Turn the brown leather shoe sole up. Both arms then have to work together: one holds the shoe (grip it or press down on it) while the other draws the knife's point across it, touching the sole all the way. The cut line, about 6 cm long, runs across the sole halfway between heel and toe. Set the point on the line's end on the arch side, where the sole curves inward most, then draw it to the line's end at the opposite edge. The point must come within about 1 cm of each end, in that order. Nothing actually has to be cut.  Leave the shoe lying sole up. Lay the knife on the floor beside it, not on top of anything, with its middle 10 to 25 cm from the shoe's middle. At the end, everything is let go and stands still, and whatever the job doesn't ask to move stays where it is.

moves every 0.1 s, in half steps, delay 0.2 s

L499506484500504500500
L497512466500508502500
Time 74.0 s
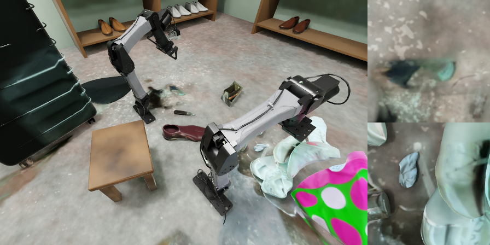C549 R595615340538587531561502421092 L480616485535588530564501423092

L497518440500512502500
L493512424502514500500
L491508418504514498500
L489512421504512500500
L489518423502512502500
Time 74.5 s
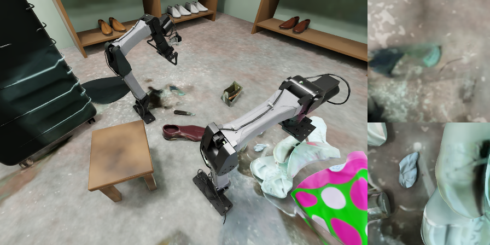C549 R595615340538587531561502421092 L481621475535590524557500418092

L487522423502510502500
L486522425502508502500
L484524425502508502500
L484522427500506502500
L484526429500506502500
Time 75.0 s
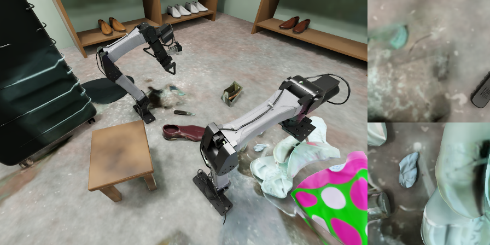C549 R595615340538587531561502421092 L481626458537591519544501410092

L482526431500504504500
L480528431500504504500
L480528435500502504500
L480530435500500504500
L481530439502498504500
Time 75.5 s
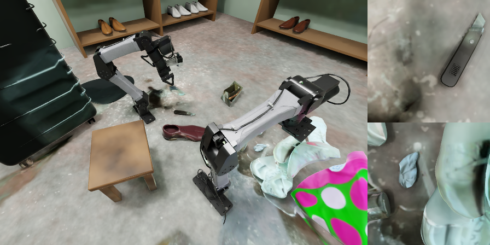C549 R595615340538587531561502421092 L480631440537592513531501405092

L481530439502498502500
L483530443502496502500
L485528445502496500500
L491528447502498500500
L497532444502498500500
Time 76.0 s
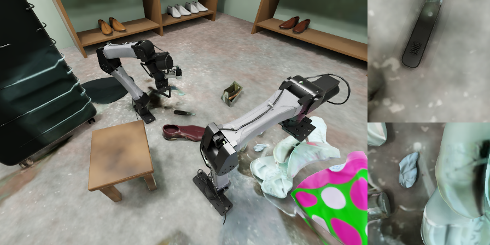C549 R595615340538587531561502421092 L478638423535593508519501402092

L503534442500500500500
L507536437500500500500
L508536435500502498500
L508536433500504496500
L510538433500504496500
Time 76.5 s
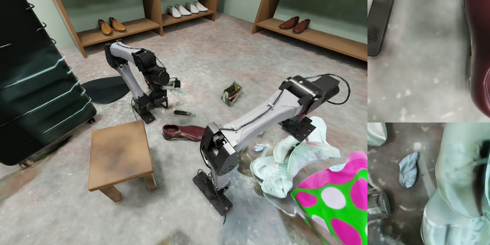C549 R595615340538587531561502421092 L475645409532595505510502401092

L510536435498506496500
L512524457
L511524463500500496500
L509524465500502496500
L507530463502504498500
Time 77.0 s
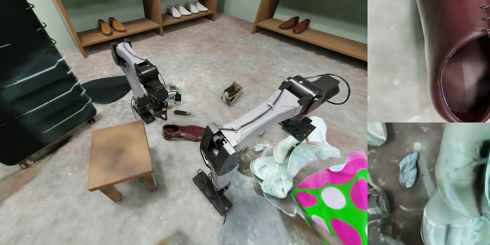C549 R595615340538587531561502421092 L476653396531595502503501400092

L506524477
L509520485
L507520489500500498500
L507522491
L505522492
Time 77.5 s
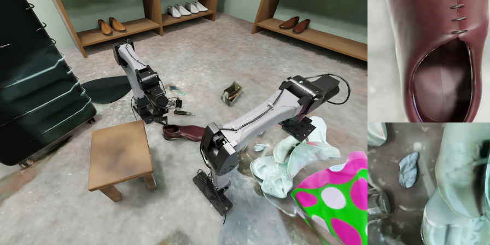C549 R595615340538587531561502421092 L477657390531595500500500400092

L505520492
L503518492502502500500
L501518492
L501518494
L500514496
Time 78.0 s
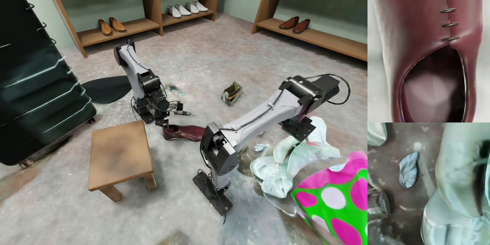C549 R595615340538587531561502421092 L478661388531595499499500400092

L498510500
L498506502
L496506504
L496506504
L497506506
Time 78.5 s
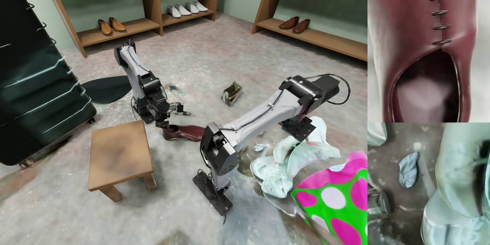C549 R595615340538587531561502421092 L479662387532595499499499400092

L497504506
L496502504
L498502504
L498502504
L499500506
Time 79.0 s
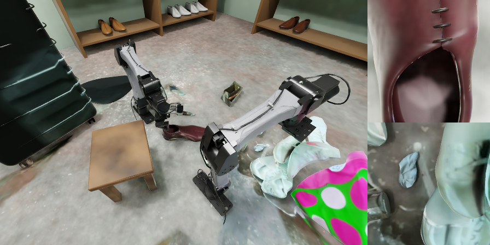C549 R595615340538587531561502421092 L478663387531595499498500400092

L501500506
L500500504
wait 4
L508514505
L519528508
L529550508
L540562503
L543566492496504496500
L545564482492506495500
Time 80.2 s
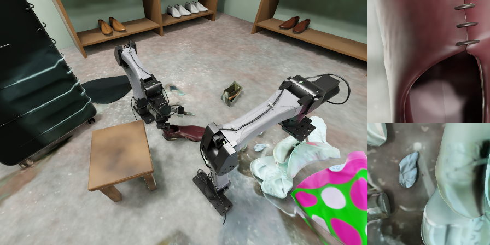C549 R595615340538587531561502421092 L479669390529596504501504400092

L540556478492506495500
L539564485494504495500
L537554491496500494500
L534552499499496494500
L535548505503494494500
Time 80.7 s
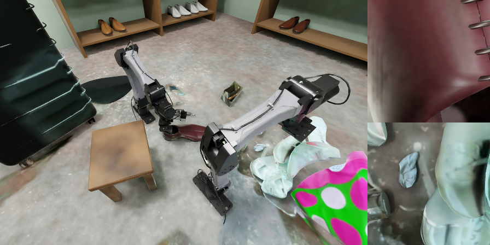C549 R595615340538587531561502421092 L482674388529596498496499400092

L530546518509492493500
L527542532515490493500
L519526531514492495500
L520486498497498490500
L514482495495500492500
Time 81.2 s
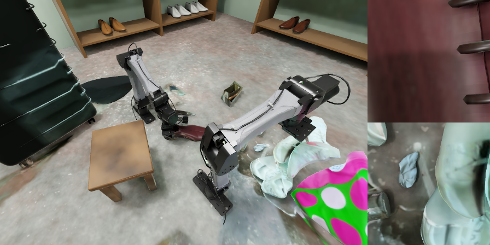C549 R595615340538587531561502421092 L484683389527596501497502400092

L509484493496500496472
L505486492496502496472
L505486492496502496482
L505486492496500496483
L505486492496500496483
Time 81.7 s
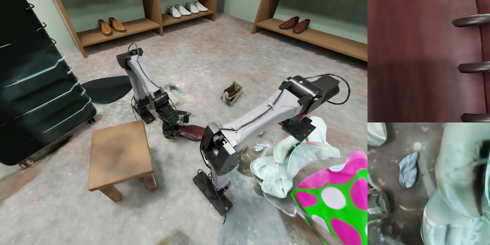C549 R595615340538587531561502421092 L485683390530596502498503400082

L503486492496500498483
L505488492
L505488490496502496490
L511470491492500495490
L517450492488498495490
L534440503477492492490
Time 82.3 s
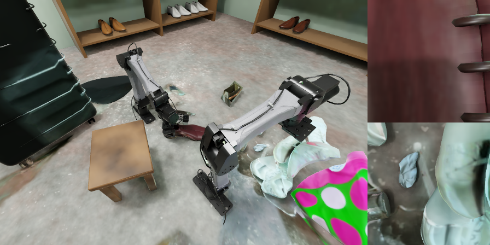C549 R595615340538587531561502421092 L485683390530596503499503400082

L549438508467488489490
R491506511507500507500 L553448513461488487490
R484512523515502515500 L557454509457490486490
R471520541526502524500 L560460501454492484490
R461526556535504533500 L566464494450494480490
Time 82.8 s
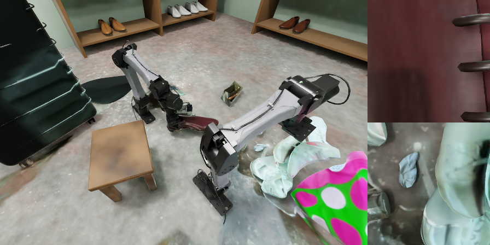C549 R595615341537588531561502421092 L493672396536593494511489401082

R456524568543502536500 L569466490448496478490
R452518574547502536500 L571464488446496475490
R451512579549502536500 L577460485443498471490
R449506581551502534500 L581452483443498467490
R447502581553504534500 L587444482443498465490
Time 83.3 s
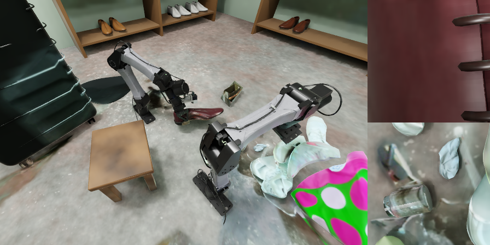C549 R589624348520588544554527421092 L503667404544588480525467409082

R449500579553504534500 L589438480441498463490
R451496579553504534500 L591436480440498461490
R453494580553502534500 L591440482440496461490
R453494580553502534500 L591446484440498461490
R453492580555502535500 L591444486440498461490
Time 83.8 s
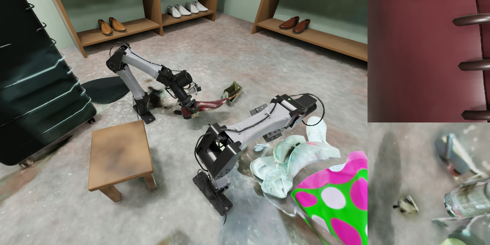C549 R581631360504577563541556428092 L514661410558574467533442426082

R453488578555502535500 L591438488442498459490
R455484578555502533500 L591430490444498457490
R457480578555502533500 L591424490444500453490
R459478578557502533500 L590420494446500450490
R461476578557502531500 L586420497448498450490
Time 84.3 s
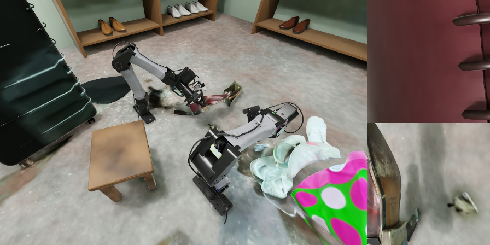C549 R572638372491559580521580443092 L527658415571558460537421451082

R463472577557502531500 L582416497450498450490
R475458558546500518500 L559422487464506453490
R481450554546500516500 L553420487468508453490
R482448550543500512500 L547420488472508452490
R474466546539496515500 L547424490472508454490
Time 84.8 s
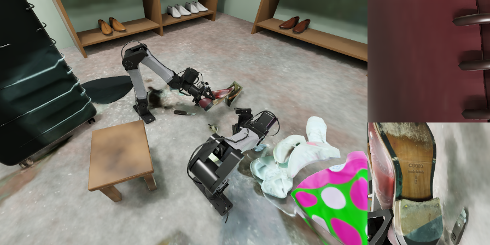C549 R564644383486538591499592462092 L540655420582540459534408480082

R479470536531496511500 L537430487480510458490
R487468531529498508500 L533428485484510457490
R488466527526498504500 L529424485488512457490
R488474525522498504500 L529426485490510457490
R490480523518498504500 L529428487492510458490
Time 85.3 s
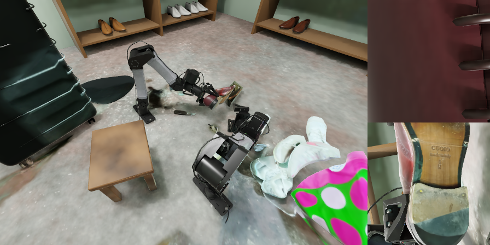C549 R561643389484522596490597477092 L546653422587529460530405496082

R492480523518500504500 L529428487494510458490
R492482521518502502500 L529426489494510458490
R492484521516502503500 L529422491496508458490
R495482514514502501500 L527422492500508458490
R499480510512502497500 L523420490502510458490
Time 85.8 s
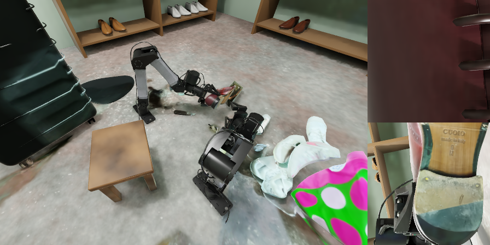C549 R558643393481513597485597484092 L548653423588524460529404505082

R501482506510502497500 L521422488504512457490
R500486504506502497500 L521424488506512457490
R498490504 L519426486507512459490
R498492504 L519428486507512459490
R498492502 L515428487507510461490
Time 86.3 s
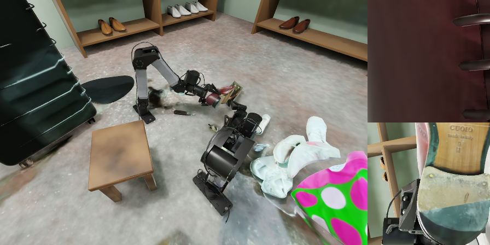C549 R558642394482510598484598487092 L549652424589522461527404508082

R500494502 L509432487507510463490
L505438488507508467490
L503446490506506471490
L503456494506504477490
L502466496504502482490
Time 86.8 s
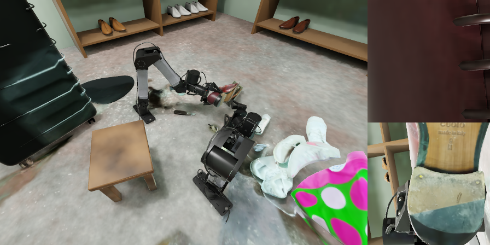C549 R558641395482509598484598489092 L551648423589515458519402506082

L502474498503500486490
L502482500501500492490
L500492500
hold
hold
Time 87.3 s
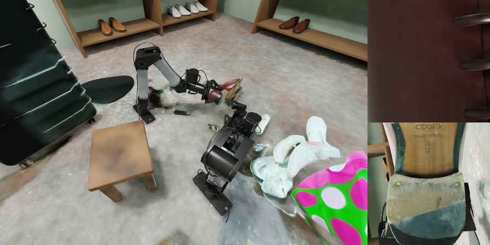C549 R558641395483509598485598489092 L552643422590507457510401504082

hold
R489500513502498498500
R480500524504498496500
R470498545508498495500
R471492559509498493500
R480486568511500491500
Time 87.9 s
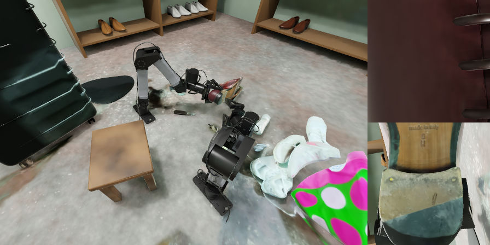C549 R555642397480509598485598488092 L552642422590507457510401504082

R492472571513504491500
R505460560517506490500
R515462553515506491500
R520470546511506493500
R520474544510504495500
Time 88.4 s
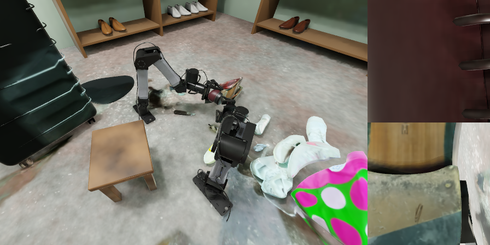C549 R549645408477508597488599489092 L552642422590507457510401504082

R515474539510504495500
R513478531508502495500
R511480529506502497500
R512482527506502497500
R513482529506502497500
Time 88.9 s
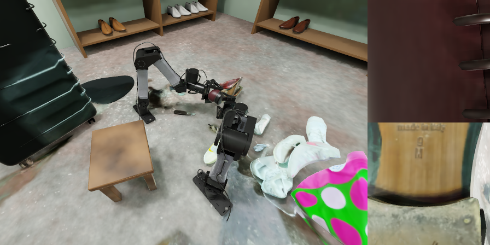C549 R550644414479506598489599491092 L552643423590507457510401504082

R513482529506502497500
R512480525506502497500
R510480519506502497500
R509480513
R507482511
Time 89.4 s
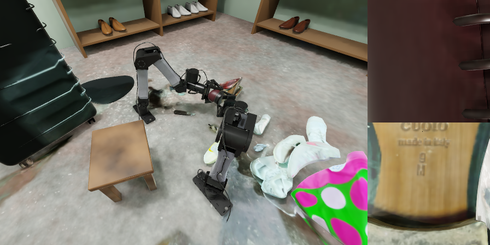C549 R551644417479506598489599492092 L552643423590508457510401504082

R507482511
R507482511
R507484509
R504490506
R502496504
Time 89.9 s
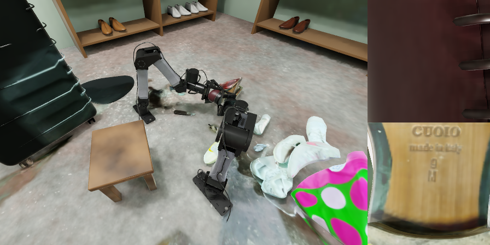C549 R552642418480505598490599493092 L552643423590508457511401504082

R502498502500500500465
R500500500500500500465
R500492500502500498480
R500492500502500498481
R500492500502500498481
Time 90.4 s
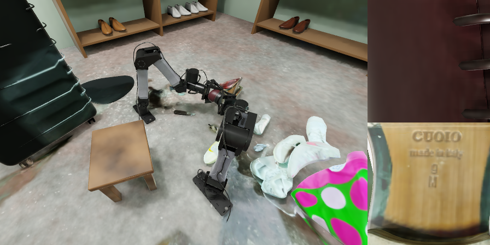C549 R552643419480505598489599493077 L552643423590507457510401504082

R500494500502500498481
R500492500
R500494500
R500494500
R500494500
R500494500
R500494500
R500494500
R500494500
R500494500
R500494500
R500494500
R500494500
R500494500
R500494500 L500500500500500500514
R500494500 L500500500500500500511
R500494500 L500500500500500500509
R500490498
R500490498
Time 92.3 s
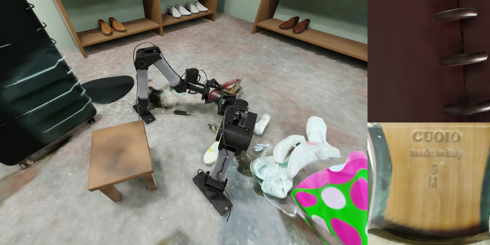C549 R552643419480506598489599491077 L552642423590507457510401503091

R500490498
R500490498 L483502508
R500492498 L465502517
R500492498 L440500527
R504498500 L421504535
R507504493492504497490 L415512539506502505500
R509508489484510495490 L417522535515506507500
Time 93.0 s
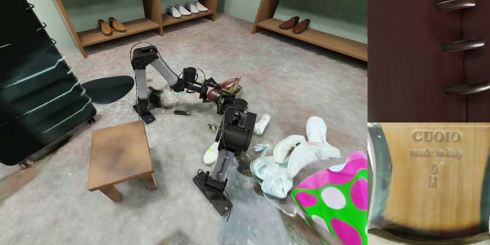C549 R551642419478505597489599493077 L547641424590506457508400503091

R507516491469516493490 L426542522527512512500
R504518496461518489490 L432576508536516523500
R500516502457520488490 L438614497539518537500
R493508509457518486490 L437634495542518545500
R489506511456518484490 L435638496542518547500
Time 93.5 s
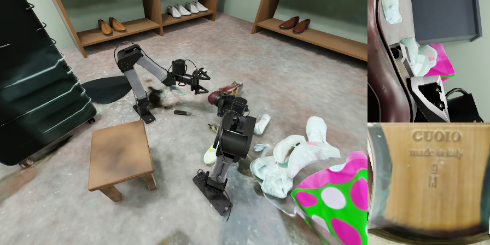C549 R552647417487522597490597476077 L533631429589502455495401485092

R493510509456518484490 L434636498542516547500
R495512506454520484490 L434630498542516545495
R499516506454522484490 L432622498544516542495
R501520506452522484490 L432612498544518542491
R501532508451522486490 L434602500544518540494
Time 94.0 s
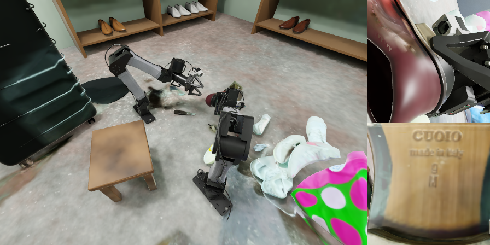C549 R549650418499550586495586450077 L525641429584524452499411454089

R501550506445524487490 L434598504545516538491
R500562500441526489490 L430600506547512538494
R500564496441528489490 L428602506548510540491
R501562492441530489490 L428598506548512540494
R503560488441532487490 L428596504548512540491
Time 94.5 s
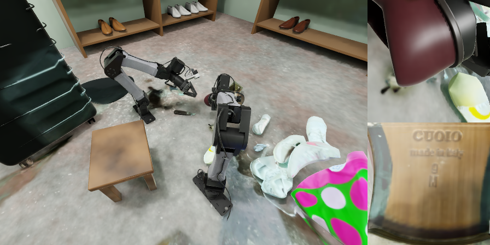C549 R547652422512571570497570429077 L516648428578543454497430428076

R505560484439534487490 L426594504550512540494
R504566478437534485490 L422592505549512538491
R505572469434534484490 L420594507550512540494
R507578459430534482490 L418600509550512542491
R508582451428536480490 L414608509550510544494
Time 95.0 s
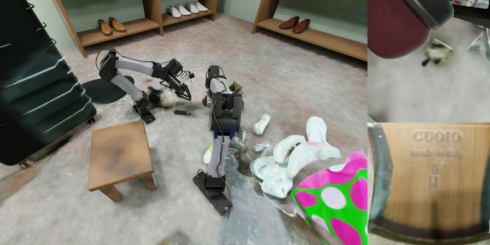C549 R545657428523585547491550414077 L509653428573559465492457410063

R509582443432532482490 L415608513546508544491
R512578431440528481490 L417608515538504545494
R515570422444522483490 L423604517532502545500
R517560422450520482490 L427598514526500544500
R518556424452520484490 L431592512518498543500
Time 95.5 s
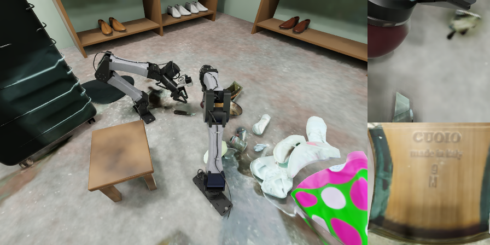C549 R543666433529592525483531406077 L504657429570568479485485402051

R517560420455518486490 L433588514516498541500
R517562418457516486490 L435588516514498541500
R517566416457516488490 L435588514514498541500
R517572416457516488490 L435588514513498539500
R517576416457514488490 L435586512513498539500
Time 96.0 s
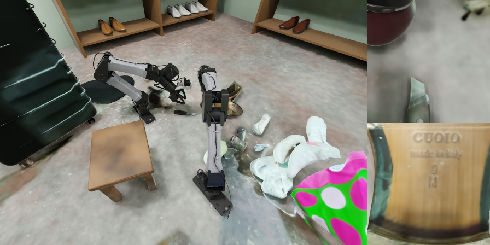C549 R543667434532592522482529406077 L501660430568572486483497402051

R517574416457514490490 L437582511509496539500
R517570418459516491490 L441578509505496538500
R515566418459514493490 L442576507501496538500
R515564418459516493490 L442576505501496538500
R515564418459516493490 L442576505499494538500
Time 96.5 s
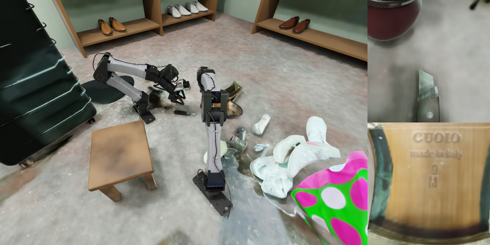C549 R542669434534591522483529406077 L500662431567573489482503402051

R517562418459516493490 L442576505499494538500
R515560418459514493516 L448568504499494536500
R511554423462514497516 L458550502498496528500
R508540429466510499513 L470532501500496520500
R504516449474504500500 L480520500499498514500
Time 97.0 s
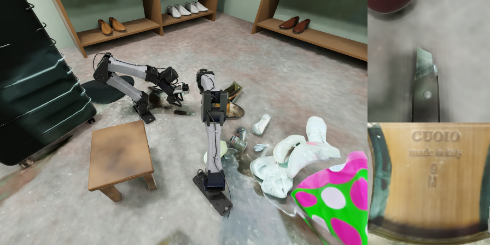C549 R544673431537591516480525405084 L496667432561579490482502402051

R501504460480498500500 L488512499499498508500
R501504462480496500500 L496504498
R501504464480496500500
R499504466482496500500
R499504468482496500500
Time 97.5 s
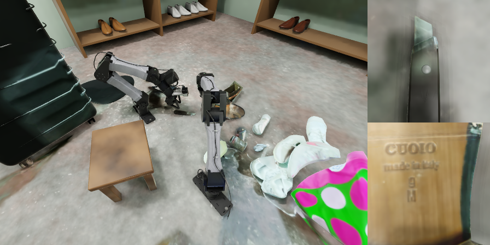C549 R544676428538592510476521405091 L493671432554584491483501401051

R500506474486496501500
R500506476488498501500
R500506480490498501500
R498506482490498501500
R499506484492500501500
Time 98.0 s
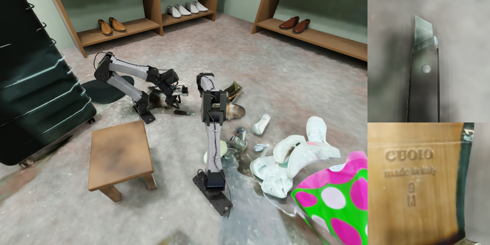C549 R544676426538592507477517404091 L493671432554584491484500401051

R499506486492500501500
R499506488494500501500
R499506490
R499506492
R499506492
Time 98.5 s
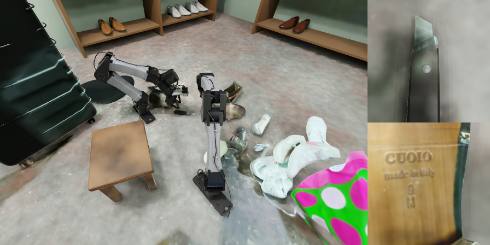C549 R544675425538592506477516404091 L493671432554584491484500401051

R499506492
R499506492
R499506492
R499508492
R499508492
R499506492
R499506492
R495484492
R489460491
R491436491498490500500
R492422505508480499500
R502426522520464496500
R509422531528452498500
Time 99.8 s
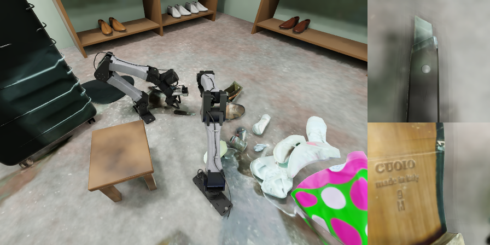C549 R545672420539592497479506402091 L493671432554584491484500401051

R515420537536444497500
R523420556544442498500
R525424576552440500500
R523426584556438499500
R522428588558436501495
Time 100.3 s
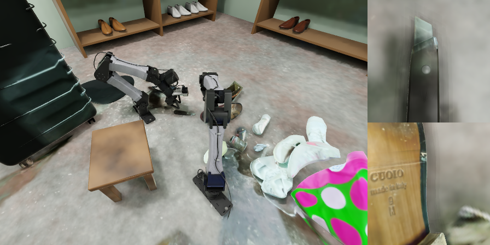C549 R548669411539592499506496400091 L493671432554584491484500401051

R520426589558434501495
R522424588558434499495
R522422588558434499500
R519420587558432497495
R518416589558432499500
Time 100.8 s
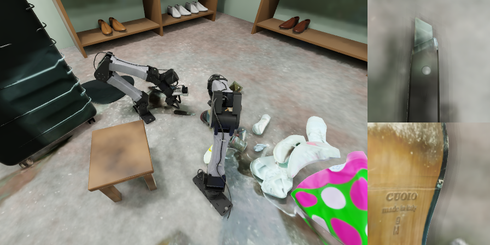C549 R555668410532593516540502408086 L493671432555583491484500401051

R517408599564430499500
R507398608566446496500
R499398608566462494500
R493398609564476495500
R503398602564468497500
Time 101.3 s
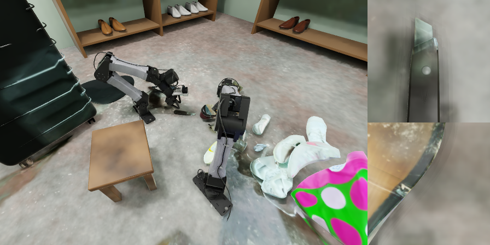C549 R560671407521595524566505425082 L493671432555583491484500401051

R512398595566456496495
R524396592568444494495
R530392592570438492495
R517390599568448492500
R505388602565462490500
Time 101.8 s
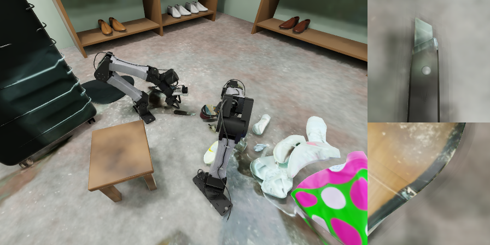C549 R562671407511595530578510438078 L493671432555583491484500401051

R497390603563474489500
R499390600563482489500
R501390600561488489500
R502392598561490489500
R516396589561476489500
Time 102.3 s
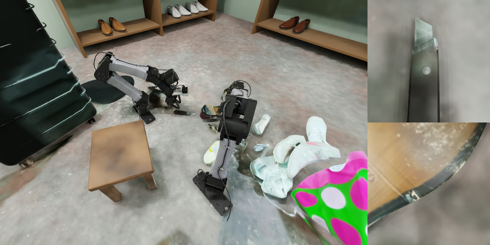C549 R564671407504594534586514451076 L493671432555583491484500401051

R529414580557462489500
R538436567549450488500
R549452558543446486494
R549456556541440484494
R545460556539438485494
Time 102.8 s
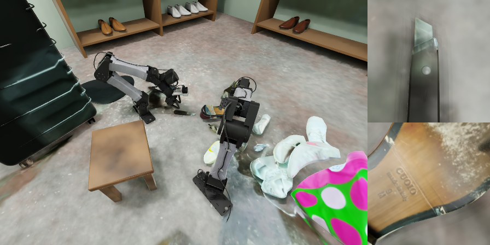C549 R564662411495587549592522469075 L493671432555583491484500401051

R543474553535436487500
R540486543531436487500
R539490537529436487500
R539490533529436487495
R539490531529436487495
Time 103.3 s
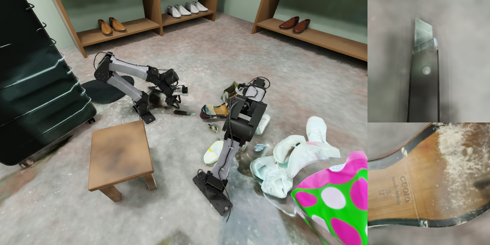C549 R571658413479582554598522505068 L493671432555583491484500401051

R537496529527438490494
R532500525525444492500
R528504522521452492500
R524508518520458494500
R524510520520462494500
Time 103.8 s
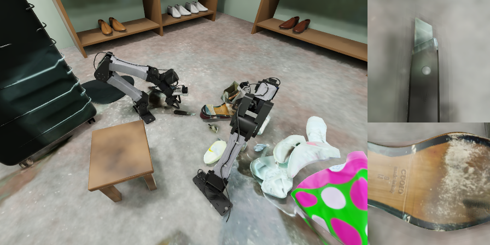C549 R577656414464578551590516540061 L493671432555583491484500401051

R528512520520464494500
R528514520518470496500
R524514520516480497500
R518514521512488499500
R514514525512494499500
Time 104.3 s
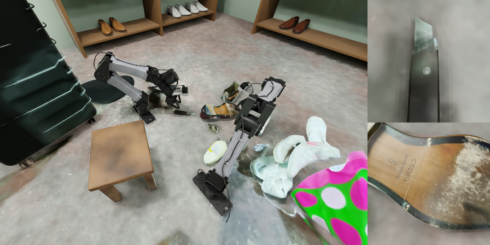C549 R579656413454577545580512559061 L493671432555583491484500401051

R519514529512498499500
R521516530512500499500
R521518532512500499500
R521516530512500497500
R518508525512502497500
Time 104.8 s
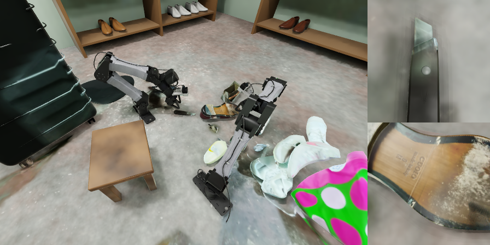C549 R579656412452576544577513563061 L493671432555583491484500401051

R518498521512502495500
R513494515510502495500
R509496509506500496500
R504498504
hold
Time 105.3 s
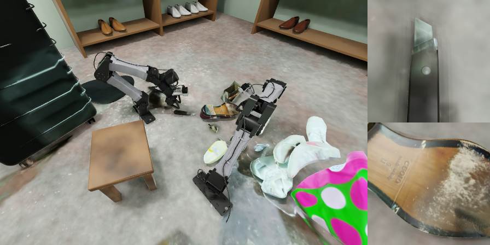C549 R581658415452574547577509563061 L493671432555583491484500401051

hold
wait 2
R497512512497508506500 L514512501
R494522527495514510500 L528524500500502498500
R492540547492526519500 L544548498500502496500
R489558561488532527500 L552568498
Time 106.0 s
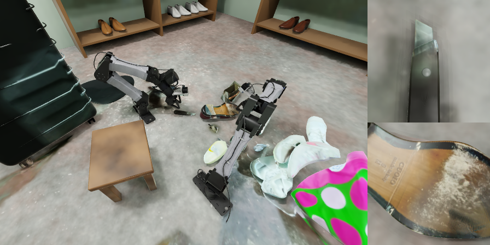C549 R582658416453574549578508562061 L494671432556582491484501401051

R482570570487536533500 L546582498498502496500
R474578572487538535500 L548576500499500492500
R474576570487538535500 L538558501499500488500
R478574568489536533500 L530546501499500488500
R483566556492530525500 L520524500499498490500
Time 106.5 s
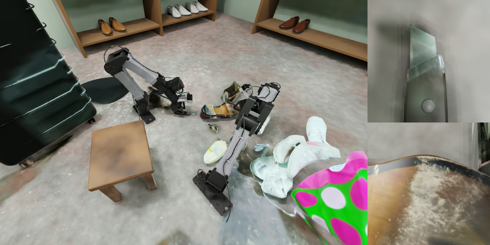C549 R582667426453570554586522546061 L500685431553584490482500402051

R484562542494524521500 L510514501499498494500
R486550523495514514500 L506508501
R491538515497508510500 L498512500
R490536505497504506500 L492516501
R492536497497502506500 L490518501499498506500
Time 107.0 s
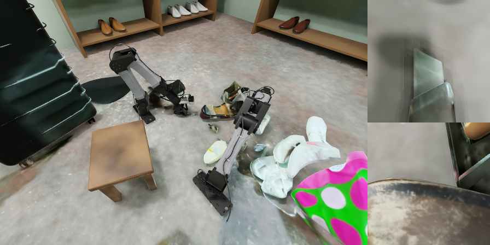C549 R582677433454567559589533532061 L505687432559580490481501402051

R490534495496502504500 L490518501499498506500
R490528497496502504500 L492514501
R488524499496500504500 L496506500500498502460
R490518499 L494506501500498502460
R490518499496500504500 L492506501500500504478
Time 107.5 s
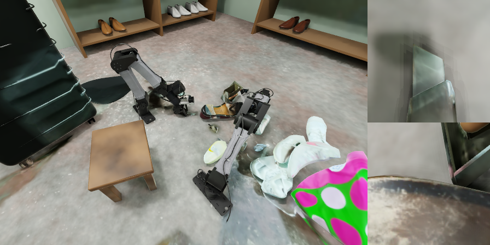C549 R581680434454566559589534531061 L504689431558580490482501402042

R488518499496500504500 L492506501500500504483
R490518499496502504500 L492506501500500504483
R494516499 L494506501500500504483
R494514497 L494480501
R494512497 L494454501
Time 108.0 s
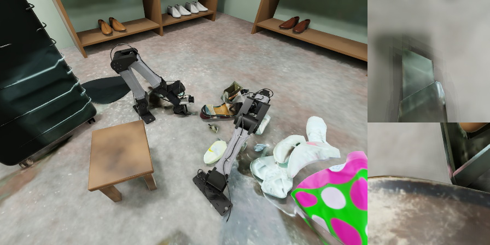C549 R581680434453565560588535531061 L504689431559580490482500402029

R494512497 L496426500498498504490
R496512496 L510398501498496500490
R496510496 L522388502497494494490
R496510496 L526386500494488495490
R496510496 L522390498490484499490
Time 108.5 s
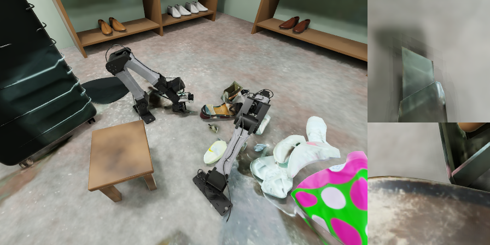C549 R581680434453564560588536530061 L503682431556582489483499401029

R496510496 L522396496488484499490
R496510496 L532392495486476499490
R496510496 L536392495480470500490
R496510496 L532410495484474499490
R496510496 L536422499482468502490
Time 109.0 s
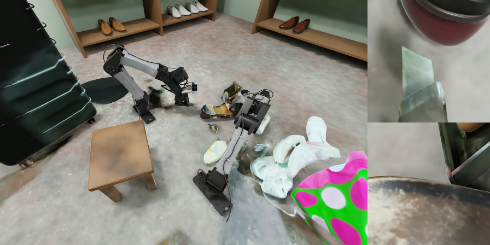C549 R581680434453564560588537530061 L507666430556582488492491401029

R496510496 L538432497478462504490
R496510496 L550428496474456504490
R496510496 L558422497472452500490
R496510496 L558430499472450500490
R496510496 L556438499472448500490
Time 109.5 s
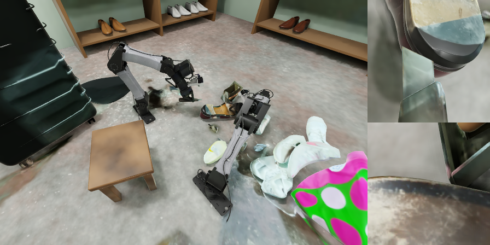C549 R581680434453564560588537530061 L515655428554583487512477403029

R496510496 L556446499472448500490
R496510496 L558448499470448501490
R496510496 L560450499470448499490
R496510496 L560452499472448498490
R496510496 L560456497472448498490
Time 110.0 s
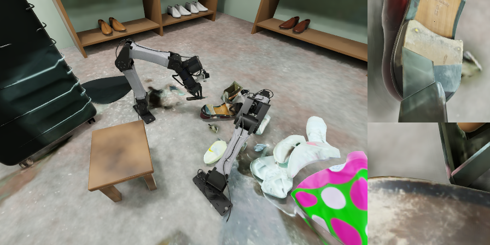C549 R581680434453564560588537530061 L524650426553584486540461417029

R496510496 L562458497472448498490
R496510496 L562462499472446498490
R496510496 L562464501472446498490
R496510496 L562468501472446498490
R496510496 L564468500472448498490
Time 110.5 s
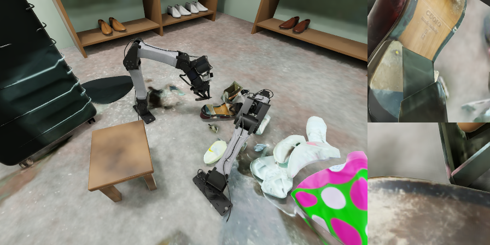C549 R581680434453564560588537530061 L534649424553584486564450441029

R496510496 L564472499472448498490
R496510496 L566474496472448498490
R496510496 L564478497472448496490
R496510496 L566480496472448496490
R496510496 L566484498472448496490
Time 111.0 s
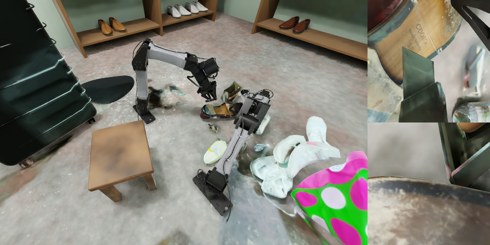C549 R581680434453564560588537530061 L544651422552585486580447472029

R496510496 L568480500475454492490
R496510496 L560476501481460490490
R496510496 L552476502487470487490
R496510496 L548472502493478485490
R496510496 L545472504497484484490
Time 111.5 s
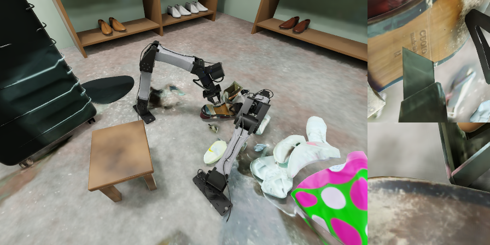C549 R581680434453564560588537530061 L550656421549586486587451503029

R496510496 L543474504499488484490
R496510496 L541478505501490484490
R496510496 L541480505501490484490
R496510496 L537484505501492486490
R496510496 L533484505503494488490
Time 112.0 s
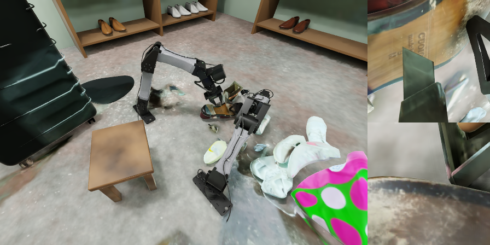C549 R581680434453564560588537530061 L552658420550585485586451512029

R496510496 L529482506505496488490
R496510496 L525480506505496488490
R496510496 L525478506505496488490
R496510496 L523480506505496490490
R496510496 L521480506505496490490
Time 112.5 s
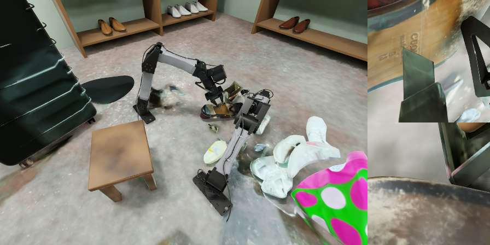C549 R581680434453564560588537530061 L554658420552584485585450515029

R496510496 L519482506505498492490
R496510496 L516484505503498492490
R496510496 L514484503501500494490
R496510496 L512486501
R496510496 L508488499
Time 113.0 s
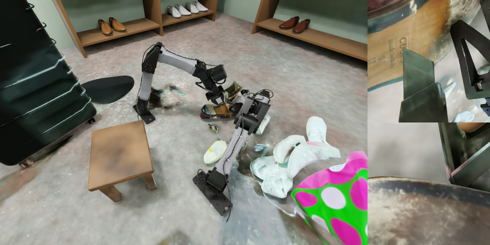C549 R581680434453564560588537530061 L555658421554583488584448515029

R496510496 L504492500
R496510496
R496510496
R496510496
R497512494 L508510503
R497514494 L519520508
R497516494 L519532512
R497516492 L515536511
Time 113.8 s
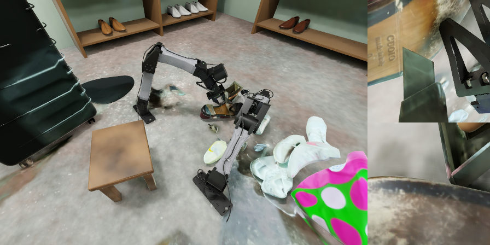C549 R581680434453564560588537530061 L557657421556582488583446515029

R499518492494498499500 L507532513
R499518492494498497500 L503526514
R499518492494498497500 L495530512
R499516494496498496500 L487538511
R499516494496498496500 L479546512499502506490
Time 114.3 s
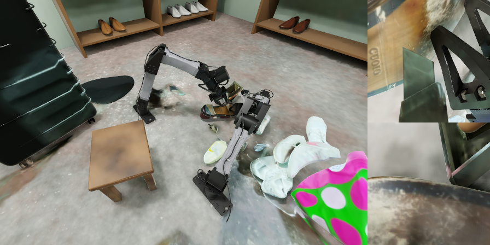C549 R581680434453564561588537530061 L561659421558581488582444515029

R499518494494498497500 L475550512499502508490
R499518494494498497500 L477544512499502506490
R499516494494498497500 L483530510
R499516494496498496500 L485524507
R499516494496498496500 L485520507
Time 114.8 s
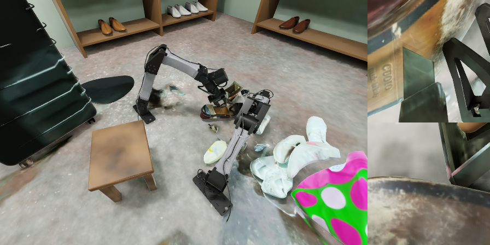C549 R581680434453564561588537530061 L560663422557581489582445515029

R499516494496498496500 L483522508
R499518494494498497500 L483522508501502506490
R499518492494498497500 L481522508501502506490
R499518494494498497500 L483520508499500506490
R499518494494498497500 L483518508499500506490
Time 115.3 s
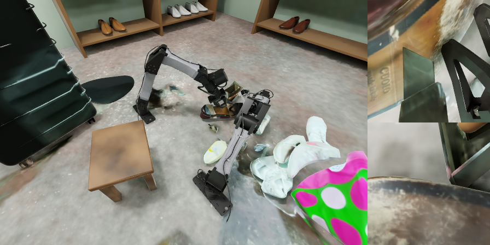C549 R581680434453564561588537530061 L560664423558581489581444514029

R499516494496498496500 L483518508499500508490
R499516494496498496500 L484518505501498508490
R499516494496498496500 L484518505501498510490
R499514494 L484516503501498510490
R499514494 L484516503501498510490
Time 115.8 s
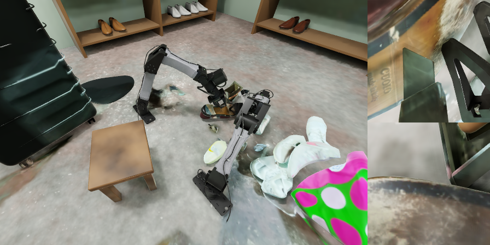C549 R581680434453564561588537530061 L560664423559580487581443514029

R499514494 L486514503501498508490
R499514494 L488514503501498508490
R499514494 L488514503501498508490
R499514494 L488514503501498508490
R499514494 L488514503501498508490
R499514494 L488514503501498508490
R499514494 L488514503501498508490
R499514494 L488512503501498506490
R499514494 L488512503501498506490
R499514494 L490512503501498506490
R499514494 L490512503501498506490
R499514494 L490512503501498506490
R499514494 L490512503501498506490
R499514494 L490512503501498506490
R499514494 L490512503501498506490
R499514494 L490512503501498506490
R499514494 L490510503501498506490
R499514494 L490510503501498506490
R499514494 L490510503501498506490
R499514494 L496502502501498506490
R499514494 L502494502501498506490
R499514494 L503486506
R499514494 L505482510
R499514494 L507484511
R499514494 L507486513
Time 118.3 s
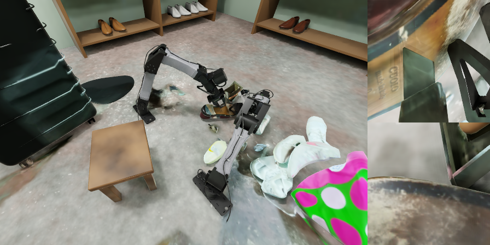C549 R581680434452564561588536531061 L559664423556582487583445514029

R499514494 L509484513
R499514494 L505490514
R499514494 L501494514
R499514494 L501496514
R499514494 L497500514
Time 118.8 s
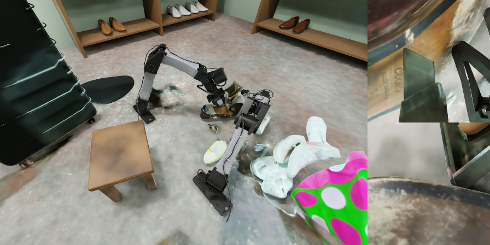C549 R581680434452564561588536531061 L558664423555582487583447514029

R499514494 L493504515
R499514494 L493504515
R499514494494500499500 L495504512
R499516494494500499500 L495504512
R499516494494500499500 L495504512
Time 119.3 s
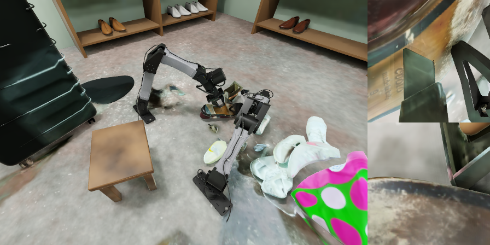C549 R581680434453563561588536531061 L558664424557581487582445514029

R499514494494500499500 L495504512
R499516494494500499500 L495504512
R499516494494500499500 L495504512
R499514494494500499500 L495504512
R499514494494500499500 L495504512
R499516494494500499500 L495504512
R499516494494500499500 L495504512
R499516494494500499500 L495504512
R499516492494500499500 L495504512
R499514492494500499500 L495504512
R499516494494500499500 L496506504
R499516492494500499500 L498508498
R499516492494500499500 L501510490
R499516492494500499500 L502512482
R499516492494500499500 L503514470
R499516492494500499500 L505516459
R499516494494500499500 L508518453
R499516492494500499500 L509520445
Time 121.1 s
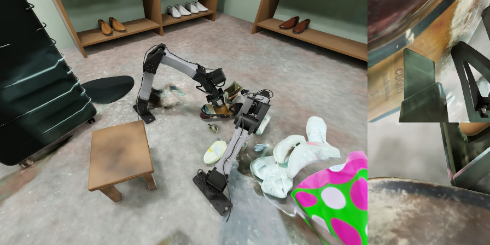C549 R581680434453563561588536531061 L558664423557581489582444514029

R499516492494500499500 L510522435494502501490
R499516494494500499500 L512522429492504501490
R499516492494500499500 L510522429488508501490
R499516492494500499500 L510522425486510501490
R499516492494500499500 L509520421482512504490
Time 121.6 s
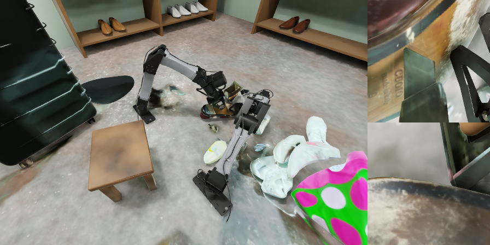C549 R581680434453563561588536531061 L559665422558581497581443515029

R499516492494500499500 L511520417482512504490
R499516494494500499500 L509518417482512502490
R499516494494500499500 L509518415480514502490
R499514494494500499500 L507516413480514502490
R499516494494500499500 L506514409480514502490
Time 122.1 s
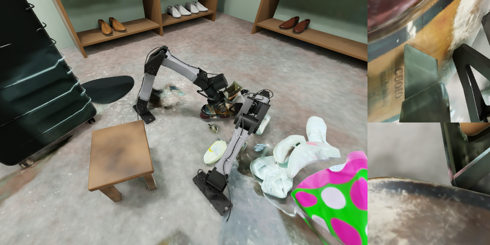C549 R581680434452563561588535532061 L559667421558581500580442515029

R499514494494500499500 L504512411478514502490
R499516494494500499500 L505510413478516502490
R499516494494502499500 L503508413476516502490
R499516494494502501500 L503508415476516502490
R499516494494502501500 L503508415476516502490
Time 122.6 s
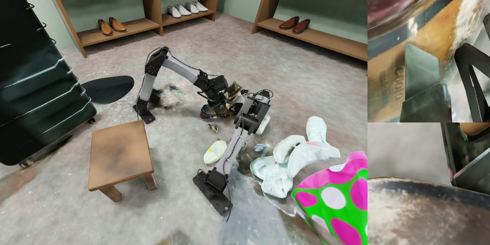C549 R581680434452563561588535532061 L560668420558581501580442515029

R499514494494500499500 L503508415476516502490
R499516494494500499500 L503508415476516502490
R499516494494500501500 L503508415476516502490
R499514494494500499500 L503508415476516502490
R499516494494502499500 L503508415476516502490
R499514494494502501500 L503508415476516502490
R499516494494500499500 L503508415476516502490
R499516494494500499500 L503508415476516502490
R499514494494502499500 L500500500500500500490
R499516494494502501500
R499516494494500501500 L499500494
R499516494494500499500 L499502488
R499516494494500499500 L498496482
R499516494494502499500 L498492478
R499516494494502499500 L500486472
R499516494494500499500 L499480464
R499516494494500501500 L499476460
R499516494494502499500 L498470458
R499516494494502499500 L501464470490506503490
R499516494494502499500 L504458480482510504490
R499516494494502499500 L509462491476514502490
R499516492494502499500 L520462498472516498490
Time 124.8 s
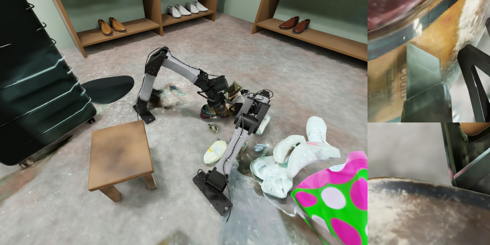C549 R581680434452563561588535532061 L558667420555583504582445514029

R499516492494502499500 L532472495477516494490
R499516492494502499500 L538482493485514491490
R499516492492502499500 L543488490491510489490
R499516492492502499500 L539494491495508488490
R499516492492502499500 L535498491495508486490
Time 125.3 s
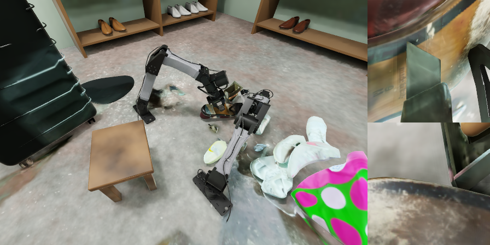C549 R581680434452563561588535532061 L557666422550586493586452517029

R501516492492502499500 L531500491495508486490
R499516492492502499500 L530504493495506486490
R499516492492502499500 L526508494495506486490
R501516492492502499500 L524508496497506486490
R501516492492502499500 L520506498497504488490
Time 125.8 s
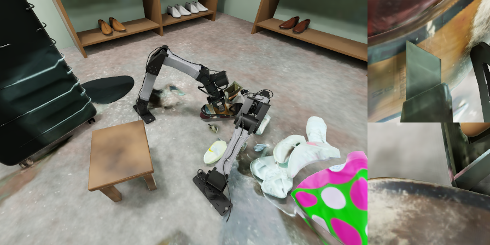C549 R581680434452563561588535532061 L557666421550586491586451515029

R499516492492502499500 L518502500497502490490
R499516492492502499500 L518498502499502492490
R499516492492502499500 L516496503499500492490
R499516492492502499500 L516496503499500492490
R501516492492502499500 L516496503499500492490
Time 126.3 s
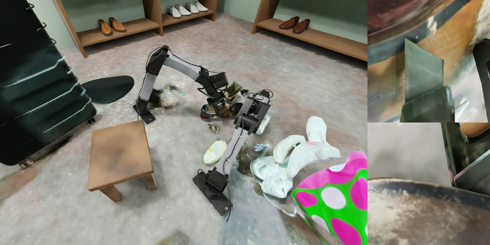C549 R581680434452563561588535532061 L558668421552585489585450515029

R501516492492502499500 L516496503499500492490
R501516492492502499500 L516496503499500492490
R499516492492502499500 L516496503499500492490
R501516492492502499500 L516496503499500492490
R501516492492502499500 L516494503499500492490
R501516492492502499500 L516494503499500492490
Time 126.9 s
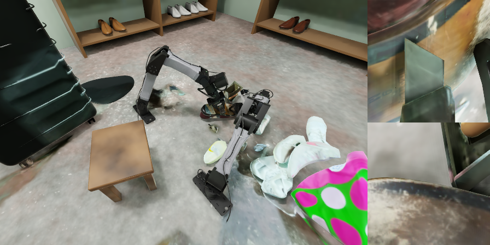C549 R581680434452563561588535532061 L558668420552585489585450514029

R501516492492502499500 L516494503499500494490
R501516492492502501500 L516494503499500494490
R499516492492502499500 L520482502497502494490
R499516492492502499500 L524472500496504496490
R501516492492502499500 L534462499490508503490
R501516492492502499500 L544454500486510505490
R501516492492502499500 L548454498486512503490
R501516492492502499500 L550452494488514495490
R501516492492502499500 L547452488489516491490
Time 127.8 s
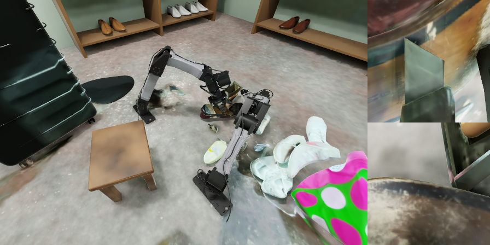C549 R581680434452563561588535532061 L559668422544589485589458517029

R501516492492502499500 L548448476490516483490
R501516492492502499500 L551438461490518475490
R501516492492502499500 L552434455489518471490
R499516492492502499500 L557432457489516469490
R501516492492502501500 L559430457489516467490
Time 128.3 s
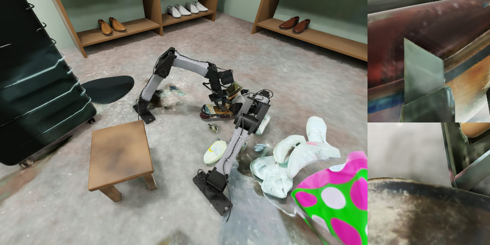C549 R581680434452563561588535532061 L558670427534593485593469518029

R501516492492502499500 L559432459489514467490
R499516492492502499500 L553440467491512471490
R501516492492502499500 L546452478498508474490
R501516490492502501500 L539466487500504478490
R501516492492502499500 L528478498501502484490
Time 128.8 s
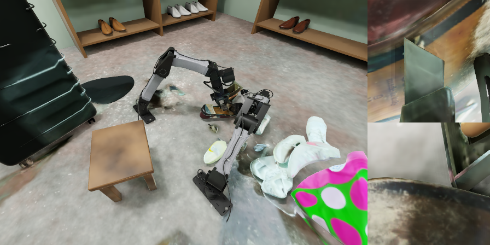C549 R581680434452563561588535532061 L561666423537590478593465515029

R501516492492502499500 L520484502501500488490
R501516492492502499500 L514488505501498492490
R501516492492502499500 L508492505501498494490
R501516492492502499500 L503494506
R501516492492502499500 L501496506
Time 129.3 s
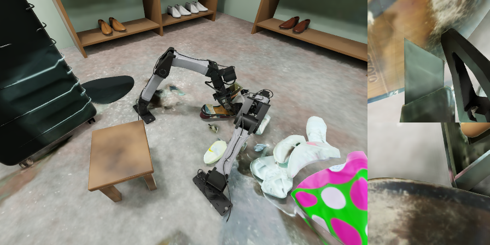C549 R581680434452563561588535532061 L565663421543587477590459513029

R499516492492502501500 L496498504
R501516492492502501500 L494498504
R499516492492502499500 L494498504
R501516492492502499500 L494498504
R501516492492502499500 L494498503
R499516492492502499500 L494498503
R501516492492502501500 L494498503
R501516492492502499500 L494500503
R501516492492502499500 L494498501
R499516492492502499500 L496496500
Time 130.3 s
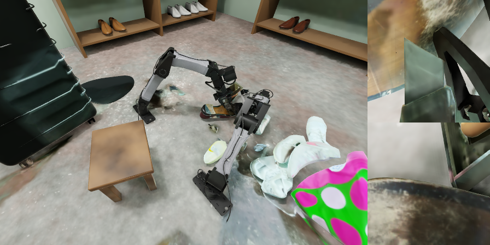C549 R581680434452563561588535532061 L566663421544587477590458513029

R501516492492502501500 L500492500
R499516492492502499500 L500494500
R501516492492502499500
R501516492492502501500
R501516492492502499500
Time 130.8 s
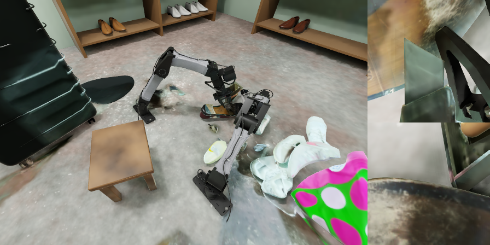C549 R581680434452563561588535532061 L565662421545587477590457513029

R501516492492502499500 L496508500
R499516492492502501500 L494518501
R501516492492502501500 L488522503
R501516492492502499500 L492520503
R501516492492502499500 L498514502
R501516492492502499500 L502508502
R501516492492502501500 L502506502501500494490
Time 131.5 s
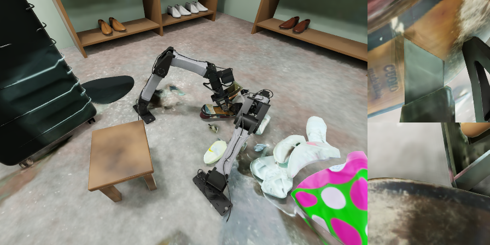C549 R581680434452563561588535532061 L562666421542588477591460513029

R501516492492502501500 L502506502
R499516492492502499500 L500508502
R499516492492502499500 L498512502
R501516492492502501500 L498512502
R501516492492502499500 L498510502
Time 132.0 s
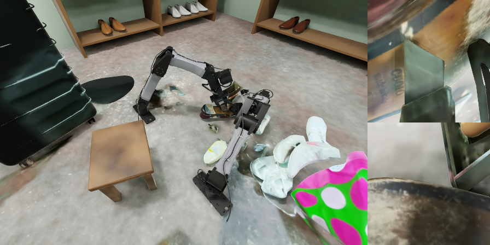C549 R581680434452563561588535532061 L561667421544587477590458513029

R501516490492502499500 L500510502
R501516492492502501500 L500510502
R501516492492502501500 L500510502
R501516492492502499500 L500510502
R501516492492502499500 L500510502
R499516492492502499500 L500510502
R501516492492502501500 L500508502
R501516492492502499500 L500508502
R499516492492502499500 L500508502
R501516492492502499500 L500508502
R501516492492502499500 L500508502
R501516492492502499500 L500508502
R499516492492502499500 L500506502
R501516492492502499500 L500506502
R501516492492502501500 L500506502
R501516492492502499500 L500506502
R501516492492502499500 L498506502
R501516492492502499500 L500506502
R501516492492502499500 L502508498
R501516492492502499500 L505510494
R501516492492502499500 L507512487
R501516492492502501500 L506514481
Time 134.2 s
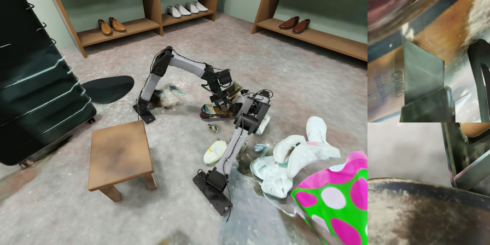C549 R581680434452563561588535532061 L561667422545586477589457513029

R499516492492502499500 L506514475
R501516492492502499500 L505516469
R501516492492502499500 L505516465494500503490
R501516492492502499500 L503516464492502503490
R499516492492502499500 L503518464492502505490
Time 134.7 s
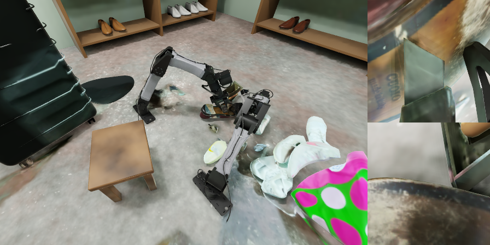C549 R581680434452563561588535532061 L562668421546587481589456513029

R499516492492502499500 L501518466492500505490
R501516492492502501500 L501516470492500505490
R501516492492502501500 L500514472490500505490
R501516492492502499500 L500516476490502505490
R501516492492502499500 L500516478490502505490
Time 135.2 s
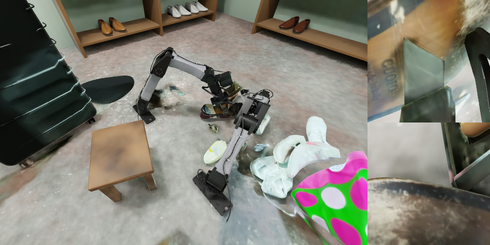C549 R581680434452563561588535532061 L562668419547586481588455512029

R501516492492502499500 L500514478492502505490
R501516492492502501500 L500514478492502505490
R501516492492502499500 L500512480492502505490
R499516492492502499500 L498512482492502505490
R501516492492502499500 L497510484494502504490
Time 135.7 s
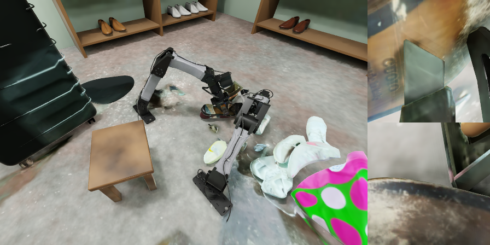C549 R581680434452563561588535532061 L562669418547586481588455513029

R501516492492502501500 L495506486494502504490
R501516492492502499500 L493504489494502504490
R501516492492502499500 L493502489494502504490
R501516492492502501500 L493500491494502504490
R501516492492502499500 L491500493
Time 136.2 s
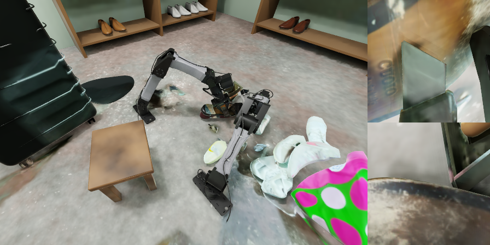C549 R581680434452563561588535532061 L563670417547586480588455514029

R501516492492502499500 L494500495
R501516492492502499500 L494498499
R501516492492502499500 L494498501
R501516492492502499500 L496498504
R501516492492502499500 L499498506
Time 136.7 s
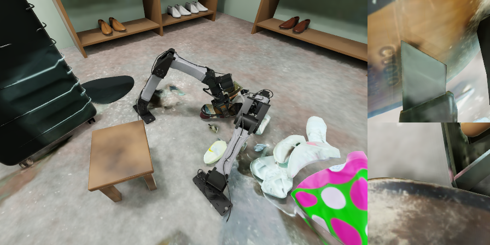C549 R581680434452563561588535532061 L563670415546586477589456514029

R501516492492502499500 L499498508
R501516492492502499500 L499498508
R501516492492502499500 L499498508
R501516492492502499500 L499498508
R501516492492502501500 L499498506
R501516492492502499500 L502500502
R501516492492502499500 L504504498
R501516492492502499500 L507506487
R501516492492502501500 L510510479
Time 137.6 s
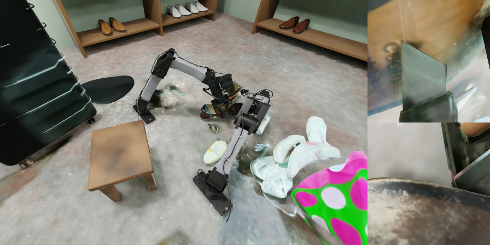C549 R581680434452563561588535532061 L563670415545586477589457514029

R501516492492502499500 L514512471
R501516492492502499500 L515514465
R501516492492502499500 L515516463
R501516492492502499500 L515518467
R501516492492502499500 L514516475
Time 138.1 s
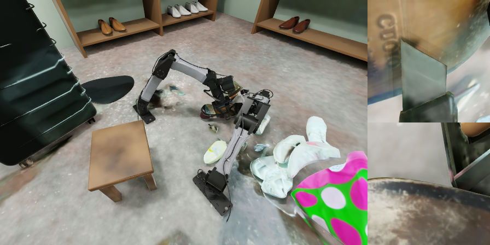C549 R581680434452563561588535532061 L563671411544587478590458513029

R501516492492502499500 L514514477
R499514494494500499500 L514514477
R499514494494500499500 L516514473
R499514494494500499500 L514514475
R499514494494502499500 L514514475
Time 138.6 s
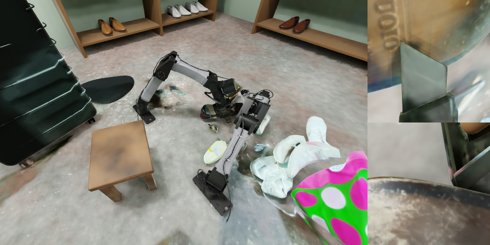C549 R581680434452563561588536532061 L564672408544587479590458514029

R499514494494502499500 L514514477
R499514494494502499500 L512512479
R499514494494502499500 L511510483
R499514494494502499500 L511510487
R499514494494502499500 L511508489
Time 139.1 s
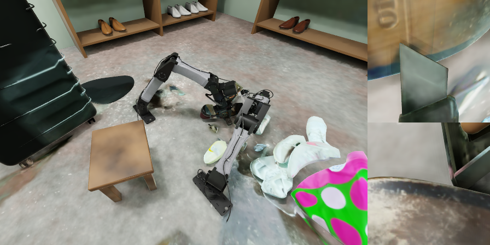C549 R581680434452563561588536532061 L565673405543587478590459513029

R499514494494502499500 L511508489
R499514494494502499500 L511508489
R499514494494502499500 L509506491
R499514494494502499500 L507502493
R499514494494502499500 L506500497
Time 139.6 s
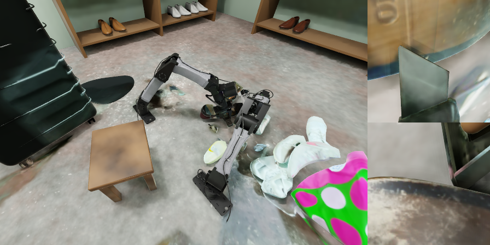C549 R581680434452563561588536532061 L565674405544587479590459514029

R499514494494502499500 L504498500
R499514494494502499500 L504498500
R499514494494502499500
R499514494494502499500
R499514494494502499500
R499514494494502499500 L502496502
R499514494494502499500
R499514494494502499500 L502496502
R499514494494502499500
R499514494494502499500
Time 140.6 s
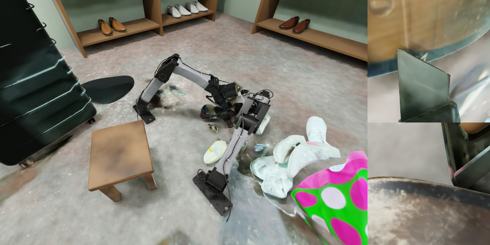C549 R581680434452563561588536532061 L566675404544587478590458514029

R499514494494502499500
R499514494494502499500 L500498504
R499514494494502499500 L498500504
R499514494494502499500 L496474502
R499514494494502499500 L494448499
R499514494494502499500 L484420503502502502490
R499514494494502499500 L476392506
R499514494494502499500 L477386508504504500490
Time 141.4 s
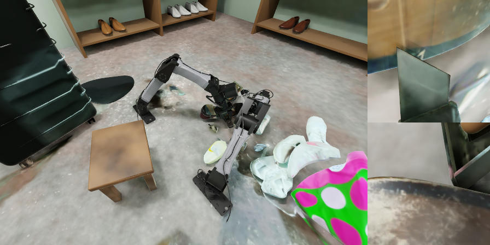C549 R581680434452563561588536532061 L566674403544587478590458514029

R499514494494502499500 L462380519504508502490
R499514494494502499500 L449372533506512503490
R499514494494502499500 L438370546506514505490
R499514494494502499500 L431372558506516505490
R499514494494502499500 L424388571507516507490
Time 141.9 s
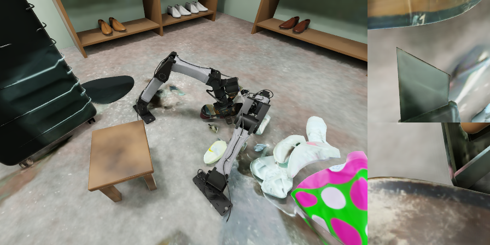C549 R581680434452563561588536532061 L562665404538590478593464510029

R499514494494502499500 L416404573507520511490
R499514494494502499500 L412416572509522513490
R499514494494502499500 L409422568509524513490
R501492492494502499500 L406430568509524513490
R501468488494502499500 L406434568507524513490
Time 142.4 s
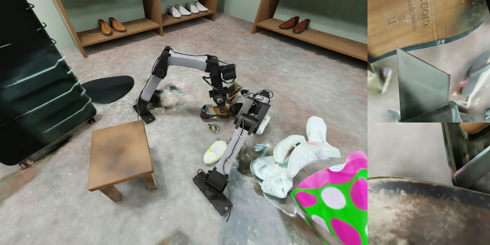C549 R581680434452563561588536532061 L553656416528593478596471500029

R500440478494502499500 L409440566507524511490
R501414468494502499500 L411450562507522511490
R501402466 L422454547507520509490
R501376462 L418466545505520512490
R507350463508500499500 L414478548505520514490
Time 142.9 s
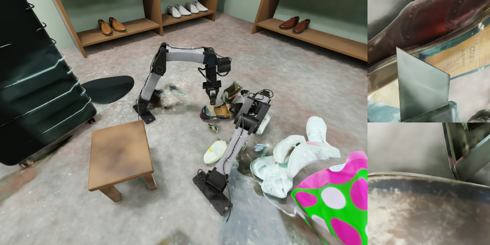C549 R581681431453567557588537529061 L543653428518596479597479488029

R514348479516502497500 L423480539505514514490
R517358492522502494500 L440470525505510508490
R522374496522504494500 L449464514504508506490
R523372488522504494500 L436476528505512508490
R527360482522504494500 L420490547507514513490
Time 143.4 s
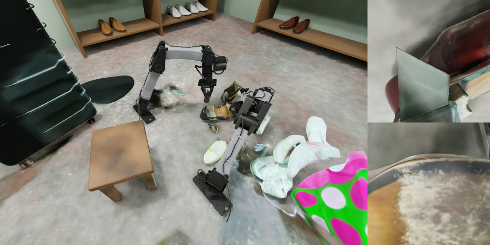C549 R578674426450570551587541528061 L536655435511597479597485480029

R527360486524504494500 L426488545507510511490
R528368494525506492500 L430494548509512511490
R522382498524504494500 L428502546511514511490
R520396500522504494500 L426516551511516513490
R518400500522504494500 L433526558513516509490
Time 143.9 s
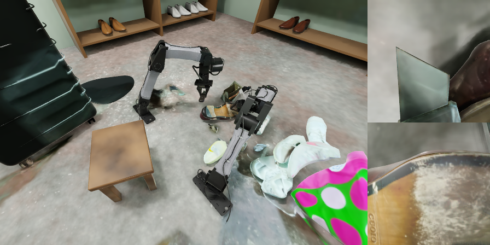C549 R579669424450570551587541528061 L529660440504598479596491474029

R520402502522504494500 L446532555512514505490
R518408502522504494500 L454538548514514503490
R512422505520504496500 L467540541514512499490
R500450504514500501500 L475546536512510497490
R494482504506500503500 L483548532512506497490
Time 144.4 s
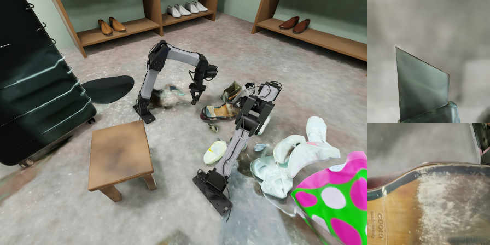C549 R581661423453569555588537529061 L519673446493598480595500467029

R494506504 L488552529512504497490
R496512502 L492546525510504497490
R498514502 L492542521508502501490
R498514500 L490528521508502503490
R498514500 L486514519508500505490
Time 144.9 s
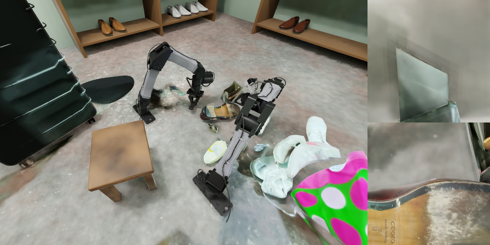C549 R581654424453566559588535531061 L518685448496598482593497464029

R498514500 L481502518506500505490
R498514498 L479496516507500507490
R498514498 L477496516507500509490
R498514498 L475496516507500509490
R500510500 L477496514505500510490
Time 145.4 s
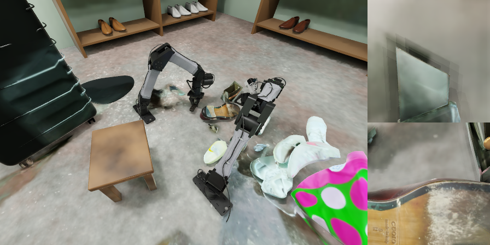C549 R581655424453566559588536530061 L519688449498599483593495464029

R502506502 L479494508503500508490
R502504502 L480494502501500508523
R502504502 L484494497499500506523
R502504502 L490494497498500504518
R502504502 L496494498
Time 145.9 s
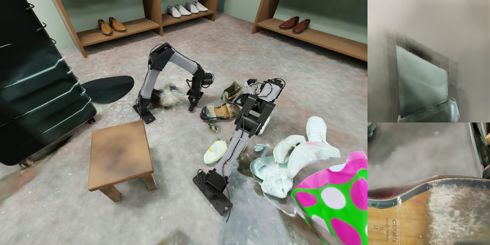C549 R581655423453566558588537530061 L517688451495599486593499464041

R502504502 L500496500
R502504502 L504496500
R502504502 L504472502
L506448501
L508420503
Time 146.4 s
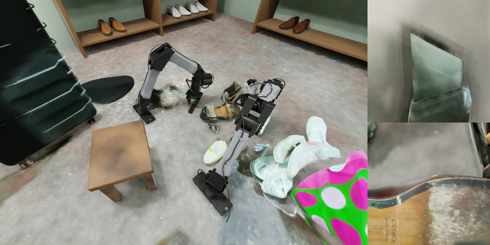C549 R581656423453566558588537530061 L516688451493599485593501464050

L516394505501500492500
L514394505503500492500
L506404503501500494500
L500420502
L498432502
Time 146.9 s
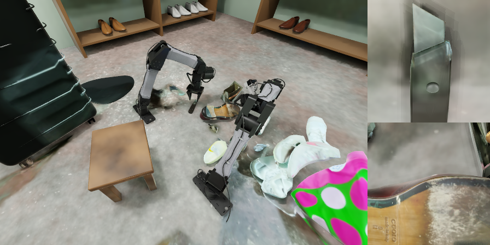C549 R581656423453566558588537530061 L517676451494599485593501464050

L500438502
L502448500
L504452502
L506454501501500494500
L510456503501500494500
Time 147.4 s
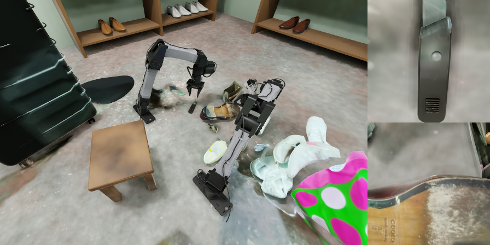C549 R581656423453566558588537530061 L516667451491598484593502464050

L510456503503500492500
L510458503501500492500
L508462503501500494500
L508464503501500492500
L510472503501500492500
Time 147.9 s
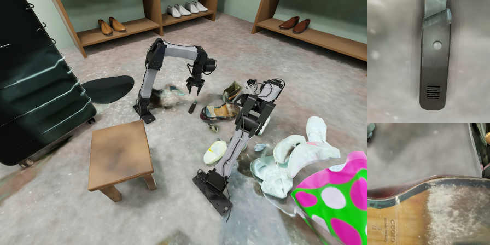C549 R581656423453566558588537530061 L516663451491598484593503464050

L508478501501500494500
L510478501503500492500
L512478501503500492500
L512478503503500492500
L512480503503500492500
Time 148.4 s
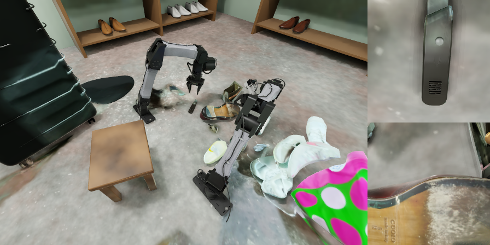C549 R581656423453566558588537530061 L516662451491598484593503464050

L508486501501500494500
L502492500
hold
hold
hold
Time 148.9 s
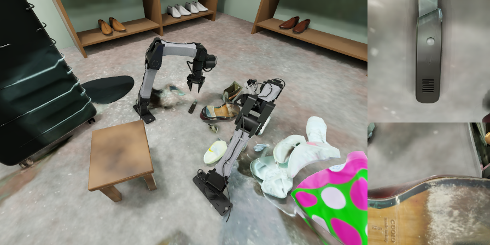C549 R581656423453566558588537530061 L517659452494599485593500464050

hold
hold
hold
hold
hold
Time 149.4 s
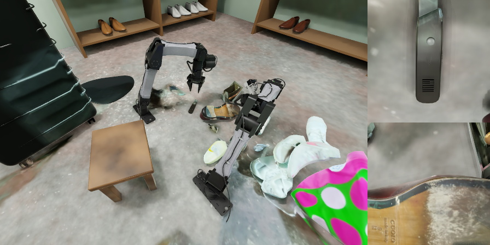C549 R581656423453566558588537530061 L517659452494599485593500464050

hold
hold
hold
hold
hold
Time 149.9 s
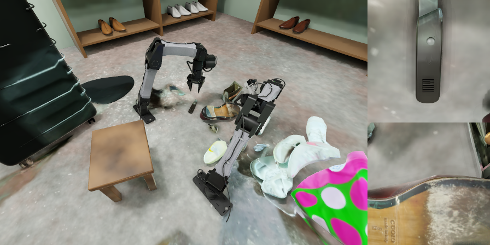C549 R581656423453566558588537530061 L517659452494599485593500464050

done
